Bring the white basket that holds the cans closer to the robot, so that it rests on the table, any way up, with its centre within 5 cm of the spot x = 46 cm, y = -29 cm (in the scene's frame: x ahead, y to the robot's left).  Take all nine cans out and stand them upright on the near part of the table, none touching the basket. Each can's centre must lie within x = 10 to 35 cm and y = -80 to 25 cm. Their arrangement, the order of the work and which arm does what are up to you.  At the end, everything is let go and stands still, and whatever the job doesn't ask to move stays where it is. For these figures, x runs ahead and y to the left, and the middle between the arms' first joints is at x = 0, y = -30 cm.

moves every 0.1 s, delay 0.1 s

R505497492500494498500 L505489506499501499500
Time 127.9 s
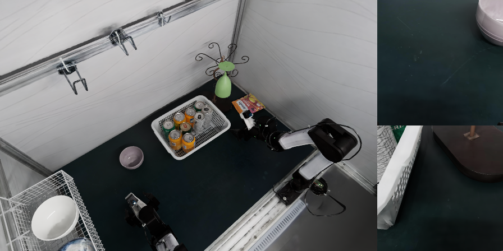C558 R564737399439548563574507567089 L443738302436546562569497573089

R510494485499488496500 L511477513497502498500
R511488482499485495500 L515464519497503498500
R508482483500484495500 L515455523497502498500
R504483482499482494500 L515461518495501496500
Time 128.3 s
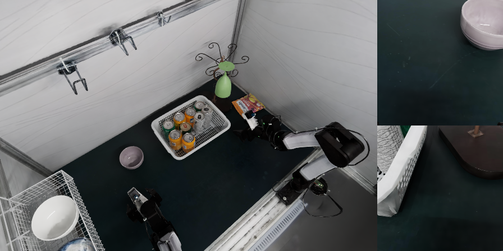C558 R567735397436549558569505572089 L446730307439547564572498569089

R501490486499486495500 L511482507493499495500
R499481490499484495500 L514483508492499494500
R498474492499481494500 L519478513491500494500
R498464494499478494491 L523468522493501495491
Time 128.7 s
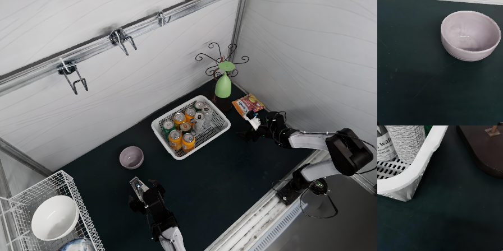C558 R569731393431555547558503582089 L452721314444554563574499567089

R497460493500476493491 L522465523495500496491
R497466487498474492486 L522477520494499496486
R498470484496474491491 L522487519492499496491
R493475482495474491486 L523495522491499496487
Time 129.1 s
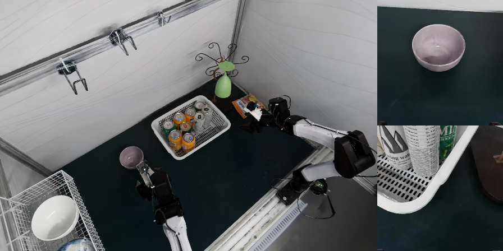C558 R568718396426557536542497591075 L459710323448556565577498564074

R489480481494474491490 L523497523492499496491
R481489478493474490486 L523497524493499496486
R477493478493474490491 L523497525494499497491
R472497477493474491486 L523497526494499497487
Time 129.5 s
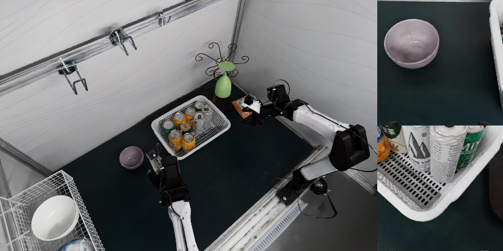C558 R562710395426565517518495598056 L469709334454563562580499560055

R472499478494475492490 L523497526495499497491
R482500480495482494495 L514497516496498498495
R485499482495484495500 L512498513496497499500
R486497484496486496500 L510498512496497499500
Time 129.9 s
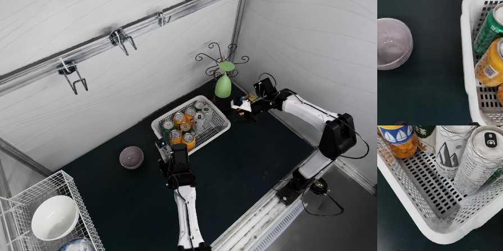C558 R555710393429570502500497600047 L476709341457566561581499558046

R483496487496486496500 L511497515497498499500
R486497486496488497500 L510498512497498499500
R489498487496489497500 L507498508498498500500
R492498488496491497500 L505498507
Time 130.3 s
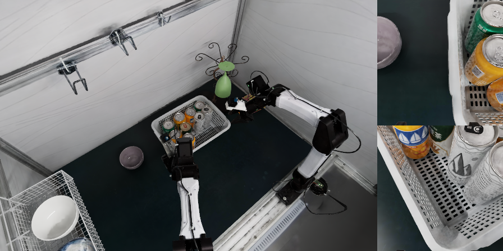C558 R550709391432573494488498599047 L480709346458569559581499558046

R492497489496492498500 L504498507498498500500
R493498489496492498500 L504497507
R493498490496493498500 L504496508
R493497490496493498500 L504497507499499500500
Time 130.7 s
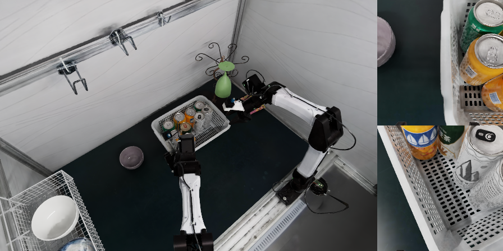C558 R547709391435575488481499598047 L482709349459570558582499558046

R493497490496493498500 L504497506
R496497491496495499500 L501498504
R498498491496496499500 L501497502
R500499491496497499500 L500497502
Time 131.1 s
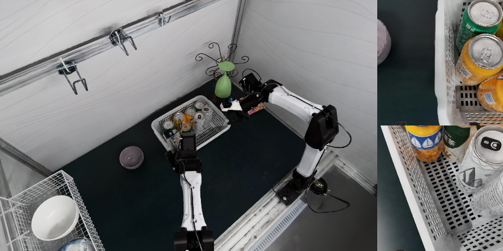C558 R545709390436576486477499597047 L483709350460571558582500557046

R500498492496498500500 L500497502
R499498493497498500500 L499496502
R499498493497498500500 L499497502
R498497494497498500500 L499497502
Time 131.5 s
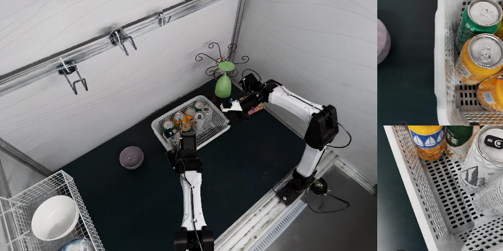C558 R546709390437576485477500597047 L483709350460571558582500558046

R498497495
R499499497
R500500498
hold
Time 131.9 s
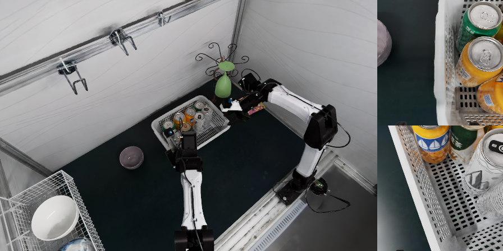C558 R545708388437575482475502597047 L483708350458571557581500559046

hold
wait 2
R498508499502494497500 L498509505495500497500
R497517497504487493500 L496519509490500493500
R496524496506482489500 L494529513485500489500
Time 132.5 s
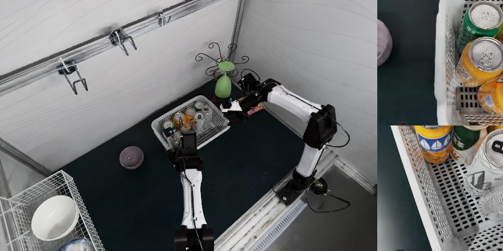C558 R544710388438576480471502596047 L483709353459572556581501559046

R498529494507479486500 L494538510481501486500
R502529494508479485500 L492542504480500485500
R504529494508478484500 L493543500480501484500
R504532493507482486500 L496542498485501488500
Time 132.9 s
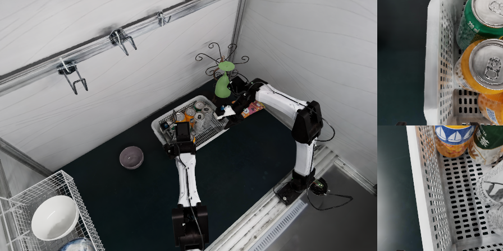C558 R541717387450582473453501588047 L480718359466583545581501559046

R502536492506487488500 L496541499490501491500
R503537491504492491500 L497535498494501494500
R502536493503496494500 L497528501497502496500
R502531497502499495500 L496522502498501497500
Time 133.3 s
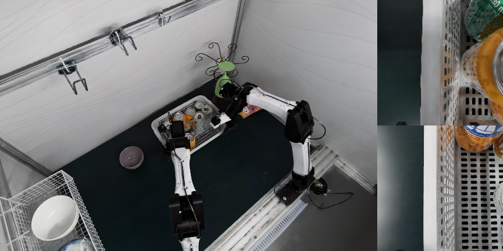C558 R539725383460587470441501581047 L478728360471589536580502559046

R501526500502500496500 L496520502499501497500
R501519502503501497500 L497518500498501497500
R502516501502501497500 L497516499498502497500
R504513500501501497460 L498513498498502497460
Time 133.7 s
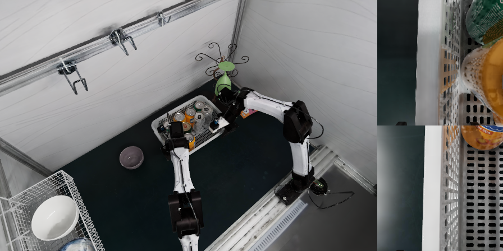C558 R538731382461587470440501580047 L477732361472589536580501560046

R504510501501502496460 L498511498499502498460
R506510500501502496473 L499510497499502498474
R505509502501502496484 L499510498499502498483
R504509502501502497484 L499510498499502498483
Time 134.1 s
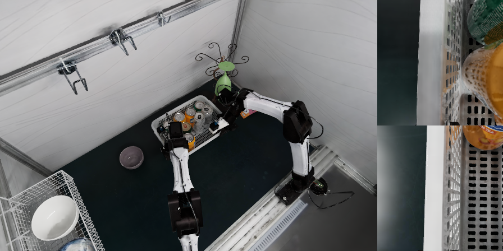C558 R538731382462587469440501580017 L477732361472589536580501560018

R504509502501502497484 L499510498499502498483
R502508497502502497490 L498509492
R501507491501501497490 L497507486
R500506483501501496490 L495506478
R497504476501501496490 L493505470497501499490
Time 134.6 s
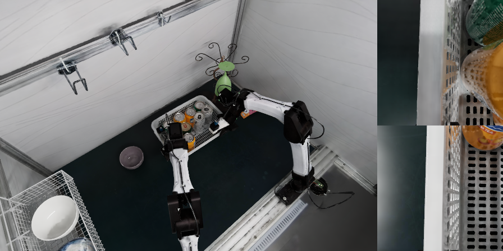C558 R538731382461587471440499580017 L477732361474588539580497560017

R494505465500501496490 L490505459495501500490
R491505454497500496490 L487505447492500501490
R488504444494500497490 L484505436489499502490
R486504435490499497490 L483505425485499503490
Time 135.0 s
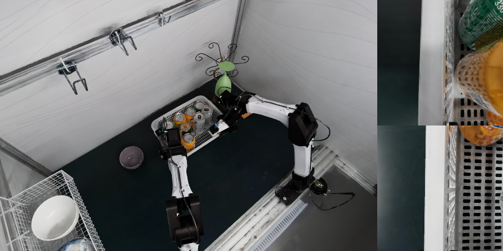C558 R538731381462591482441491580016 L477732360477584550581488558015

R487504439487498498490 L483505429482499503490
R486504434485498498490 L482505423480498504490
R485505431484498499490 L481505419480499505490
R486504435483498500490 L483505423479498505490
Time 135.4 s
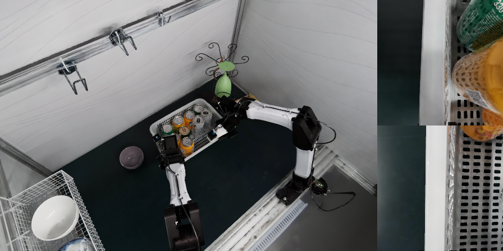C558 R536731375464592486441489580015 L475732355478582552580485558014

R488504441483498500490 L484505430478499505490
R500500500500500500490 L500500500500500500490
R500500500 L500500500
R499500498 L499500498
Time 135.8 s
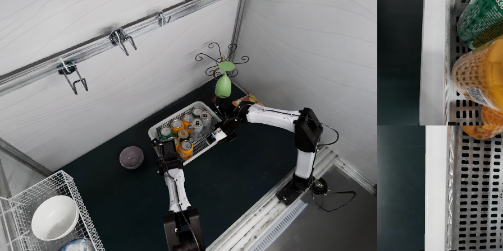C558 R535731372465593487440489579015 L475732350479583552579484559014

R499500497 L498501496
R499500497 L497501496
R498500492497500500490 L496502490496500501490
R496499486495499500490 L495503484494500502490
R494498480493499500490 L494504478492500502490
R493497473491499501490 L492505470489500503490
R490496465488499501490 L490507462486500504490
R488495457485499501490 L488508455483501505490
R486494450483499501490 L486510446480501506490
R484493442480499501490 L484511438477501507490
R483494435480499502490 L483511430477500507490
R481494431480498503490 L482511423477499506490
R500500500500500500490 L500500500500500500490
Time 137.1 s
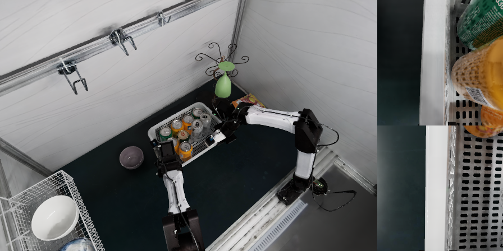C558 R535731369467594487440490580015 L474732349479582554580483557014

R500500500500500500490 L500500500500500500490
hold
L497501498
L497501498
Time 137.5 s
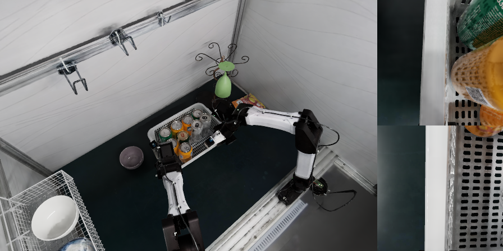C558 R534731368468594488441490580015 L474732348480582553579482558014

R499500500499499501532 L497501498500500502533
R499500500499499501532 L498501498500500502533
R499500500499499501526 L498501498500500501525
R500499502
R501498502
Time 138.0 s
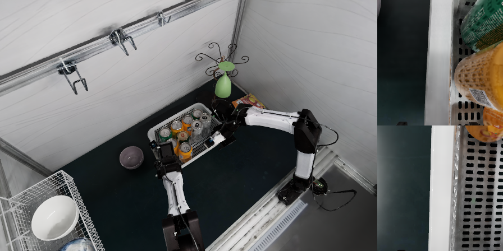C558 R534732367467593485439492579046 L473732348478582552579484559045

R501498502 L502501499
R501498502 L502500500
R504486504 L502501500497501501500
R508475506501502500500 L501502500494501502500
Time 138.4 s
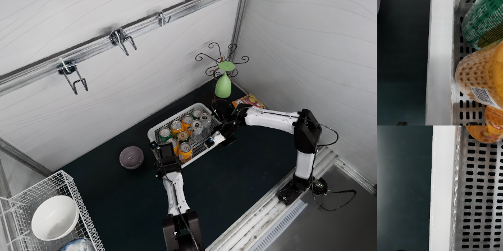C558 R534732367467593485439491579046 L473733347478582552580484559045

R510470508500509502500 L500504500492501502500
R512471508500516504500 L499505501490500503500
R513472506499522506500 L500507499489500503500
R512474505498525507500 L501508497487500504500
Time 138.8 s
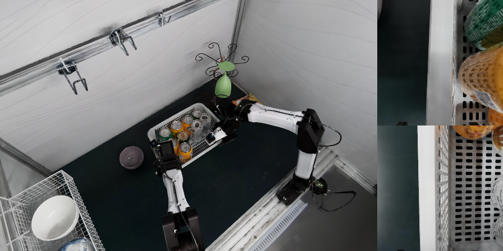C558 R535726369464593487445490583046 L472733348476584548580489559045

R511477508498526508500 L500509495487500504500
R509480512498528508500 L499509495487500504500
R509482514498528508500 L499507495489500503500
R508482516498529509500 L500505495492500502500
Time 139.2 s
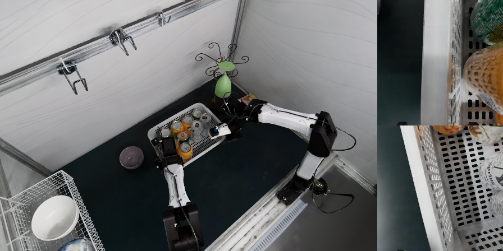C558 R538720370457590493465490593046 L472734348474588540581497559045

R509483518499529509500 L500503496495500501500
R510484520499529509500 L501503497496500501500
R509484521500529509500 L500502499
R509485522500529509500
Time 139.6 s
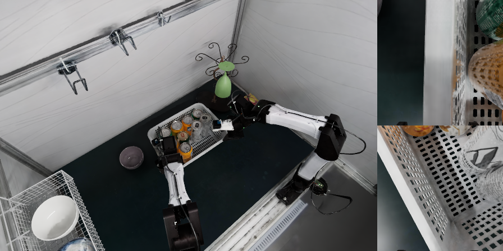C558 R541717374451587502490492599046 L472735347473589537581500559045

R509486523500529510500
R510486524500529510500
R510486525500530510500
R509485525501530510500
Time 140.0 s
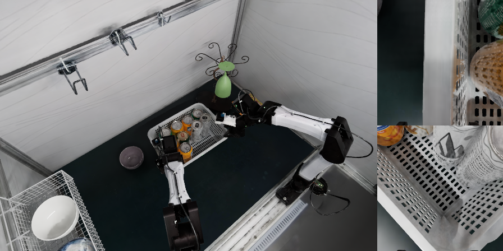C558 R544716378447584512515495599046 L472735347473590535581502559045

R507487520502523508500
R507487519502521508500
R507487519502520508500
R508488518502520508500
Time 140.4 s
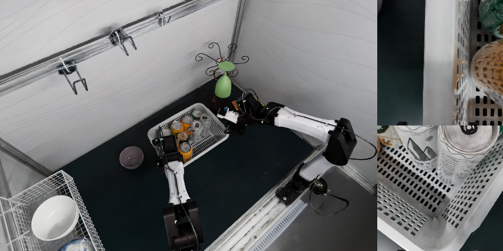C558 R545715382446582521534498594046 L472735347473590535581502559045

R507488515503516507500
R507488515503515506500
R507487515503515506500
R508488516503517506500
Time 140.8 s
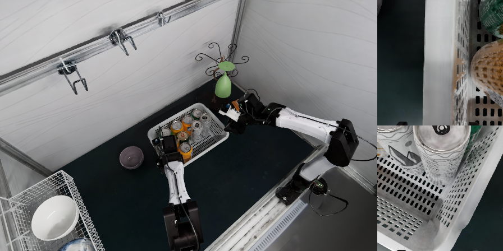C558 R546714385447580527547501589046 L472736347473590535581502559045

R508488516503517507500
R507488513504514506500
R506489511504510505500
R504489510504508504500
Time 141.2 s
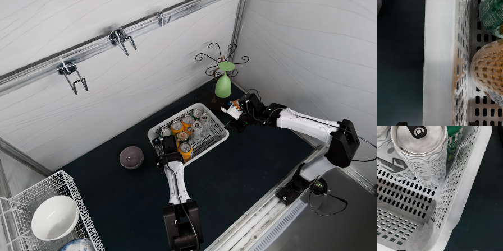C558 R547714387448579531554503584046 L472736347473590535581502559045

R504489509504506504500
R504489508505506503500
R504489508505505503500
R503490506504504503500
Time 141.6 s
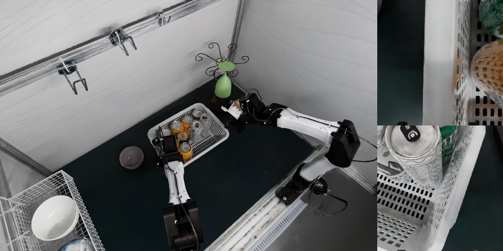C558 R548713388448578534557502582046 L472736347473590535581502559045

R502494504503503502500
R501498503
hold
hold
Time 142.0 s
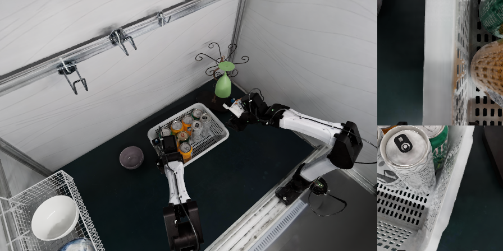C558 R548711389447576538560501580046 L472736347473590535581502559045

hold
R500502499
R500502499
R500502499
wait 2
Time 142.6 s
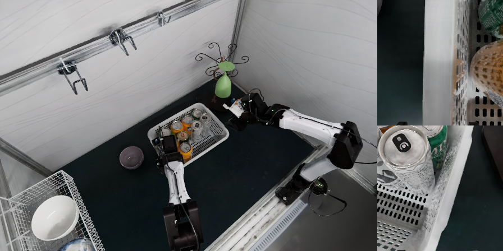C558 R549711389447576538560501580046 L472735347473590535581502559045

hold
R492509505498505498500
R485517511496512496500
R480528517495519494500
R478533519494523493500
R483535519496521495500
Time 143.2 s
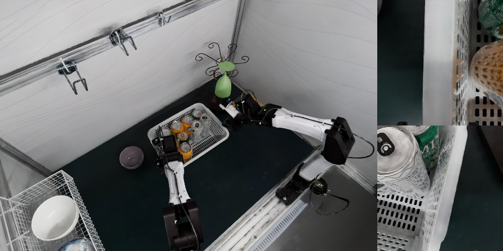C558 R545717392455580540568501573046 L472735347473590535581502559045

R487535520498518496500
R490532519499512498500
R488528517501507500500
R488518514502504501500
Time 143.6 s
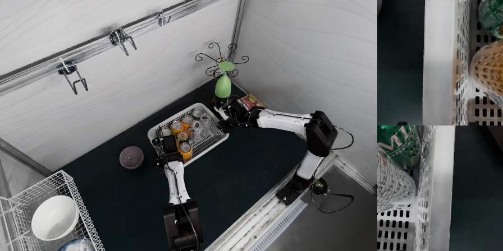C558 R542730396466584543578500562046 L472735347473590535581502559045

R489513512502502502500
R492511509
R494512506
R496511503500501499460 L500500500500500499460
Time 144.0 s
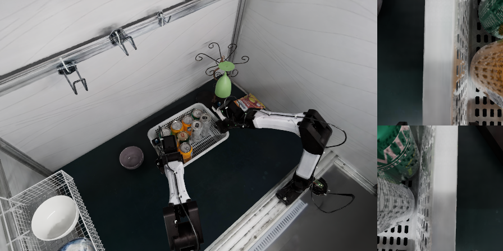C558 R539732398465582545579501561046 L472735347473590535581502559045

R497510502500501498460 L500500500500500499460
R499509501499501498474 L497500497499499501474
R501509502500500497483 L496500495498500503480
R501509502501500496483 L495500495498500503481
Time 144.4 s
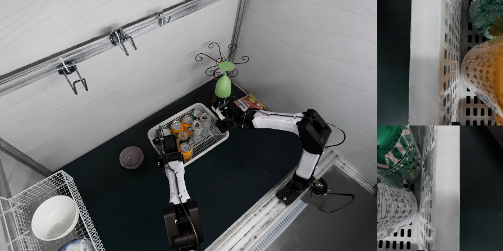C558 R539732399464582545580503560018 L474735348476590537581498559020

R500509502501500496483 L495500495498500503481
R499507497501499496490 L494498490498500503490
R498505493501500496490 L494496485498500503490
R496502487501499497490 L493493478498500503490
R494499481501499496490 L492491472498500503490
R492497474500498496490 L489488465497499504490
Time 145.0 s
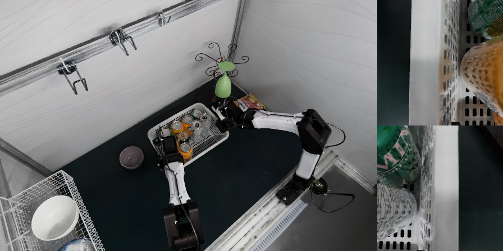C558 R539732399464582545581503559018 L474735348476589539581496558019

R490494467500497496490 L487485456495498504490
R487495460500495497490 L486485449493497504490
R486495455499494497490 L484486443491497505490
R485495452499494498490 L484486439490496505490
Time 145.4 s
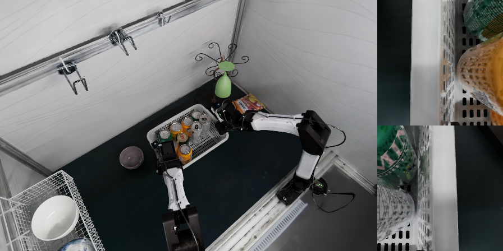C558 R538732396467582548582500557019 L473735345478587544581492558018

R484495451498493499490 L484486438490496506490
R484495451498493500490 L483486437490497506490
R484494451497494501490 L483486438490497507490
R484495454497494502490 L483486441489498507490
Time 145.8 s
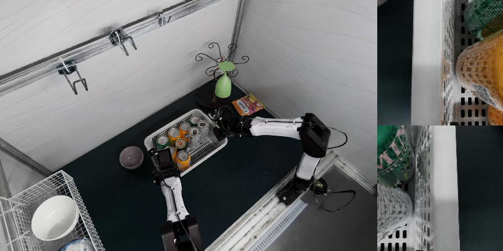C558 R535732387469582548581496558020 L472735335479588543580490560017

R485494457497494502490 L483486444490498508490
R486494462497494503490 L484486450490498508490
R487494466497494503490 L485486453490498508490
R493500483496495504490 L490492472490499509490
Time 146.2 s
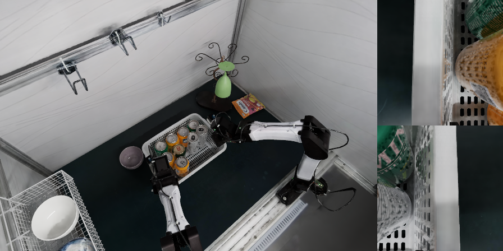C558 R533732381470582548580494559020 L470735328480588543579489561017

R497507498496495504490 L494499488490499509490
R497506498496495504527 L494498488490499509530
R497506498497495503527 L491498487490498509530
R496505496497495502523 L492498487492499508524
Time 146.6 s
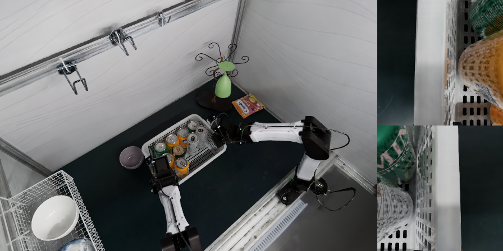C558 R533733380467582547579497561045 L469735326473589536579499561044

R498503496497497501500 L499499495
R499502496497498501500 L501499497
R500502496497498501500 L502500498500498498500
R500502497497499501500 L502500498500498498500
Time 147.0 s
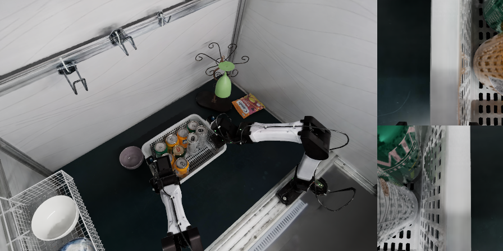C558 R532734380465582545578498563045 L468735325471589534580503560046

R501497497 L503485499
R502491497 L504471500501500498500
R503486496 L509459506504503499500
R504480496 L515453512508507499500
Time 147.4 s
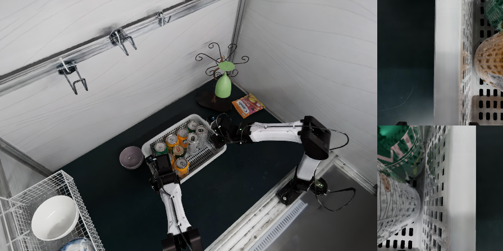C558 R532735379465583543577499564045 L468731325471590532579504561046

R503474495 L519450515510510500500
R500472497501500503500 L517463513509509499500
R499462496502500504500 L524468519511514499500
R501456495502500504500 L530471524513517499500
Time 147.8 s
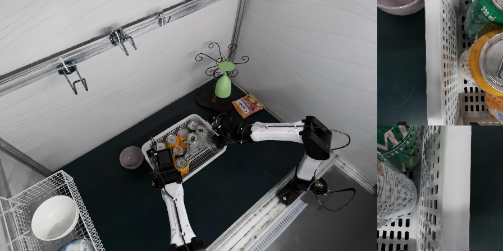C558 R534733378467585542577498564045 L471719327470587538583503556046

R502451493502500504500 L538470531516522500506
R504449492502501503500 L541466538520525500506
R505452491502501503500 L541466541522526500512
R506456490 L541469541523527500509
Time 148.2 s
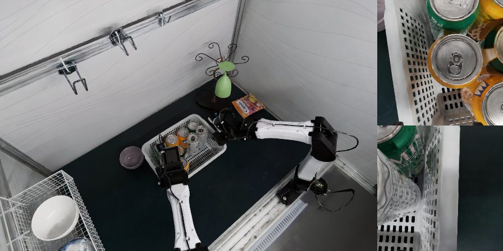C558 R534724378466584543577499564045 L479715333476584549591501542053

R508461491 L543472540523527500514
R508463492 L544473539522527500509
R506470494 L535476531519521499505
R505473495 L532475529518520499509
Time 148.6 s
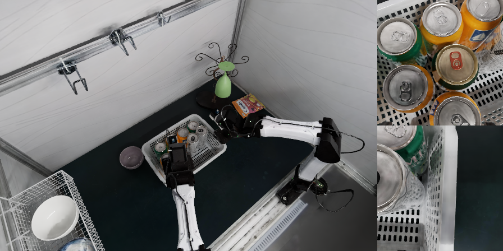C558 R536716376466584542576499564045 L489709343488575565598499519068

R504475496502502502500 L530478526517519499509
R504474496502502502500 L531480525516519499505
R502474497502502503500 L529483522514517499500
R502476497503502503500 L527486519512515498500
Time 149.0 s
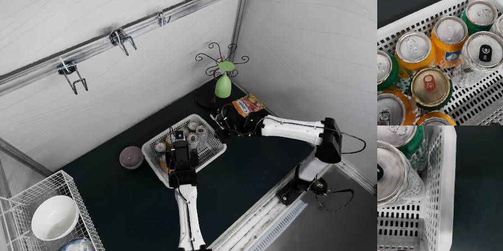C558 R536715375467585542576498564045 L493706347494569573600499509077

R502478498503502503500 L524488517511514498500
R502479498503502504500 L523490516510513498500
R501478499503502504500 L522491516510512498500
R501478499503502504500 L521492516509512498500
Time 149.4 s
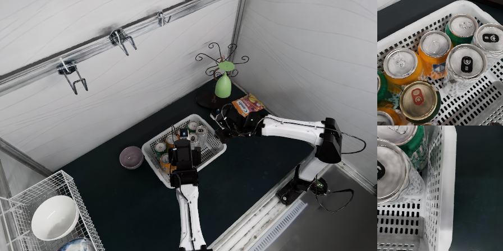C558 R537714374467585541577498564045 L497703350499564577600500501077

R500480500503502504500 L521493515509512498500
R501488500502501502500 L521493515509512497500
R501497500 L519492513508510497500
R501502500 L517492511508509497500
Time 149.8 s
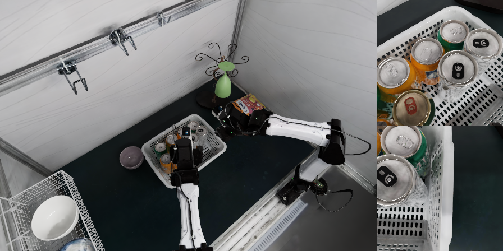C558 R537708374464582544577500563045 L499703352502562578600501496077

R500503500 L516493510507508497500
R499502500 L515493509507507497500
R499502500 L514494509506507497500
R499502500 L514495508506507497500
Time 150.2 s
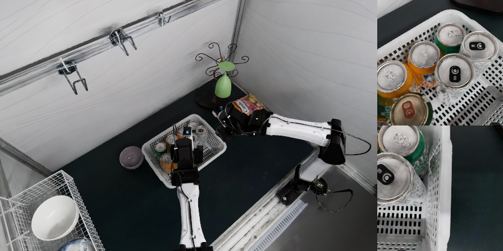C558 R537709374465583544578499563045 L500702353504561579600501495077

R499502500 L512496507505506497500
R499502500 L509497505504504498500
R499502500 L505498503502503499500
R499502500 L502499502
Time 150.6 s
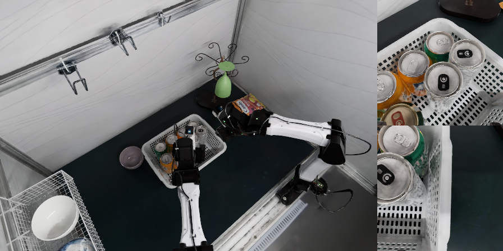C558 R537708374465583544578499563045 L503701354509558581599499490077

R499502500
R499502500
R499502500
R499502500 L498500499
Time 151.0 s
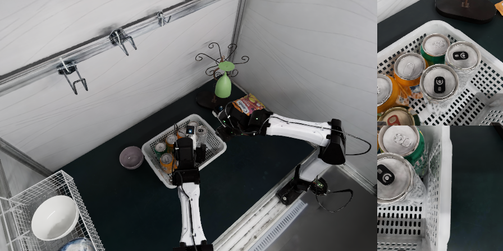C558 R537709374465583544578499563045 L503701355511557581599499488077

R499502500 L498500499
R499502500
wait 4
L498508509501502500500
L497516518502506500500
L499525527504510499500
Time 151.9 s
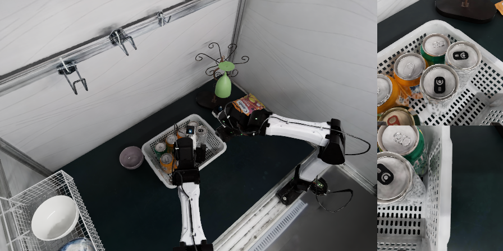C558 R537709374465583544578499563045 L504702355511557581599499487077

L500527532505512499500
L504521534507511499500
L508515535509509499500
L509507533509506499500
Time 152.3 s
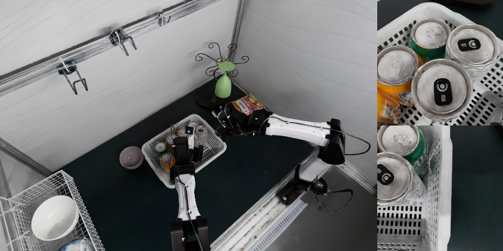C558 R537709374465583544578499563045 L503717363519560578598497479077

L508504530509504500500
L506499525508503500500
L506496521507502500500
L506494516506502500500
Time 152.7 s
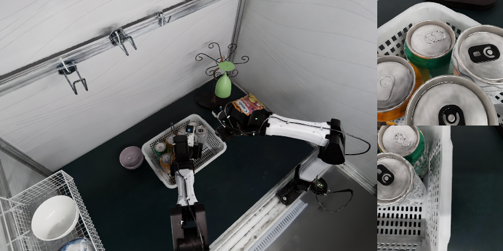C558 R537709374465583544578499563045 L504723369521557579597498477077

L506493513505502499500
L505493510504502499460
L505493509504502499460
L503494508503501500460
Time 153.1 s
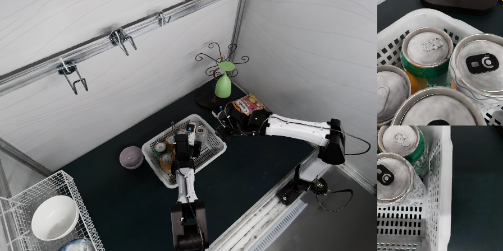C558 R537709374465583544578499563045 L505723371522555580597498475057

L502494508503500500460
L502495508503500500460
L502494508503500500460
L502480507503500500490
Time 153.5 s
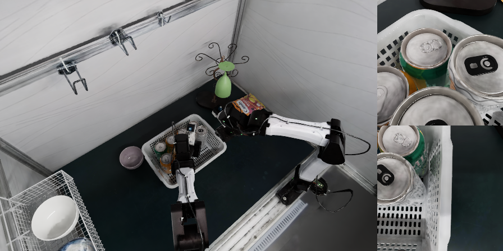C558 R537709374465583544578499563045 L505723372522555580597498475057

L501465506
L500451504503500500490
L500437504505500500490
L500426505507500500490
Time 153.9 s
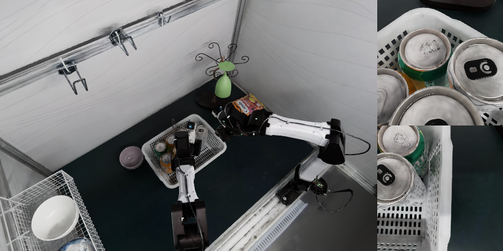C558 R537709374465583544578499563045 L505721372522559577597496475057

L500431504509500500490
L500426503510500500490
L500422500510500500490
L500427500511500500490
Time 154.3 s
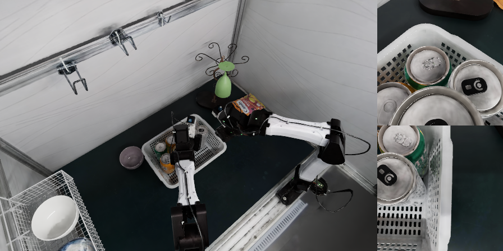C558 R537709374465583544577499563045 L505713373523562575597495475057

L500419500512500501490
L501430498511500500490
L500423496511500500490
L499417494511499500490
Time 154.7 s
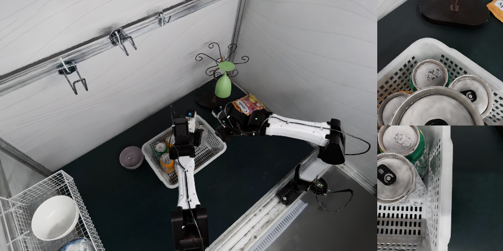C558 R537709374465583544577499563045 L505704374522561576597495475057

L499426494511499500490
L499423493511499500490
L499438491510499500490
L494436482509497500490
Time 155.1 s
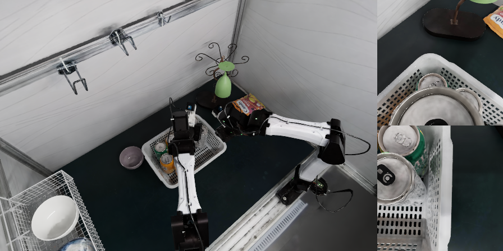C558 R537709374465583544577499563045 L504692374522560577597497476057

L488436474509494500490
L487436472508494500490
L484434466511491500490
L478436461512489501490
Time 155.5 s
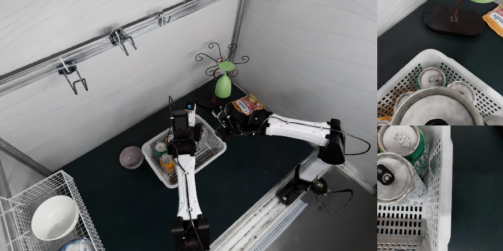C558 R537709374465583544577499563045 L504688370520562576597496478057

L472447455512487501490
L470458454510486501490
L470467456510485501490
L471470460510485501490
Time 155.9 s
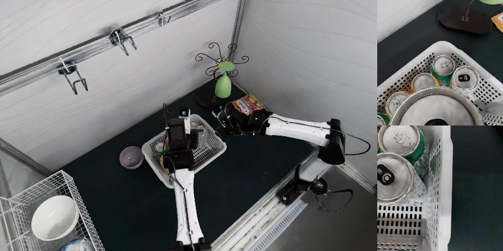C558 R537709374465583544577499563045 L497682357511561578599497488057

L471470461511486501490
L471467461512486501490
L471466461513486502490
L471467460513486502490
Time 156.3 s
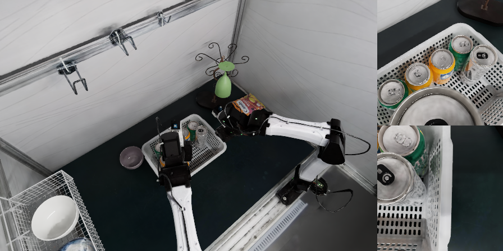C558 R537709374465583544577499563045 L489684343500563578600498502057

L472469461513486502490
L472471461512486503490
R498498500501497501500 L472473461512486503490
R496496500502493502500 L473474461511486503490
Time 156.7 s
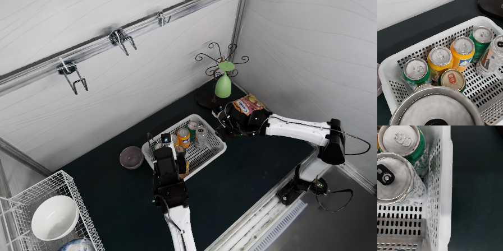C558 R537709374465583544577499563045 L482683332491562578599498512057

R495494500502490503500 L473476461511486503490
R496494500502488503500 L473477461511486503490
R497493499503487503500 L474480460510486503490
R498490500503487504500 L474482459509486503490
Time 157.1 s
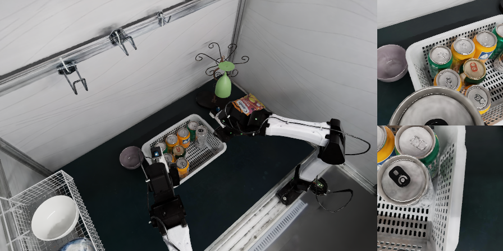C558 R534709373460582541571500570045 L475683321481560578597499525057

R498487500504487505512 L476486460508486503490
R498485500504487506512 L477492460508487503490
R498485500504487506517 L479501462507488503490
R497486500504487505511 L481505465507489503490
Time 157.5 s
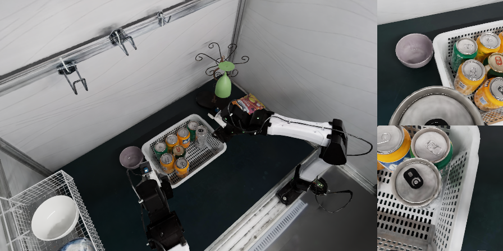C558 R532708373453580537562500578059 L467685308470559575593499538057

R499488500503490504506 L487497478508493504490
R499489499503491504510 L490494486509496505490
R500489499503492504510 L491492491510497506490
R501488500503493505506 L492494491510497506490
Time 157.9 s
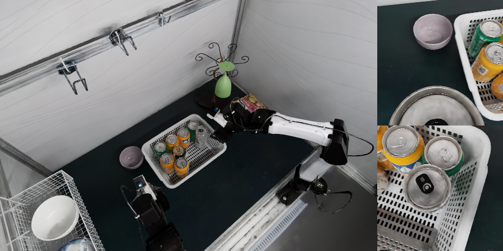C558 R531706373447578533554500584073 L463692300465562570589498546057

R502489501502494504500 L493492493510498506490
R502490501502495504500 L495489496510499506490
R502491500502495504500 L495486498510500507490
R502491500502495504500 L496485499510500507490
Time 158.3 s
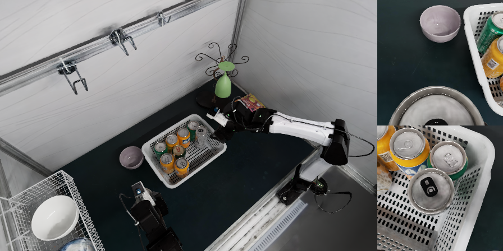C558 R530705373444577531549500587076 L462698297463562569587498549057

R503492500502496504500 L496485500510500507490
R503492501502496503500 L496485500510500507490
R503492501502496503500 L496486500510500507490
R503492501502496504500 L496486499509500507490
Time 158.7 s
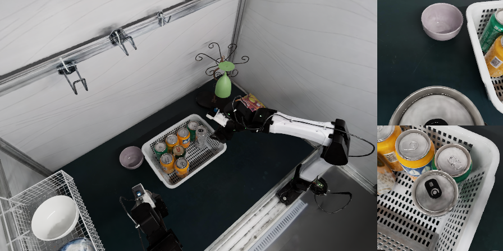C558 R530706373442576529545500589076 L461701296462561569587498549057

R503492501502497504500 L496483500509500506490
R504492501502498503500 L496479501509500506490
R504491501502499503500 L497478502510500507490
R504491501502500503500 L497478502509500507490
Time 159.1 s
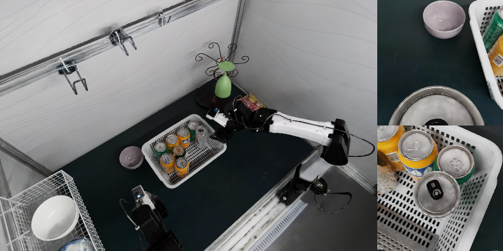C558 R530706373441576528543500590076 L461702295462561569587498550057

R503492501 L498478502509500506490
R502495501 L498479502509500506490
L498481502508500506490
R501503500 L498487502506500504490
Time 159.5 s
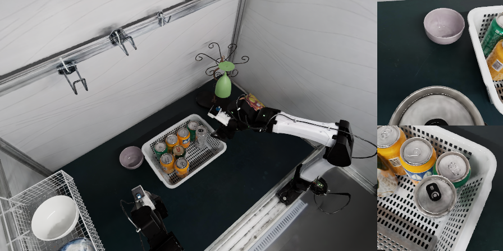C558 R530703374439573529543500590076 L461698296459556572587499550057

R501503499 L498494502503500502490
hold
hold
hold
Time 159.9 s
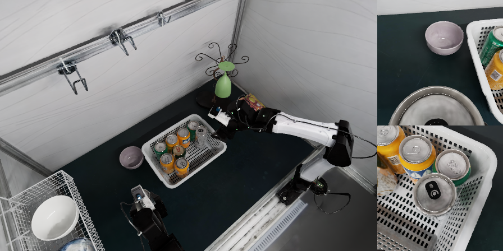C558 R531704373439574529543500590076 L460696296458553574587499550057

hold
R491508502 L498513497
R483516504 L496525494499498499490
R475526507 L495537490
R470537509 L496539490500498500490
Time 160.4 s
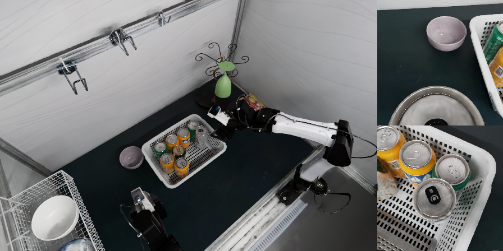C558 R529704374438573530543500590076 L459702295458554573586498551057

R469541510 L494534491502498502490
R469539511 L493530493503498504490
R473532512 L493523496504498504490
R475526511 L493518498504499504490
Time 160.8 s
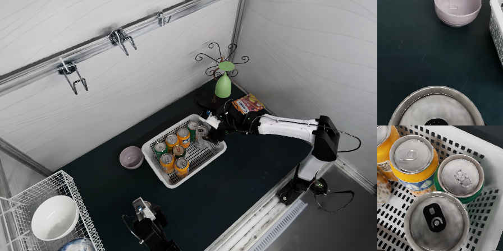C558 R520717377440575528543500591076 L458719290457557569584497555057

R480519509 L494510500504500504490
R482513507 L494506501503500504490
R485508506 L496504502502500503490
R487507505 L497503502
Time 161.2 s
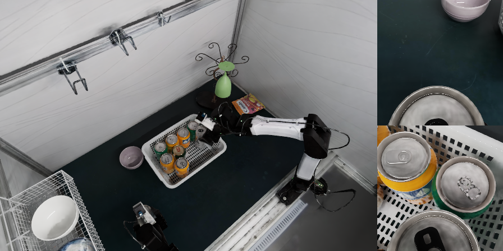C558 R517722379439574528543500591076 L457723289454554570583498556057

R489505504500502500460 L498502501501501501517
R491504503500502500460 L498501501500501501517
R492504502500501500460 L499501501500501501515
R492504503500502500460 L503509498497500498500
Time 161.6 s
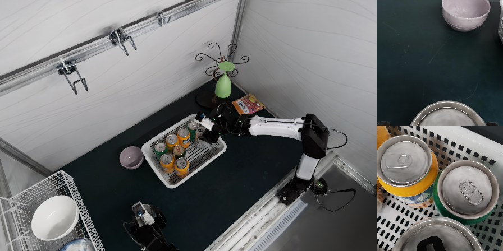C558 R516722379439574528542500591057 L455721290452549573583499555072

R492504503500502500460 L505515496495500496500
R493504503500502500460 L506518494493500494500
R494489503 L506510494493500494500
R494475503 L506501494493500494500
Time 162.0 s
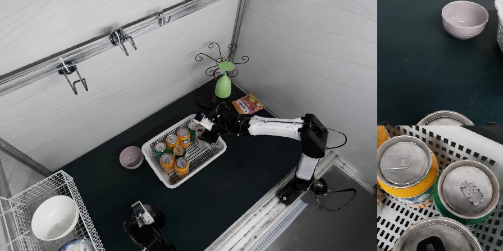C558 R516722379440575529543500590057 L455720290452547574584500555072

R494452503 L504481496495500496500
R495431503 L503463498497500498500
R494421504503500505490 L507465501496499497500
R497425503503500505490 L512477503494499495500
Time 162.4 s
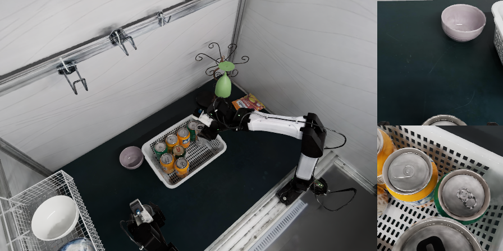C558 R515713380443577527544501590057 L455711290452548573584500555072

R501435502502500504490 L515491503492498493500
R503454501502500503490 L511501499492496493500
R509457504502501503490 L510505500493495493500
R516459506502502502490 L512507503493494493500
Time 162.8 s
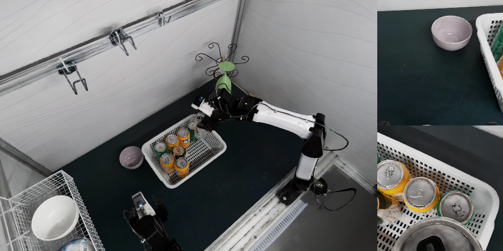C558 R515696380441576528544501590057 L459704294454551573585500553072

R518457506502503503490 L513506505493494494500
R526460511503504504490 L514505508493493494500
R535467512503505504490 L514506509493491495500
R544474512503506504490 L516508511492491495500
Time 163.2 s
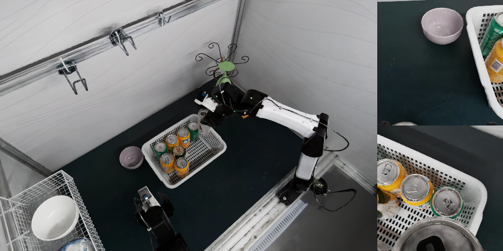C558 R519692382444578528546501589057 L465705298457555571585499552072

R549475510504506506490 L516508511492490495500
R547477508505505507490 L514507510493489495500
R543480509505504508490 L514507510493489495500
R538482511506503508490 L514507509493489496500
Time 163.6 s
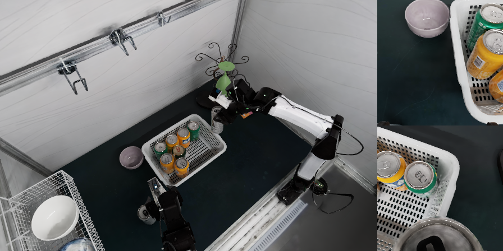C558 R535692385450580532555501584057 L473706305458561567584498554072

R536483512506502509490 L515507509492490496500
R535483511507502509490 L515507510492490497506
R535483511507502509490 L515507510492490497506
R534482510508502509490 L515507509492490497506
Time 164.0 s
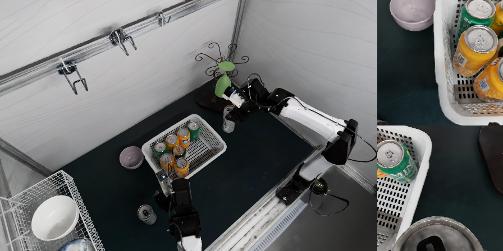C558 R549696389452581535561501580057 L480707311459566563582497557076

R533483511508502508490 L515507509492490497500
R533484511508502508490 L515507509492490498500
R533486511508501507490 L515508509492490498500
R534487511508501507490 L515508508491491498500
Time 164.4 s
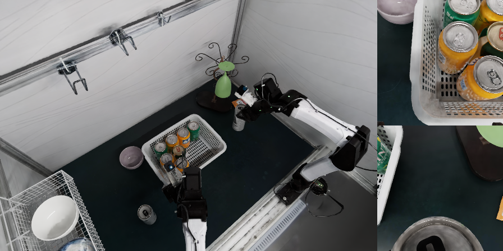C558 R564698393455580539567501574057 L488709319460571558580496560081

R534488510508501507490 L515507508491491498500
R533488510508501507490 L515506508491491499506
R531488510508500506490 L516507507491492499506
R518485507508498506490 L509507500492493501500
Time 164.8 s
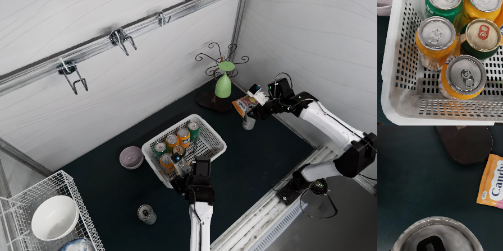C558 R578701397457580543572502569057 L495709326462575554578494563086

R514485506508497506490 L506507498491493501500
R512486505508497506490 L504506497492493502500
R514487504508497506490 L506505500492494502500
R512486504508498505490 L504506498492495502500
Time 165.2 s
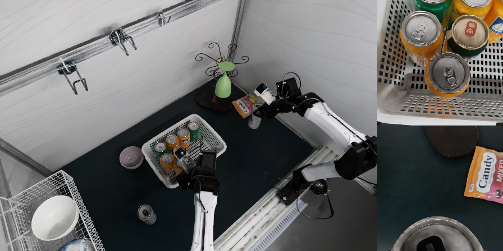C558 R584702399458580543574502568057 L499709329462577551576494565086

R508486504508497505490 L502506495492495502500
R504485503508496505490 L500505494493495503500
R503486502508496505490 L500505494493496503500
R503486502508497505490 L500506494493496503500
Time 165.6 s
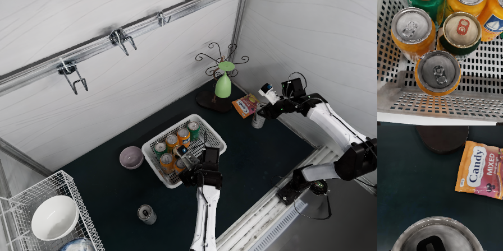C558 R589703400459580544575502566057 L501710331463579549575494566086

R502486502508497505490 L499505494493496504500
R502486502508497505490 L500505494493496504500
R502486503508497505490 L500505494493497504500
R500485502508497505490 L498505493494497504500
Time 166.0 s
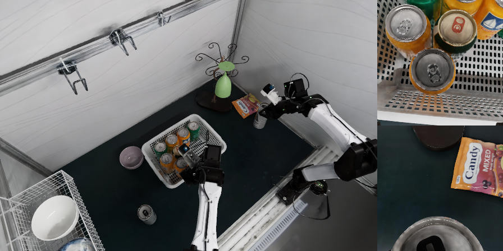C558 R591705400459579545576502565057 L503710332463580548574494567086

R497483501508496505490 L496505491494497504500
R495482501508496505490 L495505491494497504500
R495482500508496505490 L495505491494497504500
R495482501508497505490 L495505492495497504500
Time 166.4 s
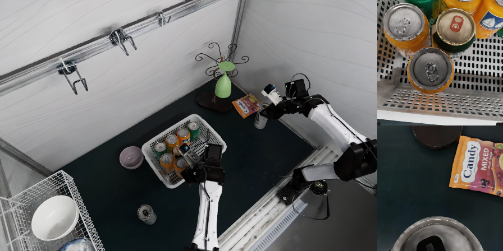C558 R592705401459579545576502565057 L503710332463580547574495567086

R495482501508497505490 L496504492495497504500
R496484501507497504490 L497503494496498503500
R497489501505498503490 L498501496498499502500
R498496501 L498500498
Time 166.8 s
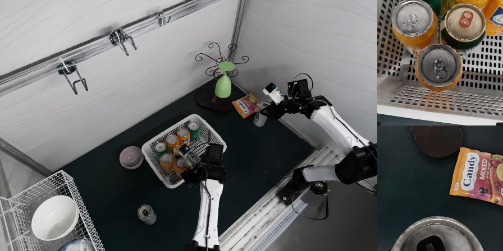C558 R591701401454574549574501567057 L502711330459581542572500569086

hold
hold
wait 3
R510509503 L495510505500502500500
R519517505500503500490 L490520510500504500500
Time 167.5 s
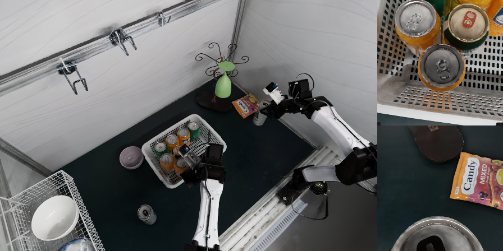C558 R591701401454574549574501568057 L502711330459581542572501569086

R525527507499504500490 L487530516500506500500
R525531506500503499490 L484535521500508499500
R518531506 L485537526500508498500
R513533507503500501490 L487538528501508498500
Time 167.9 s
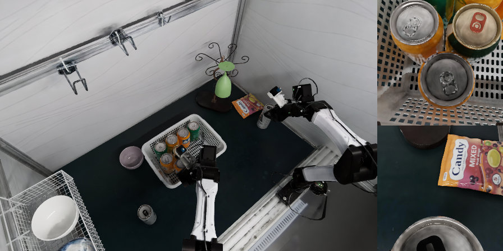C558 R599710402457576550578502563057 L497718333459581543574502567086

R508530506503499501490 L490532527502506498500
R504528506503499501490 L492528524502505498500
R502520507503499501490 L495521520502504498500
R500516507 L496517515501504498500
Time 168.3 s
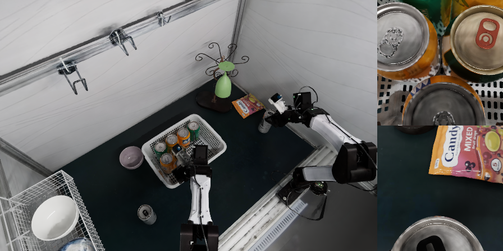C558 R603721402458575551578501562057 L493728339460581544576502565086

R500511506 L497513511501504498500
R500509505 L498511508500503498500
R500507503499499501517 L499510506500503498460
R499507502498499501517 L501510504499502498460
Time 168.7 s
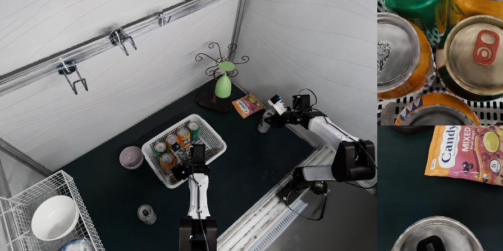C558 R603723404457573553578500563057 L491730342461580545577501564078

R499506500498499501516 L501509503499502498460
R501511496495500499500 L501508502499502498460
R502514493493501499500 L501508503499502498460
R503516492492501498500 L501508503499502498460
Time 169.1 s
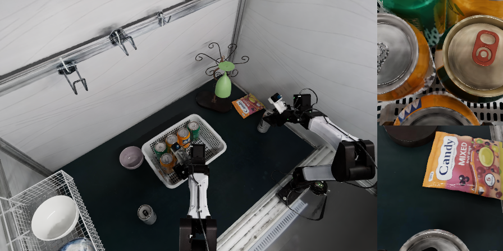C558 R602721406455569557577498564073 L491730342461580546577502564065

R503501492492501498500 L501495502499502498490
R503484492492501498500 L501483502
R494462494495498499500 L501462502
R486448495498496499500 L501442502
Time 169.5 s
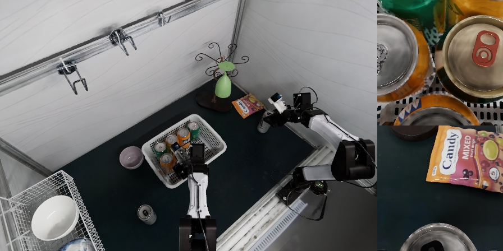C558 R603719405455572553577501564073 L491729342462581544577502563065

R477464490497493500500 L501431502
R472483485496490500500 L500429502504501500490
R472499483494491500500 L499435499504500500490
R472502486495490500500 L498435498505500501490
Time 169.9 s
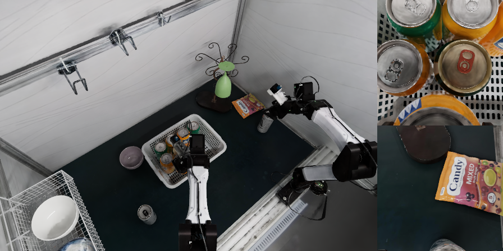C558 R596707405451571551572500569073 L492716343464583542578502562065

R469500490497490500500 L498433496505500501490
R470500493498490501500 L497435496504500501490
R468501493499490501500 L495439488504500501490
R466500495499489501500 L493445480
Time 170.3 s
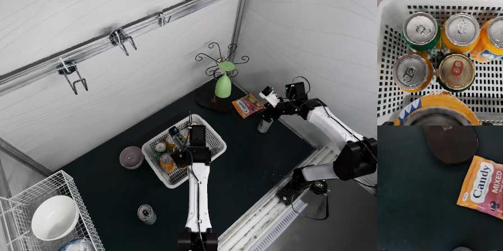C558 R587708402446572543564502577073 L492699343464582544578501562065

R468498497500490501500 L493457477
R464497498501489502500 L490459470
R461497497502488502500 L489455466506500501490
R455498495502485503505 L487456460508500501490
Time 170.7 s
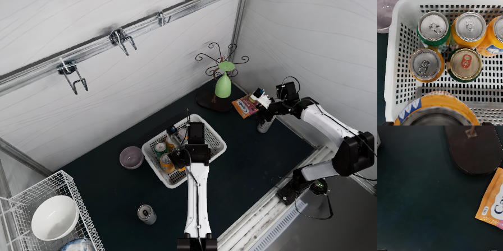C558 R577709400441572536555503584073 L490694338464584540578504562065

R453497495502484503505 L487460456508500501490
R453497495502484503505 L487471456507500501490
R453497495502484503500 L488479459506501501490
R452497495502484503500 L488488461506501501490
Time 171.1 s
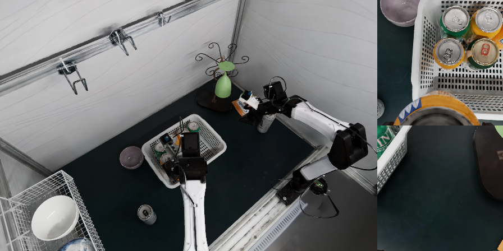C558 R563710398435571526541503591078 L486688325464584540578503563065

R452498494502484503500 L489490465508501501490
R452498494502484503505 L490494469509501502490
R453498493501484503505 L491497475511502502490
R453498493501484502506 L492503481511502502490
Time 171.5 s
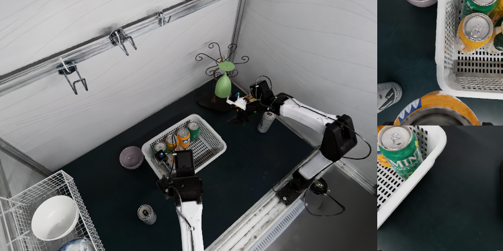C558 R547710397429569515523503597083 L483693309464586538578505563065

R454499492501484502500 L492506487511502502490
R468500492501488501500 L494498497511502502490
R473502491500489501500 L496496503512501502490
R476502492499490501500 L496495506513501503490
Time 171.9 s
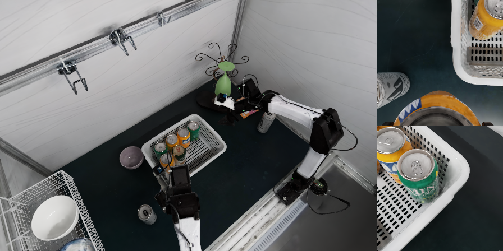C558 R536710396426567507511502599086 L481701303465586537578505562065

R474501493499490501500 L496497504512501503490
R478503491498491500500 L496494504511500502490
R482504490498492499500 L496490506511500502490
R485504491498493499500 L496488508512500502490
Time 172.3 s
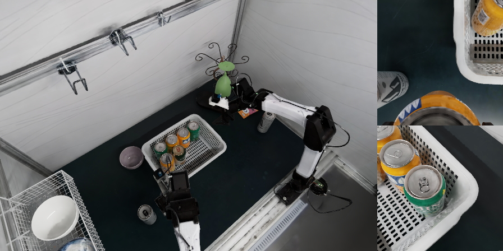C558 R529709395424565501502501600086 L481707302466586538578504562065

R487504492498494499500 L497488506511500503490
R488504492498495498500 L497488506511500503490
R489505492498495498500 L497487506511500503490
R488504492498495498500 L496487506511500503490
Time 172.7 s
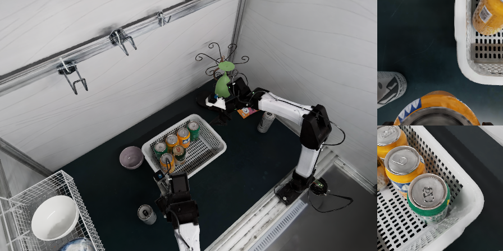C558 R525709395424565498498500600086 L481710301466586538578504562065

R489505492498495499500 L496487507510500503490
R492506493497496498500 L496484507510500502490
R495506493497497498500 L496482508510500502490
R496505494497498498500 L496481508510500502490
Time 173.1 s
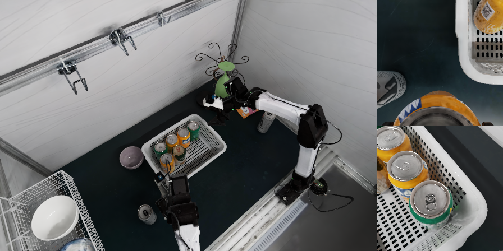C558 R523709394424565496495500600086 L481711301465585539578504562065

R497505494498498498500 L497481508510500502490
R497505494498498499500 L498482507510500502490
R497505494498498499500 L498482507510500502490
R497504495 L498483506508500502490
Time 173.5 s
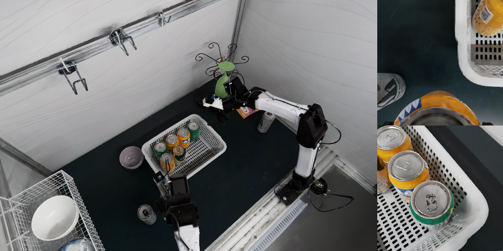C558 R523709394424565496495500600086 L480710301465584541578502562065

R499503496 L498489505506500502490
R500501498 L498494504
L499497503
L499498501
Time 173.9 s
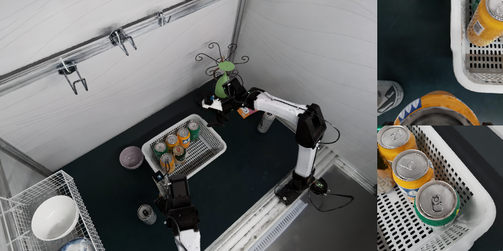C558 R522710393425566494493502600086 L480707303464581546579499562065

hold
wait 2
R492508498500501500500 L499511497
R483517496 L498524494
R475527495500503500500 L497537491
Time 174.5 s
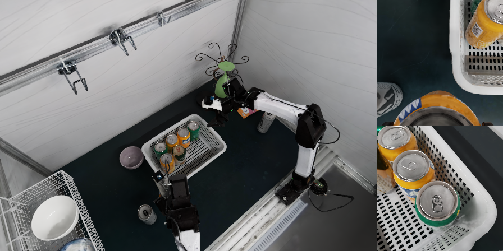C558 R521710392425565493493502600086 L480708303464581547579499562065

R471537497500504499500 L496543490
R472542502500506498500 L497541493
R473541507500506499500 L497538496
R477535509501506499500 L498532499503502500490
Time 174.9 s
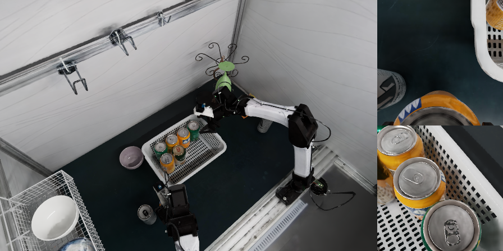C558 R512719388425566491491503600086 L479722297463582543578502563065

R480530509501506500500 L498528501504502500490
R484521509502506500500 L499520503504502500490
R486514509502505501500 L500515504504502499490
R490509508502504501500 L501509505503501499490
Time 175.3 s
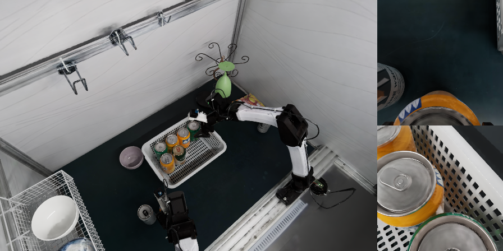C558 R506729388426566492492504600086 L478732295463581544578502563065

R493508509502504500500 L502510502
R496507509501504499460 L503510500500501498517
R498507508501505499460 L503510500500501498517
R499507504500503499460 L503510501499501498516
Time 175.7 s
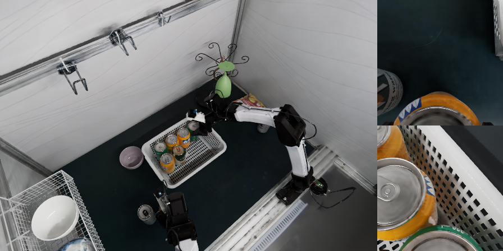C558 R504729390425565495494501600067 L477731297462579548578500563073

R498507501499502499460 L504514495496501497500
R499507501499502499460 L506517491493501497500
R499507501499502499460 L506518489493501496500
R499507501 L506518489493501496500
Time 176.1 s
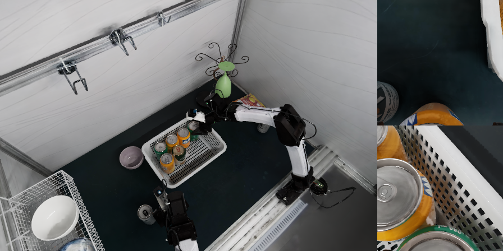C558 R504729390425565495495501600065 L477730299461577551578498563081

R499493501 L506511491493501497500
R499478501 L504501493495501498500
R499464500 L502490497497501499500
R500449500 L501481500
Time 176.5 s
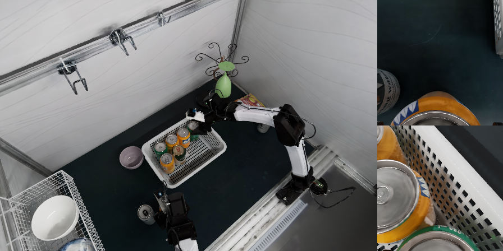C558 R504729391426567495496503600066 L478734296463581546578500562081

R499436501502500502490 L500474504
R498440502504499505490 L500477504
R498436502504499506490 L500477503
R500433500504499506490 L500476503501502500500
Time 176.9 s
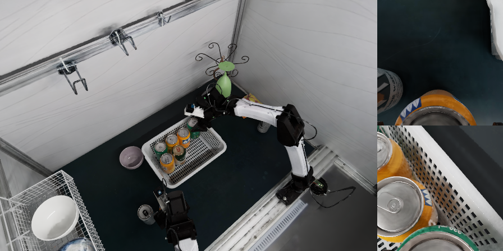C558 R504722391429570494497505600066 L478729296464581546579500562081

R500422501504499507490 L500470505
R498431502505499508490 L500474505
R509430501504502507490 L499472506502504500500
R521430498503504505490 L499469508501506500500
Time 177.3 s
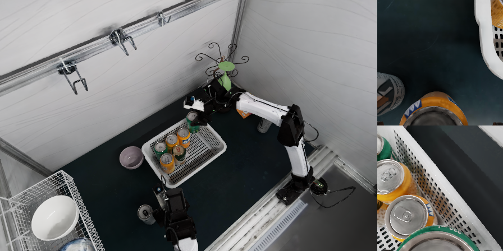C558 R503708391429570495498504600066 L478723297465581546580500561081

R533433497503508505490 L498466513501509500500
R527434499505506508490 L500474512501508500500
R533433499507508510490 L500482512499510500500
R539441501508510510490 L501488512498512500500
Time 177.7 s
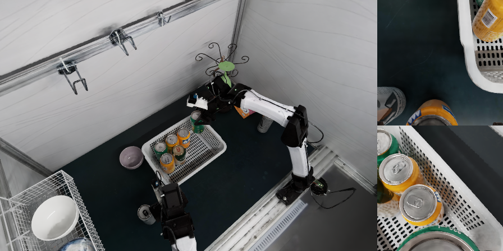C558 R509702389431572497503507600066 L477716301467581550583500555081

R547453502507513509490 L499484517500513500500
R548458504508514509490 L499484521501514500500
R545458506509514511490 L500486522501515500500
R542458508511514512490 L500489522501516500500
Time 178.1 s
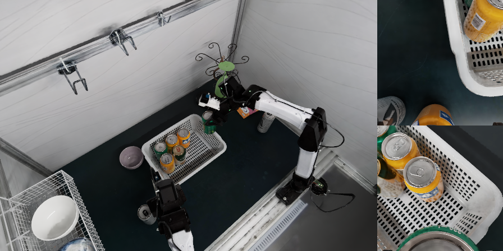C558 R525702387434575504516509598066 L476713305474582551589500546081

R541459507511514512490 L500490522502516500500
R541460508511514512490 L500489522503516500500
R540462508511514512490 L500488524503516500500
R541464508512514511490 L500487526504516501500
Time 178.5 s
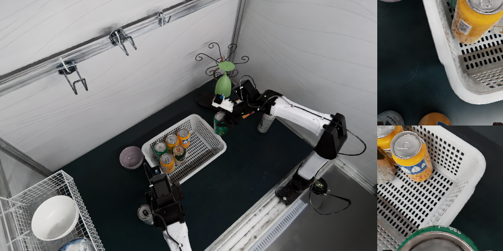C558 R537702386435575512527508596066 L475714309481583553594500535081

R541466507512514510490 L500487527504516501500
R541467507512513510490 L500488526504515501500
R541467507511513510490 L499487526504515500500
R542469507511514510490 L499487525505515500500
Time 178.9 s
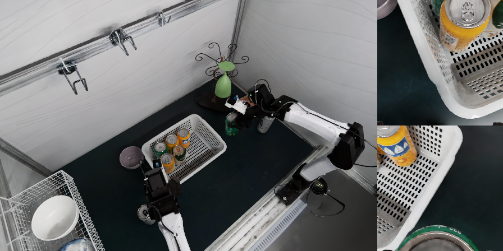C558 R551703385437575522540506592066 L474713315488583554598499522081

R541471507511514509490 L499488525504516500500
R541476506511513508490 L500489524504516500500
R539479506511512508490 L500490524503516500500
R527479506511509507490 L502491517503512500500
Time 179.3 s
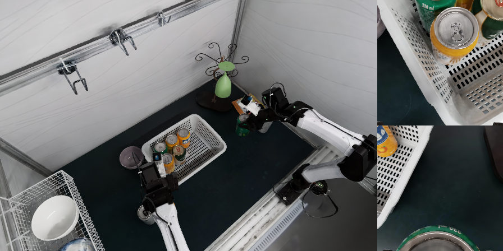C558 R564704385440574531552505585066 L473712322496582557600499509081

R522481506511508507490 L503492514503511500500
R518482506511506507490 L503492512502510499500
R519484506511506507490 L501492514502510499500
R516482507511506507490 L501492513502508499500
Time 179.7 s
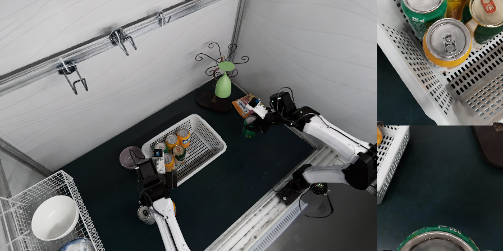C558 R572707384444574536558505581066 L473712325501582558600499500081

R510479508512504507490 L502493510502507499500
R507478509513503507490 L503493508502506499500
R507478509513503507490 L502493508502506499500
R507479509513503507490 L502493508502505499500
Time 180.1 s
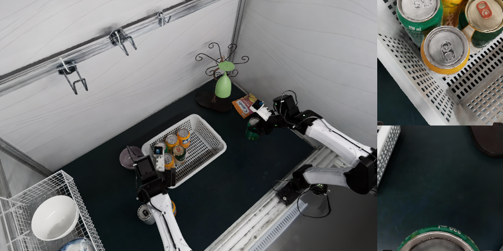C558 R576710384445575538561506579066 L473712327504582558600500494081

R506478509512503507490 L502493508502505498500
R506478509512503507490 L502493508502505498500
R505477510512503506490 L501493508502504498500
R503476509512502506490 L502493507502503499500
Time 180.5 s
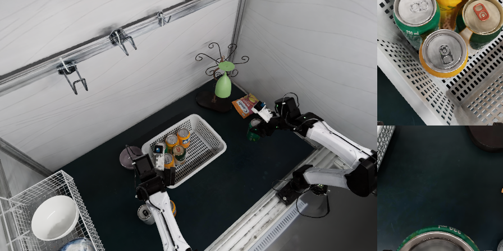C558 R578712383446574539563505577066 L472712329506582558600499491081

R501474509512501506490 L502494505502503499500
R501473510513501507490 L502493505502502499500
R501473510512501507490 L502493505502502499500
R501473509512501506490 L502493505502502498500
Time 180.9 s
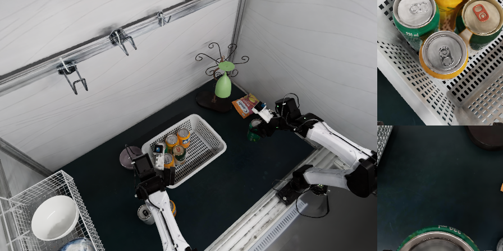C558 R579713384446574540564505577066 L472712329506581558600499490081

R500472509512501506490 L502495504
R498475507511500506490 L502497502
R498482506508500504490
R498491505505500502490
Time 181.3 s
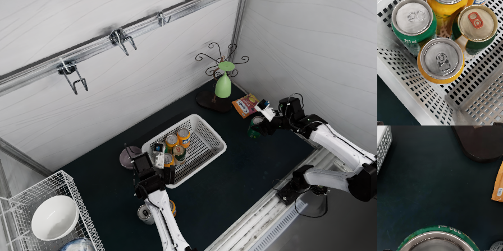C558 R579706385443567547565502576066 L473710330508580559599498488081

R499498502
hold
hold
hold
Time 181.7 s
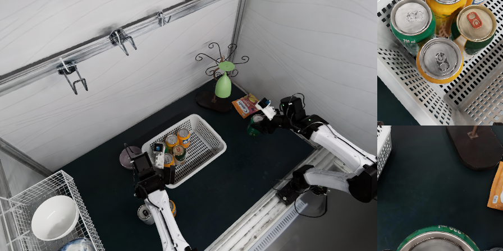C558 R579706386442566548565501576066 L473710330509580559599498488081

hold
R507512499500501500490 L500509509500502501506
R513523499500503500490 L501518518500505501506
R517534498499504500490 L502527527500508501500
R515537498500504500490 L504529532501509501500
R512535500501503501490 L507527535503509502500
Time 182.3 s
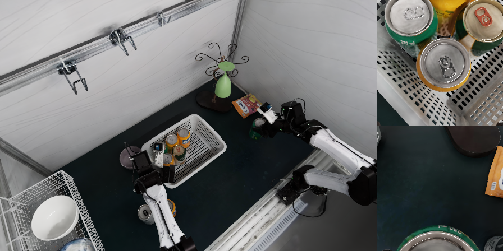C558 R583715385446568549568501573066 L472717334511582556599496486087

R511533502503503502490 L510525536504508502500
R509526503503503502490 L510521533505505502500
R507521504504502502490 L508519529504503502500
R503512504504501503490 L506513523504501501500
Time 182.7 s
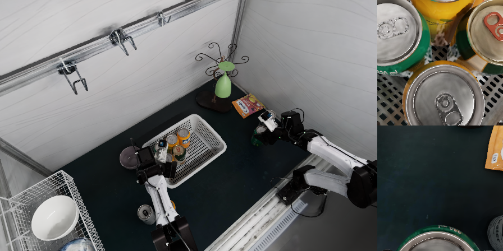C558 R589728384449570550572502570066 L474728342515582555598497479087

R502508505504500503490 L504509519504500501500
R500504503503499502490 L503506514
R499504502 L503506510
R499504500501499501518 L503505507500499500460
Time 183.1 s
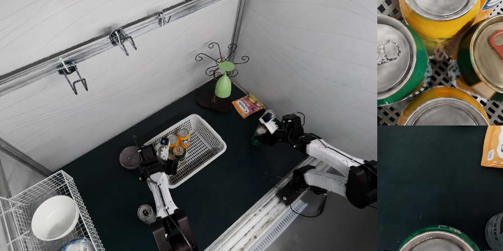C558 R590731385448567554572501569066 L475730347515581557597498477087

R500504499500499500518 L502504505500499500460
R500504499499500500516 L502503504500499501460
R502511494495500499500 L500503503500498501460
R503515491493500498500 L500503503500498501460
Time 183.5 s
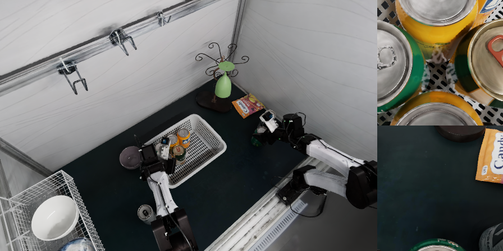C558 R589728387446561558572498569082 L475731348516580557597497476066

R503517490492500497500 L500503503500498501460
R504502490492500497500 L500490503
R503487491492500497500 L500478503
R495461493494498498500 L500457502
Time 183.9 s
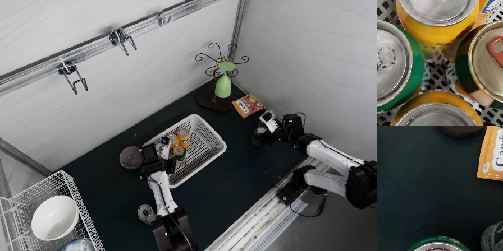C558 R589729386447565555572500569082 L475731348515582556597497478066

R487439497498496500500 L499437502
R480450495498493500500 L500426503504500501490
R476472490495492499500 L502426502505501501490
R477493488493492498500 L503435499504501501490
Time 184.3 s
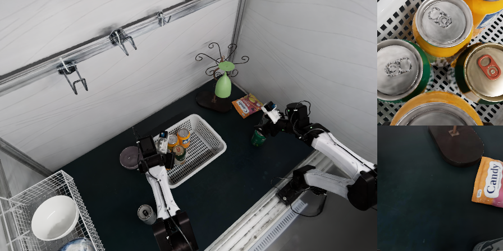C558 R585710388443561556569497572082 L474718349514583554598497479066

R475501491493492498500 L504437497503501501490
R473498495495492499500 L504438497503501500490
R472496497497492500500 L504442498503501500490
R467496498498491501500 L508448490503498500490
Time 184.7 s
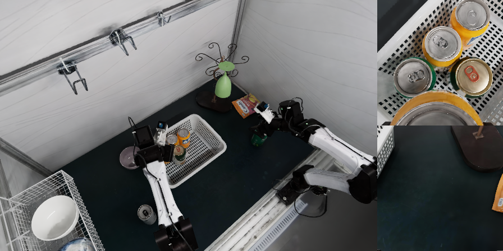C558 R576710385439565546560500580082 L474699350513581556598499479066

R463496498499490502500 L514453479501495499490
R468495500500492503500 L515464477500495499490
R465494501501491503500 L518465471503491500490
R461492502501490504500 L519461467507488502490
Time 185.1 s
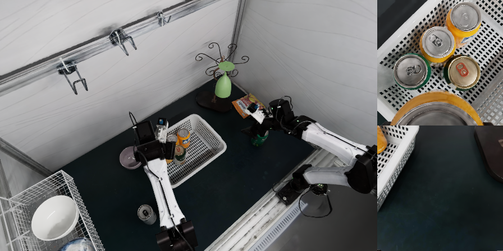C558 R567711384435566539552501585082 L476697347513585552598496483066

R453493501501487504500 L521462461509485503490
R450493501502486504500 L521465463510484503490
R450494500502486504500 L518472468511482503490
R450493499502485504500 L515478471510481503490
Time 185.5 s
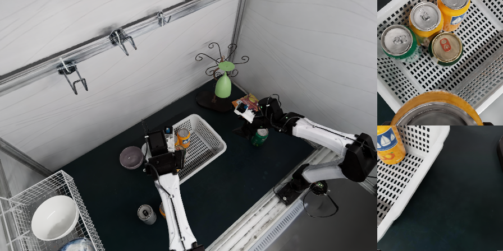C558 R555712384430565530542503591082 L484694334505586551600497495066

R450494499502485504500 L513481471510481503490
R450494499502484504500 L512480471510480503490
R450496498502484504505 L511480470511480503490
R450496497502484503505 L511481470511480503490
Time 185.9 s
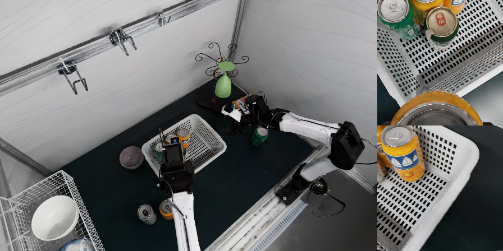C558 R538712384424562518526504596083 L492695322495586550599499513066

R450497496502484503500 L510489472510480503490
R451497495502484503500 L507496475510481503490
R466498495501488502500 L501495484509485502490
R470500495501489502500 L496498491509488502490
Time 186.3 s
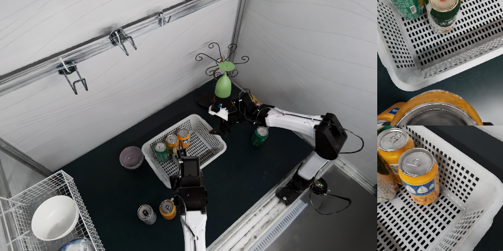C558 R524712384420560508512503599086 L498698313487586549597500525066

R473500495501490501500 L494498497510490503490
R471501495500489501500 L495501497510492503490
R476503494500491500500 L497497497510494503490
R481504494499492499500 L496492501511495503490
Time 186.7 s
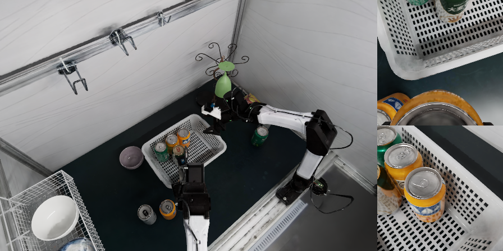C558 R518710385418558503505501600086 L498704311484586548595501531066

R484505493499493499500 L495489503511496503490
R485505494498494498500 L495489504511497503490
R486507493498494498500 L495490503510497503490
R487507494498494498500 L495490502509497503490
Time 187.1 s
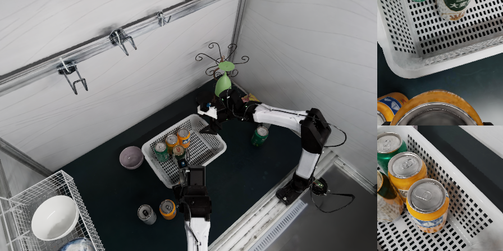C558 R513710385418557500500500600086 L499707310482586548594500533066

R488507493498495498500 L495490502509497503490
R488507493498495498500 L495489502509498503490
R490507493498496498500 L495488502509498503490
R493507494498496498500 L495485503509498503490
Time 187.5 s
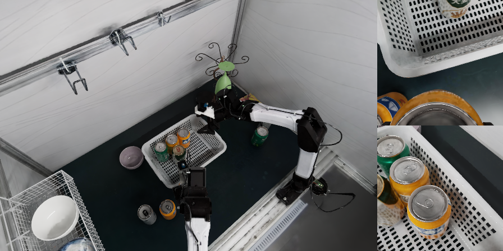C558 R510710384417556497497500600086 L499709310482586548594501534066

R496507495498497498500 L495483503510498503490
R496507495498498497500 L495482503509498503490
R496507496498498497500 L495483502509498503490
R496507496498498498500 L495483502509498503490
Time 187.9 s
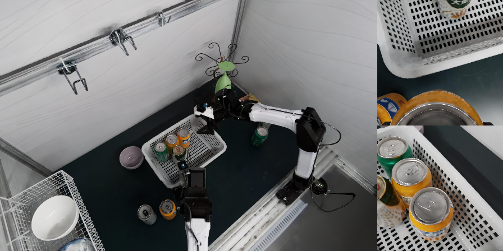C558 R510710384417556496495500600086 L499709310482585549594500534066

R497507496498499498500 L496485502508499502490
R499506496 L497490502505499502490
R500503497 L498497503
L499501502
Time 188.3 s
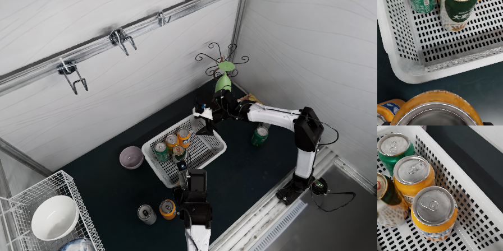C558 R509712383419558494494502600086 L498705310479581555593500536066

L500502501
L501502500
L501503500
L501502500
L500502500
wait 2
R492509498500501499500 L501514499
R484517495500502498500 L502526498499499499490
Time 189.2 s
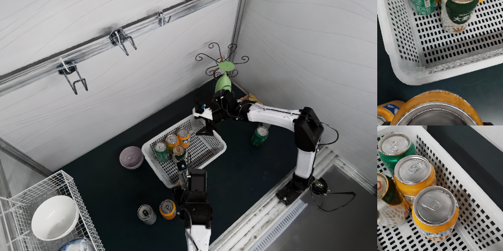C558 R509712383419558494494502600086 L497705311478580555593500536066

R476527494500504496500 L502538496
R472532496501506495500 L503539497501498499490
R471531503502507497500 L503536500504497500490
R470526509503507499500 L503532502506497500490
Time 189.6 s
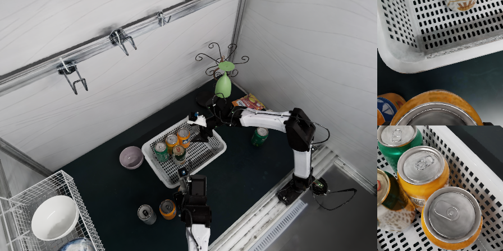C558 R503722378422562492493504600086 L498720308479584550593502536066

R472520513503506501500 L501526505506497500490
R475515513503505502500 L500521506506496500490
R481511509503504502500 L499514507506497500490
R484507507503503502500 L500511506505497500490
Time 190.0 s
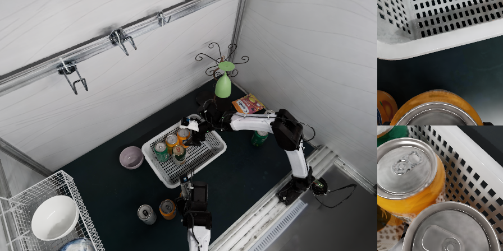C558 R495732378423564495497504600086 L499731306478583552593501538066

R487501507503503503500 L499506505504498500490
R489498508503503503500 L499504504503498500490
R492497508503503502460 L499504502502499500517
R494497508502502502460 L499503501501499500517
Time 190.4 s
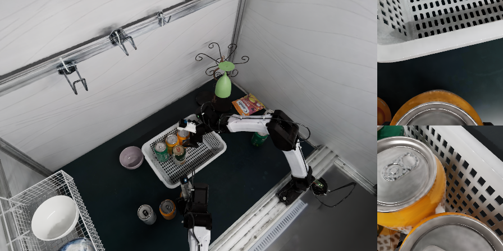C558 R493733379423563497498502600070 L499732307477581554592500539066

R495498504501501501460 L499503501500499500515
R495498501501500501460 L499507495497499500500
R495498501501500501460 L500510491495499499500
R495498501501500502460 L500511490494499499500
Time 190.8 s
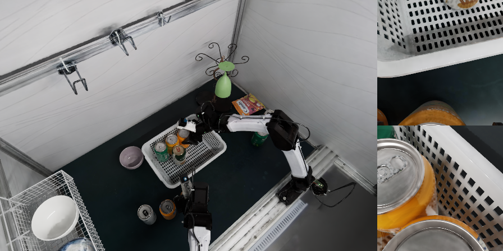C558 R493733380423563498499502600066 L499731310476578558592499539081

R495483501 L500506490494500499500
R495468501 L500501490494500500500
R495454501 L500493492495500500500
R495439501502500503490 L501486496
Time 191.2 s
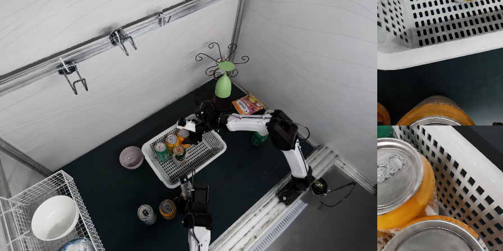C558 R493733380425566497499504600066 L499732308476580555592500540081

R494428503503500506490 L501478500
R494434502504500507490 L501481500
R498431500504500508490 L500479499
R502426498503500508490 L500478499
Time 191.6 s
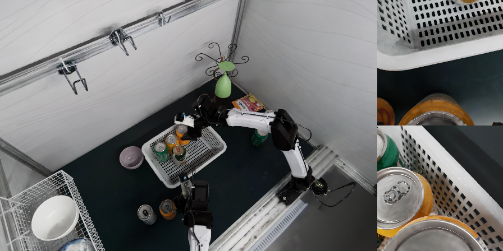C558 R492724381427568497500505600066 L499728308476581554592501540081

R504416498504501508490 L500473501
R503421499504501510490 L500478500
R503430500505501510490 L500485498
R516430497505504510490 L499482500
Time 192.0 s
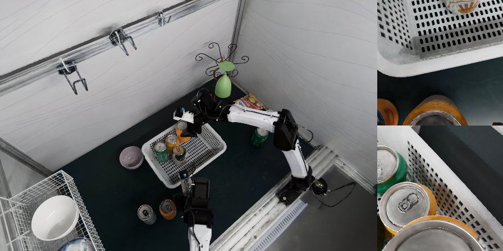C558 R492715380428569496500505600067 L499723309476581554592500540081

R528423496505507509490 L499473505501500500500
R526425497505506510490 L499473507
R532429497506508511490 L499478510
R536442498506510510490 L498484510499499501500
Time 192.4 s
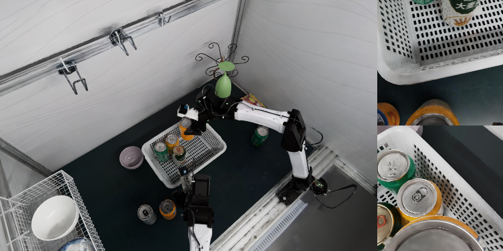C558 R498704378427568500504505600067 L499716312476579557592499540081

R545459498505513507490 L498486514
R546463499505514508490 L497487517500499501500
R545461502507515510490 L496491517501498501500
R544458504508515512490 L496495518
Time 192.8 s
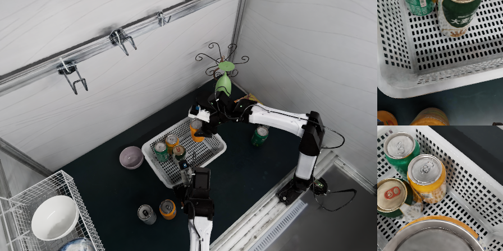C558 R511705374430571505513506599067 L499713316475579556591500541081

R543456506509515513490 L496495520502498501500
R543457507509516513490 L495493523503498501500
R543461507509516512490 L495492525504497501500
R543464506508516511490 L494491526505497501500
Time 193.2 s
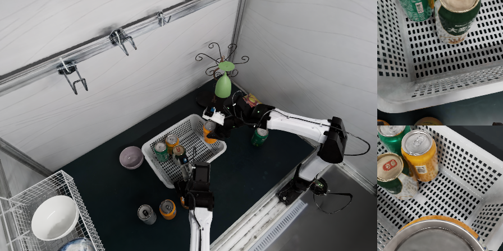C558 R525703372431571514525504597067 L499714321474579555591501541081

R543467506508516510490 L493492526505497501500
R544468506508516510490 L493492525505497501500
R546472505507516509490 L493492525505497501505
R547475504507516509490 L493491526505497502505
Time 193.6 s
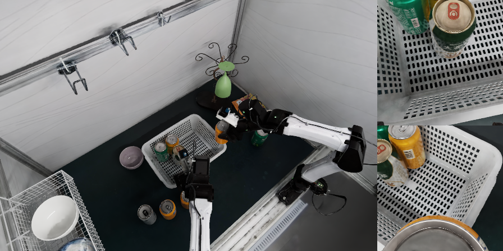C558 R540700370432569525537503593067 L498714329472578557590501543083

R547483504507516508490 L493492526505497502500
R546489503506516507490 L492492525504497501500
R533489505506513506490 L493492519504498501500
R527492506506511506490 L493492517504498501500
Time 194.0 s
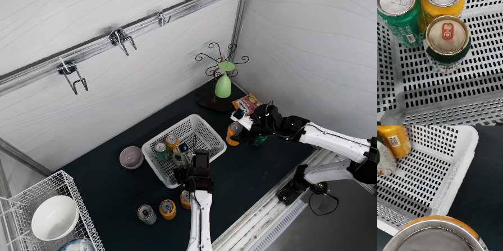C558 R552701368435568533547502588067 L497714335470576558590501544085

R522493508506510507490 L494493515503498501500
R522495507506510507490 L494493516503498501500
R517490508507509508490 L494494514503498500500
R512486509508507509490 L494494511503498500500
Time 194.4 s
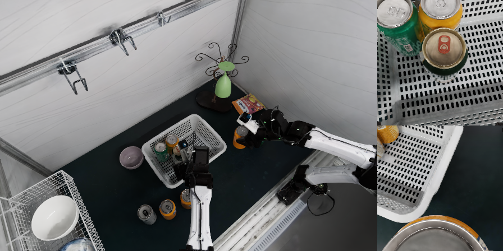C558 R559706367439570536552502585067 L497714339469575559589501545085

R509486510508507509490 L494493510502498500500
R507486511508506509490 L495493510
R506485511509506509490 L495493509
R505484511509506509490 L495495507
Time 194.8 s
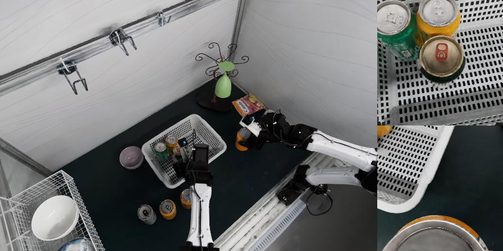C558 R562710366440571537554502584067 L497713341469574560589500545085

R505483511509506510490 L495496506
R505483511509506510490 L494496506501498501500
R503481511509505509490 L494496505
R502479511508505509490 L495496505
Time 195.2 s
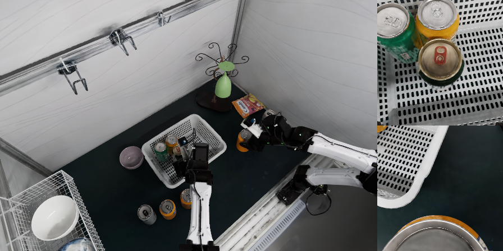C558 R564712366441571539556501583067 L496713342469574559589501546085

R500477512508504509490 L495495505
R500477512508504509490 L496495504
R500477511508504509490 L496495504
R499477510508504509490 L496495504
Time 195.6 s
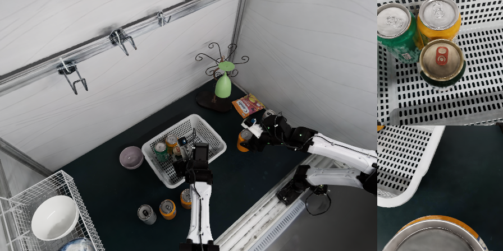C558 R564712366441570540557501582067 L496713342468574559589501546085

R499479510508503508490 L496496504
R498486508506503506490 L497498502
R499493506503502503490
R499499502
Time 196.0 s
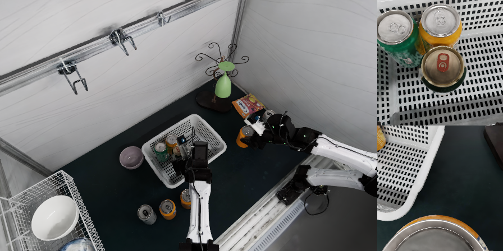C558 R564707368437563545559500581066 L495712343467573560588501547085

hold
hold
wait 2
R504513498500501500490 L497509508
R509525498 L494518516
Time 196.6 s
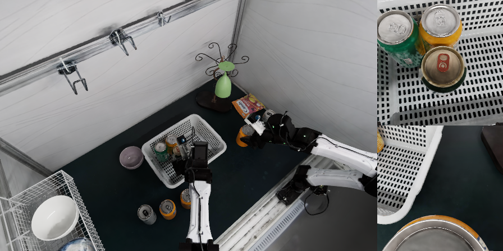C558 R564707369437562546559500580066 L495712343467573560588501547085

R513536497500503500490 L491526524
R514537498500503500490 L490529528
R511533500501504502490 L490527530502502499500
R510530502502504503490 L491525531504503499500
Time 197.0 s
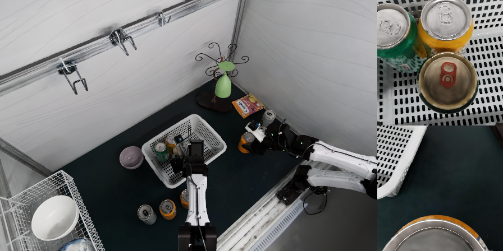C558 R569720367440565546561500579066 L491722349465575556587503550085

R508525503503504504490 L493522529504504499500
R506521504503503504490 L495519526504505499500
R503512505503503504490 L499512521503505499500
R501506505503502504490 L500507517503504499500
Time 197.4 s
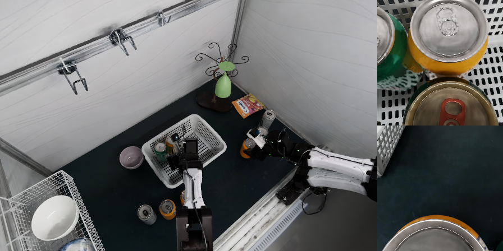C558 R573733366442566548564500577066 L487732356465575557587502550085

R499501504503502503490 L502503513503504499500
R499500504503501502490 L502502510502504499500
R500499503502501502517 L503502507501504499460
R500499502501501501517 L503502505501504499460
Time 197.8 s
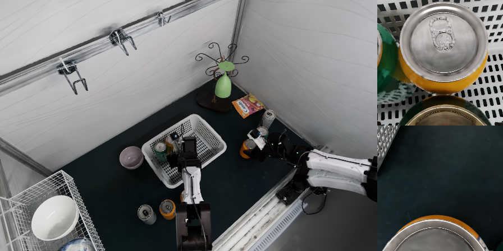C558 R573734367441563550565500576067 L487732359466574559587501549077

R500499501501500500515 L503502503501503500460
R504507498498500497500 L502502502500502500460
R506514496496500494500 L502502502500502500460
R507516495495500493500 L502502502500502500460
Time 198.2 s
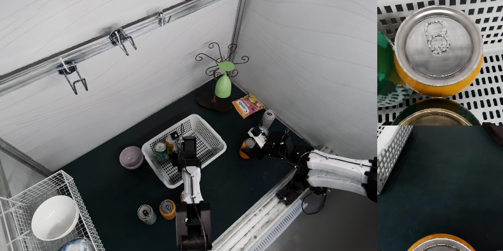C558 R571729368437556554565500576082 L487732359467573559587500549065

R507502495495500493500 L503493500
R507487495495500494500 L505483498
R498463497496498495500 L508467494
R490446498498495497500 L510452491501500499490
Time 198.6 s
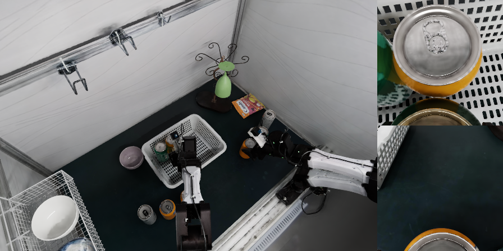C558 R572727368439559552565500576082 L487732359467574558588501548066

R482457497497492496500 L511438489
R478478495495489493500 L511425490506498500490
R486503492494491491500 L510429496509498500490
R489508490495491492500 L508435498510498501490
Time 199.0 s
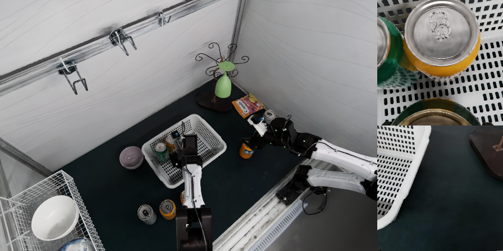C558 R565710372437557552563500577082 L489726355468578553588504547066

R484504490496489495500 L507438493509497501490
R473499494497487496500 L508435488507496501490
R471498495498487497500 L509434489508496502490
R466499495499485498500 L512428486510495502490
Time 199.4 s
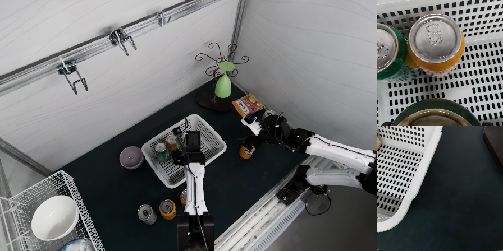C558 R560711371436562545558499582082 L491718354469579553588503547066

R461498495500483499500 L515428480510494502490
R454497497500482500500 L516435474509494502490
R451497497500481500500 L517441472508494502490
R452497496500481500500 L516450470508493502490
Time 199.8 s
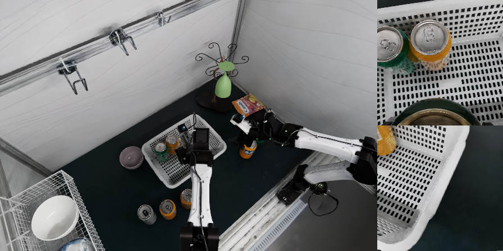C558 R548712372432565535546499589082 L498705349467578554587503549066

R452496496500480501500 L515455470508492502490
R452497495500480500500 L515460469509492501490
R452499495499480500500 L515464467509491501490
R452500494499479500500 L514470465508491502490
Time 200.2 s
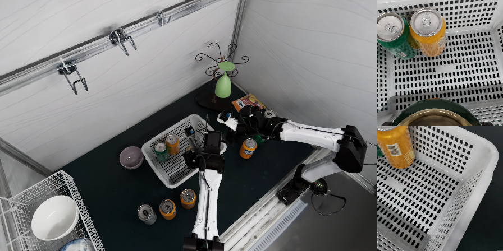C558 R535711374428564526534499594082 L505700343466577553586503551066

R453502493499479499500 L513476464506491502490
R454503492499479499500 L512483465506491502490
R455504491498479498500 L511486465506491502490
R458506490497479497500 L510491466506491503490
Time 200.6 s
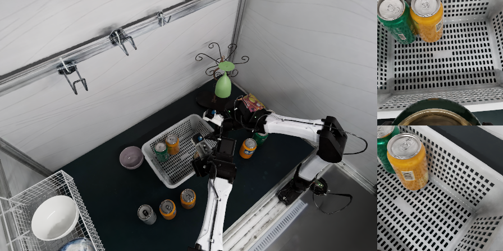C558 R520710377424563516519498598082 L512699335464577553584502554066

R460509489497480496500 L508493469507491503490
R474511487496484496500 L501489477507492503490
R478512485496485495500 L497491482508492502490
R481513485496486495500 L495491485508493502490
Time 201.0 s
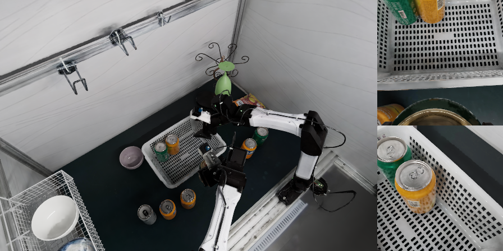C558 R507709378422563505504498600082 L518703327462578550582503557066

R479511488496486495500 L496493486508494503490
R484513487496488495500 L497490489508495503490
R488515486495489495500 L497488492509495502490
R491515486495490495500 L495486494510496502490
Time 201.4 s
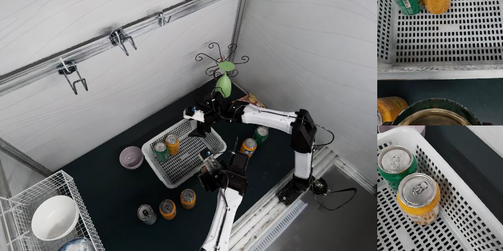C558 R501709379422563500497497600082 L519707324461578549581504558066

R491513486496490495500 L494485494509496503490
R491513487496491496500 L494485495509496503490
R492513487496491496500 L495484496509496503490
R492514487495491496500 L494486495508497503490
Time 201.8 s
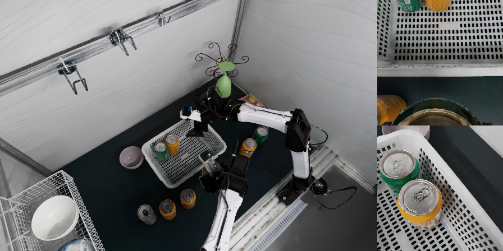C558 R497709379423564496493497600082 L519709324461578549580503559066

R492514487495492495500 L494486495508497503490
R496514487495493495500 L494484495508497503490
R499514486495494495500 L494481496508497503490
R501514486496494496500 L494479496508497503490
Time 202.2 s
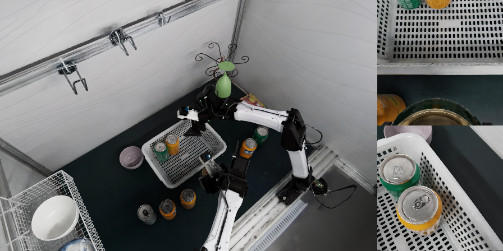C558 R495709379423564494490498599082 L519711324460578549580503560066

R501513487496495496500 L493479496508497503490
R500513487496495496500 L493479496508497503490
R500513487496495496500 L493479496508497503490
R500511489496495497500 L493481496507497503490
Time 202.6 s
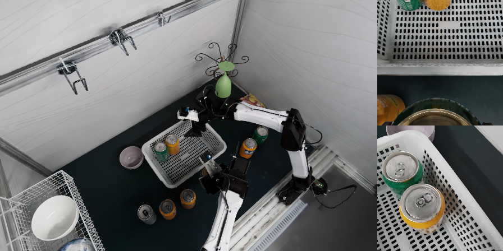C558 R495710377425565491488499599082 L519709323460576551580502560066

R500508492497497498500 L494488498504498503490
R501503497 L496496499
L498502499
L500503499
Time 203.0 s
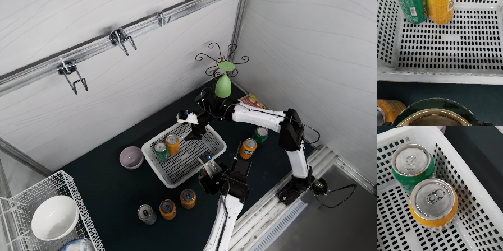C558 R495712375426566488485502599082 L518705323457572554579500562066

L500504499
L501504499
L501504499
L501503500
L501503500
L500503500
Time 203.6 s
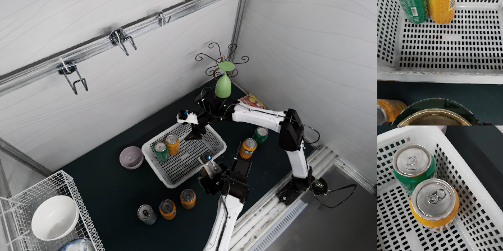C558 R495712375426566487485502599082 L517705323457573554579501562066

L500502500
L501502500
L501502501
L501502501
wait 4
R493508495501502499506 L501512500
R487516489501505498506 L501525499
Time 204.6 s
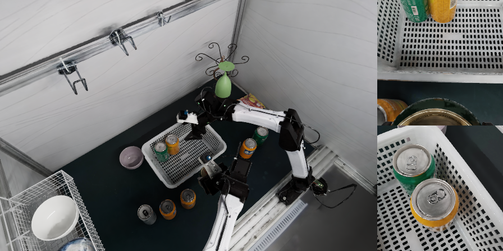C558 R495712375426566488485502599084 L517706323457573553579502562066

R480527488501508496500 L501537499
R476539488500510494500 L502541501
R475549495499510493500 L504539506504500498490
R476549502499509494500 L505539508505500497490
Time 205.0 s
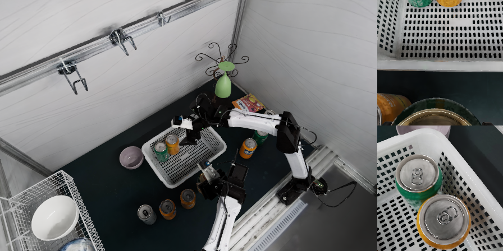C558 R488717370427567491488501599087 L516718320455574550579506562066

R477537507500507497500 L505534509505500497490
R479525507501505500500 L505529509505500497490
R483515505501504501500 L505520509506500497490
R486511502501503501500 L505514508505500497490
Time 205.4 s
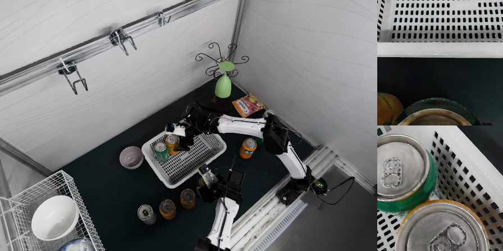C558 R482730371429571494493502600087 L517731320455574550579506562065

R490510501 L504509507504500497490
R493510500 L503506506504500498490
R496509500500502499460 L503504504503500498517
R497508500500502499460 L502503503502500498517
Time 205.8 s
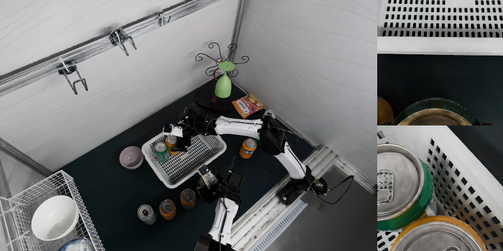C558 R480731371428570495494501600078 L517734321456573552579503562066

R498507500500502499460 L502501502501500499515
R498507500500501499460 L501503499
R498507500500501499460 L500504498
R498507500500501499460 L501505497
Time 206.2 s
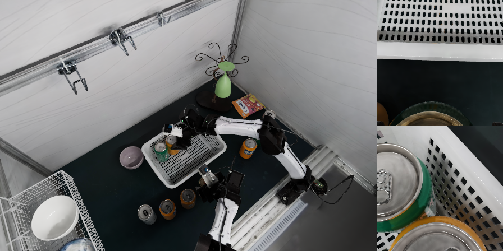C558 R479731371429570495494501600066 L517733323456572554578501562081

R504495498500503499490 L501505497
R511483497500505500490 L501505497
R518470494500507500490 L501505497
R524458492500508500490 L501504497
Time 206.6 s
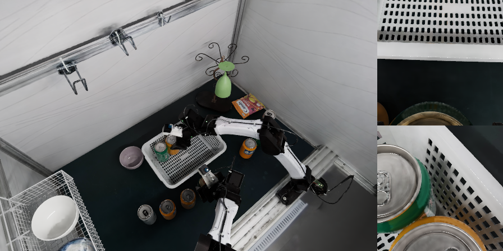C558 R480731371429570497497501600066 L517733323456572554578501562081

R530446492500509499490 L501504498
R530434493500508502490 L501504498
R527422494502508505490 L501503498
R517427496503506508490 L501502499
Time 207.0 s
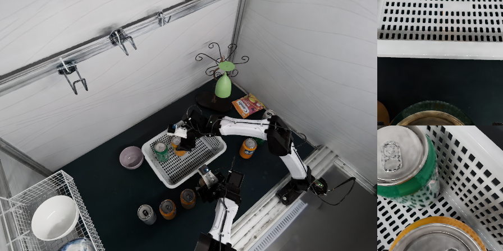C558 R488728369435576501505503600066 L517734322456572554578501562081

R517426496503506509490
R522430494503507509490
R530431492503509508490
R528434492503508508490
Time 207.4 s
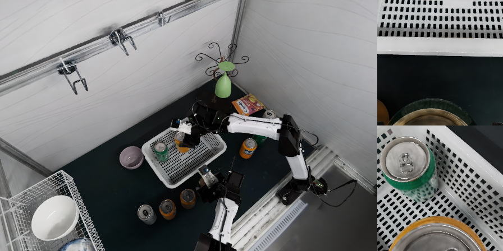C558 R493717368435576506512502599066 L518734322457573553579501562081

R530435492503509509490
R532440492503510509490
R540449491503512508490
R543452491503514508490
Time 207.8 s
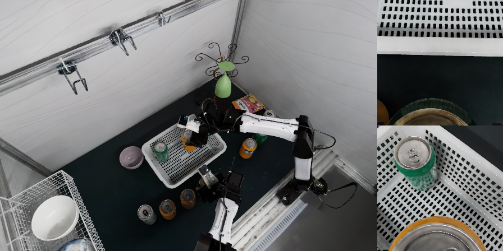C558 R501707365436576512520502598066 L518734322457573553579501562081

R544455491504515508490
R543458492504515509490
R544462493504516509490
R544465494504516509490
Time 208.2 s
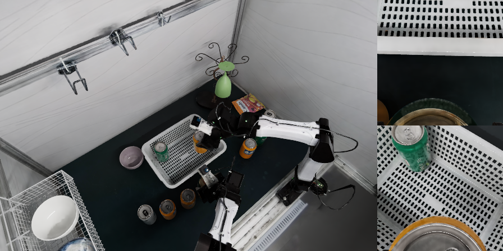C558 R514703360439576520532500595066 L518734322457573553579501562081

R544467495504517509490 L499486500
R544468495504517509490 L499471500
R541470497504516509490 L496457503
R537472499504515508490 L493446507
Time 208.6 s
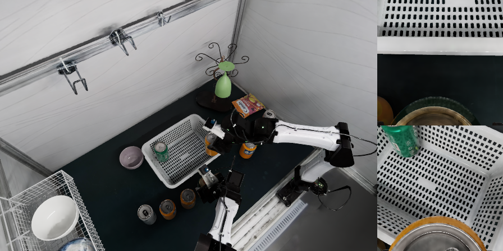C558 R527700356442576529544499590066 L518732322456574552579503562081

R534474500504514508490 L489443506502499498500
R525477502504511507490 L489460502
R530479500504511507490 L481468505
R535480499505513507490 L474473508496500500500
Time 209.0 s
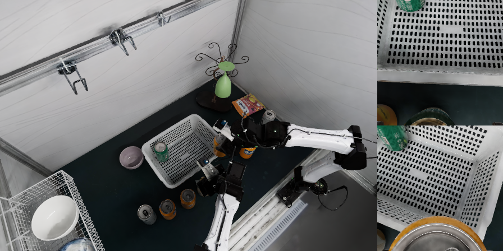C558 R535699354445575536553499585066 L516718325457573553578500563081

R532480500505512507490 L477475509
R535483499504513507490 L475477514499500499500
R538487501504515507490 L474486515497501499500
R541499500504515506490 L468491520496501499500
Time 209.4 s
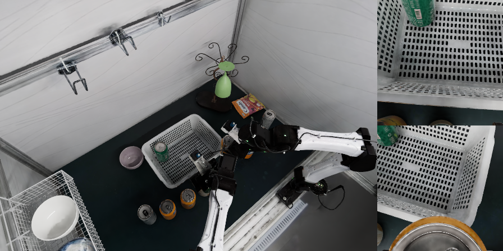C558 R544698351448574541560498580066 L508712329457575551576500565081

R541507500504515506490 L464492524497501498500
R532512503505513506490 L465494525497502498500
R524514506505512507490 L467495525497502498500
R513502508505509508490 L467495527498502498505
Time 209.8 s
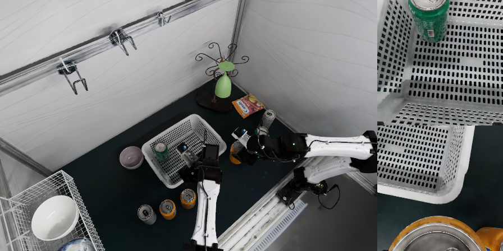C558 R555708348454576546567496574066 L495711336457577546574501568081

R505490509505507510490 L468496526498502498505
R499479510506505511490 L478496518
R499478509506505511490 L481496516
R501480508506504509490 L483497514499502499500
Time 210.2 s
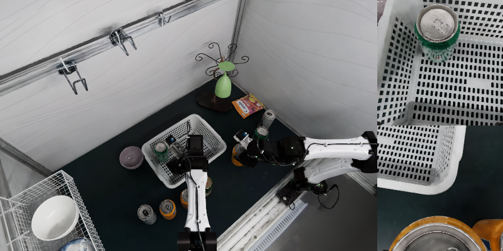C558 R556710349455576547569496572066 L487712341458579544573501569085

R502481508505504509490 L481497516
R502484507505503507490 L482497514
R501490506503502505490 L485497510
R500498504 L488496510500502499500
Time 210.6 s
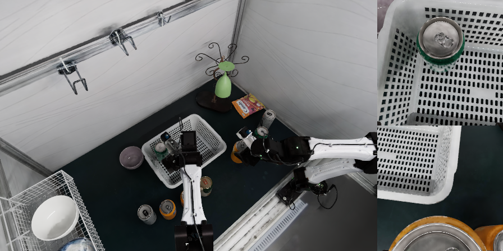C558 R556705350450570552571499570066 L482713345458581542573501569085

R500502501 L489495510
L489496510
L489497508
L489497508501501500500
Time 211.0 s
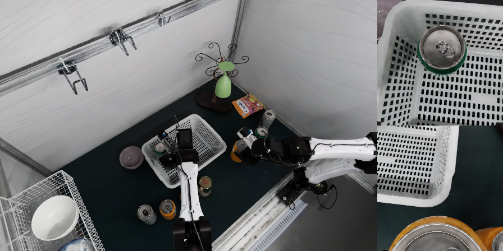C558 R556705350450570552572499570066 L480713347459581542573501568085

L489496509
L492494507
L494494506
L496494505
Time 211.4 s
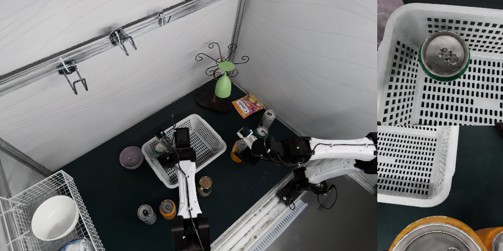C558 R556705350450570552572499570066 L478714348459582541573501569085

L496494505
L496494505
L496494504
L496495504
L497497502
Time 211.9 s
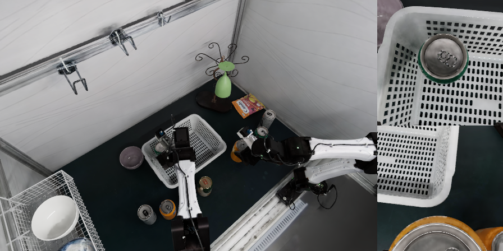C558 R556705350450570552572499570066 L477713348460581542573501568085

L499498502
hold
hold
hold
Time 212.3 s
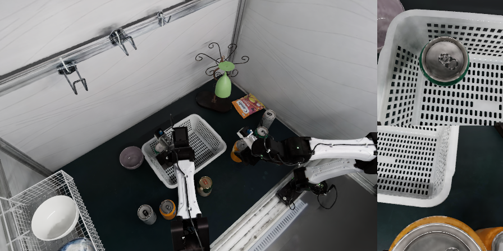C558 R556705350450570552572499570066 L477713349460581543573501568085

hold
R500513500 L495508508
R501525500 L491517515
R502538499 L486526521
R501540499 L483530524
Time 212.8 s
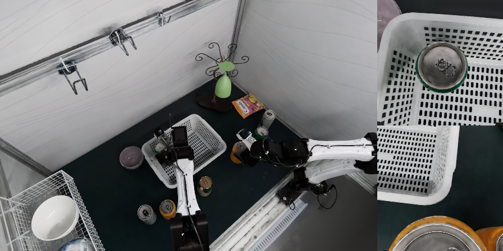C558 R557710350451570552571498570066 L475716351460581543573501568085

R497537499 L482530524
R493535500500501504490 L482527524
R491531500500501505490 L484522521
R492529501500501504490 L486519519
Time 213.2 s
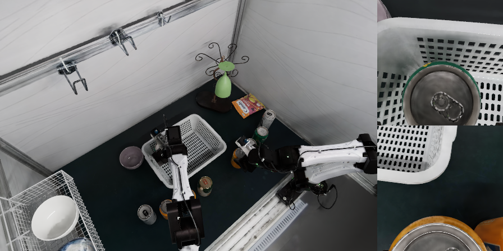C558 R559726350453572552571496570066 L469728358460582541573502568085

R493521501501501504490 L490513515
R493514501501501504490 L493509512
R494508501500501504490 L495505509
R495505501500501503490 L496503507
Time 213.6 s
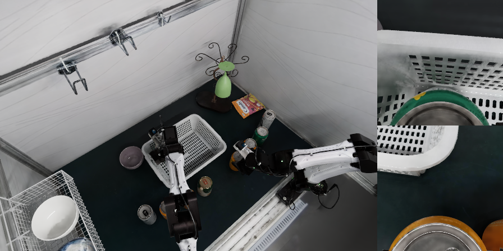C558 R558733350452571552571497570066 L466733362460581542573501568085

R497504501500501502517 L497501505501499500460
R499504501500501501517 L498501502500499500460
R500504500500501500516 L499501501500499500460
R505509500500501497500 L499501500500499500460
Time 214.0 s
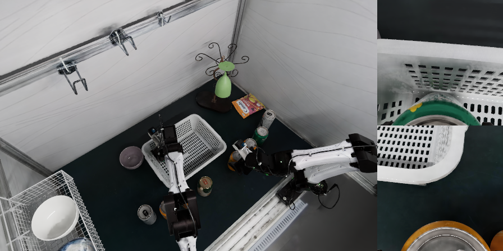C558 R555731351448567553572501570081 L466733363460581543573501568065

R509512499499500494500 L499501500500499500460
R510513498499500493500 L500501501500500500460
R510507498499500493500 L506488498
R509499498499500494500 L513476494500501500490
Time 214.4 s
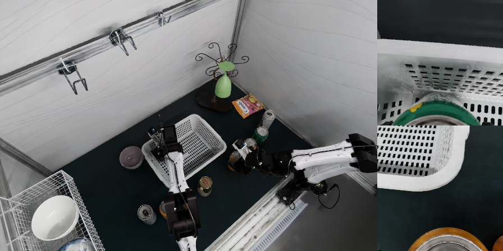C558 R555731351448567553572501569081 L466733363460581542573501568065

R508485498499500495500 L524456490500502500490
R504470499 L531437486501503500490
R504457499 L541419484503504501490
R505468499 L531422489507502501490
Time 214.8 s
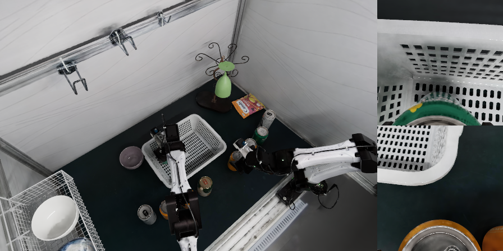C558 R556724351449568553572499569081 L473729360463585537575505565065

R508486499 L516432493509500502490
R511486499499500496500 L515431490509499502490
R515476499499500496500 L520436485507500502490
R518462500 L529431481507501502490
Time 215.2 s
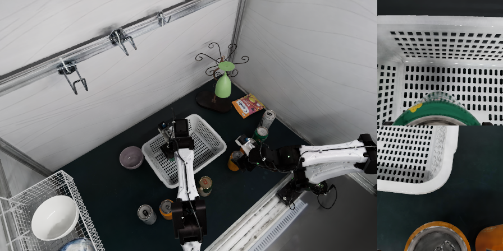C558 R558719351451569553572498569081 L479718358465585539577503564065

R523461500 L536430480508502503490
R528471499 L538432480509502503490
R531483500499499496500 L536439479509501503490
R530488500499499495500 L533447477508500503490
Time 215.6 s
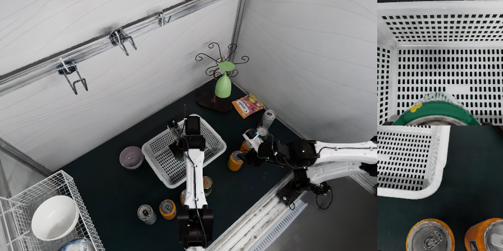C558 R562708351448567554573501569081 L491709355467585541581502559065

R528489499498498496500 L532453476508500503490
R527488498498498497500 L533455477508500503490
R527488497498497497500 L533457476509500503490
R527489496498497497500 L533460475508500503490
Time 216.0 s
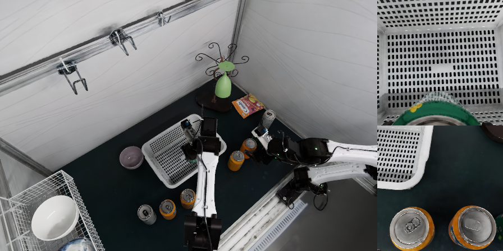C558 R571705352450568554574499568081 L504703350469585543583502555065

R524491496498497497500 L532462474508500503490
R522493496498497497500 L531465473507500503490
R514496496498497498500 L530466473507499503490
R508497496498497498500 L529466474507499503490
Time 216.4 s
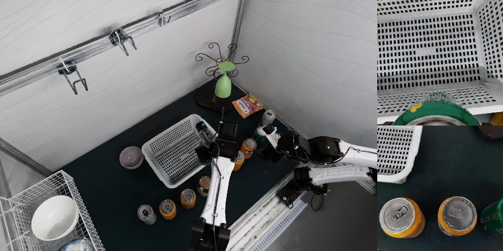C558 R578702352451568555574499568081 L518699345471584545586502551065

R503498496498497498500 L529467474507499502490
R502497496498497499500 L529466475508499502490
R501496497499497500500 L527473477509499501490
R501496497499497500500 L525481479509499502490
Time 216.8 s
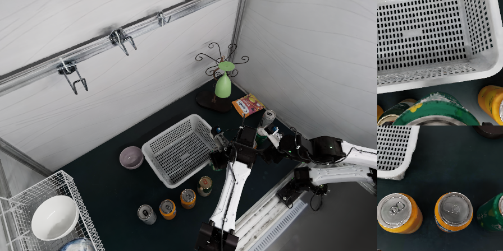C558 R579702352451569554573498568081 L533699339473585545588503547065

R500497497 L512482483508498502490
R500498498 L503489487508497502490
L498493491509497501490
L496495492509497502490
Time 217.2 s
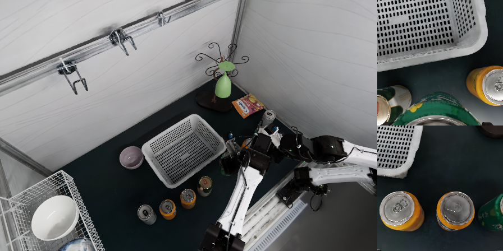C558 R579701351450569552572499570081 L540702335474585545589504545065

L497490495510497501490
L498485498511497501490
L497482499511498500490
L495482498511498501490
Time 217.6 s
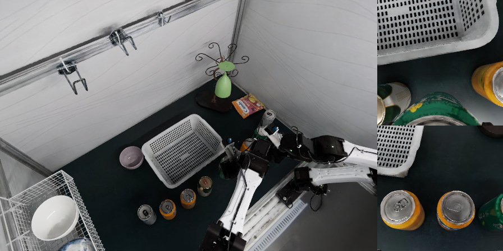C558 R579701351450570552571499570081 L541708334473585544589505546065

L494482498510498501490
L494482498510498501490
L494482498510498501490
L494482497509498501490
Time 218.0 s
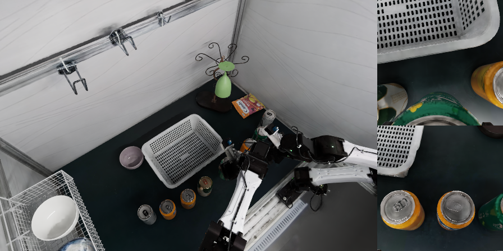C558 R579701351450570552571499570081 L541711334473585545589504546065

L494479497509498501490
L494476498509498501490
L494475498509498501490
L494475497509498501490
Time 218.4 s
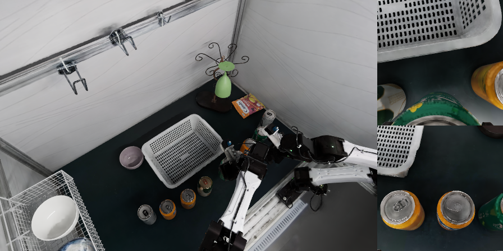C558 R579701351450570552571499570081 L541713334473585545589504546065

L494475496509498501490
L493475496509498502490
L494476497508499501490
L495482499506499501490
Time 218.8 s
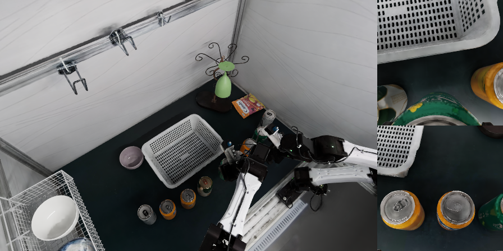C558 R579701351450570552571499570081 L540710333472583548588502547065

L497492500503499501490
hold
L501505500
L501505500
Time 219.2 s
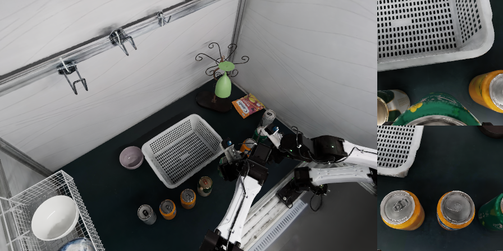C558 R579701351450570552571499570081 L539705333471580552588500548065

L501504500
L501504501
L501504501
L501504501
L501504501
L501504501
L501503500
L501503500
hold
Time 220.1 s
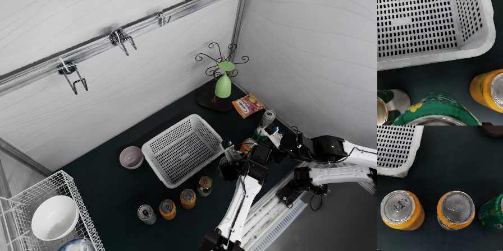C558 R579701351450570552571499570081 L539706333471580552588501548065

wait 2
L501512500
L501525500
L501538500
L501542501
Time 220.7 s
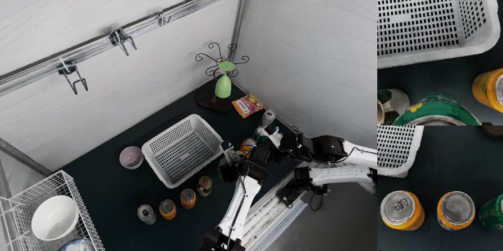C558 R579701351450569552571499570081 L539711333470581550588503548065

L503539504503500498490
L504538507504500497490
L504535508504500497490
L504532507504500497490
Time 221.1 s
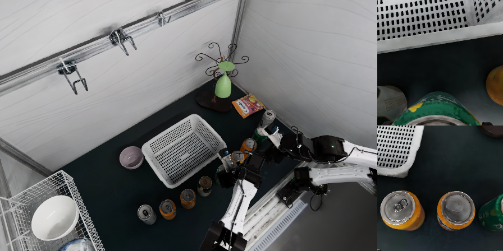C558 R579701351450569552571499570081 L538727331469582549588504548065

L504523507503500498490
L504516506503500498490
L503509506503500498490
L502507504502500498490
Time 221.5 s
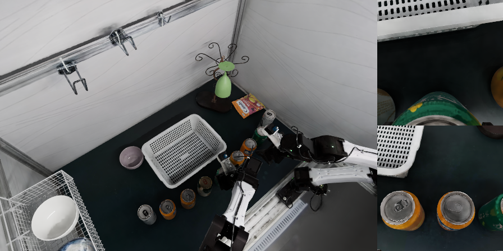C558 R579701351450569552571499570081 L539733333470581551588502548065

L501505502501500499517
L500504501501500499517
L499503500500500499516
L498505497
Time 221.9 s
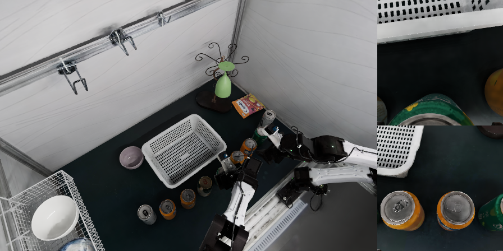C558 R579701351450569552571499570081 L540733334471580553588500548080

L497506494
L497507494497501501500
L498507493497501501500
L498492494
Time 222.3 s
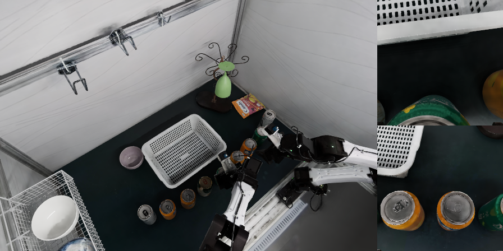C558 R579701351450569552571499570081 L540734334471580553588500548081

L500475496
L502453495
L505432494
L509429484
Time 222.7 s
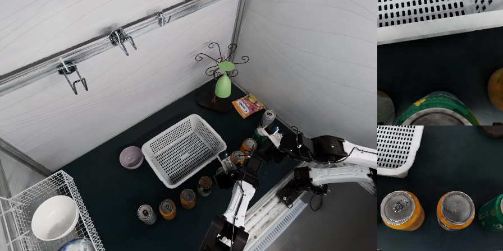C558 R579701351450569552571499570081 L539729333470581551588502548081

L512436472
L509462469497499501500
L503481474496498502500
L498492481497497502500
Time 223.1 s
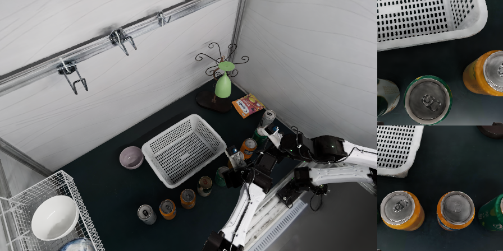C558 R579701351450569552571499570081 L545711328473580554589499546081

L498493485
L499490488
L502489489
L501489490
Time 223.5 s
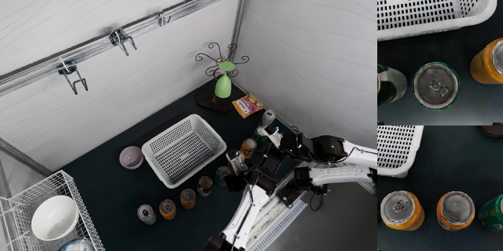C558 R579701351450569552571499570081 L545711324471581551588502547081

L499490493
L498491495
L497491497
L498492497
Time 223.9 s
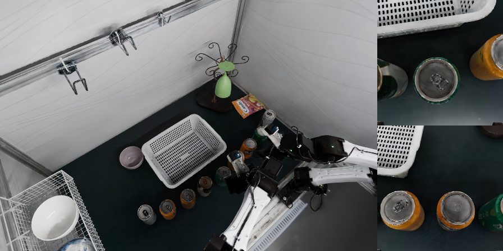C558 R579701351450569552571499570081 L546710323471581551588502547081

L498491497
L498491497
L499492498
L499494499
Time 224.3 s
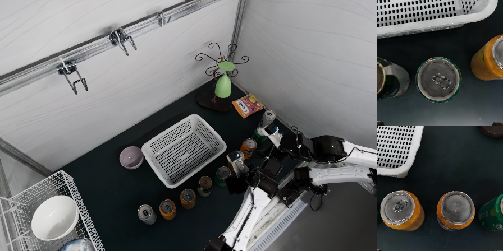C558 R579701351450569552571499570081 L545709322471581551588502548081

L500497500
L501498501
L501498501
L501498501
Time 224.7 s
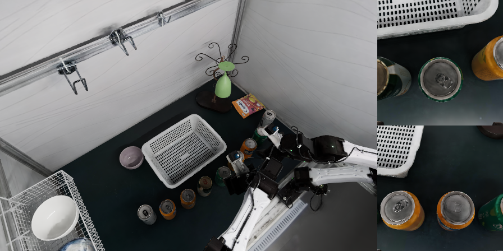C558 R579701351450569552571499570082 L545709322470581551588502548081

hold
hold
hold
hold
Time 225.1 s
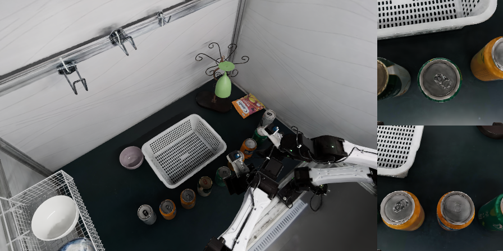C558 R579701351450569552571499570082 L545708322471580552588501548081

hold
hold
hold
hold
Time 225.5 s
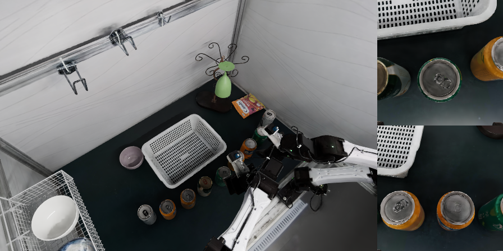C558 R579701351450569552571499570082 L545708322471580552588501548081

hold
hold
hold
hold
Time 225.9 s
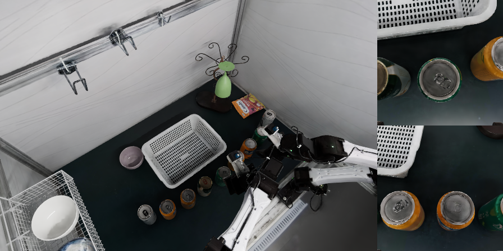C558 R579701351450569552571499570082 L545708322471580552588501548081

done
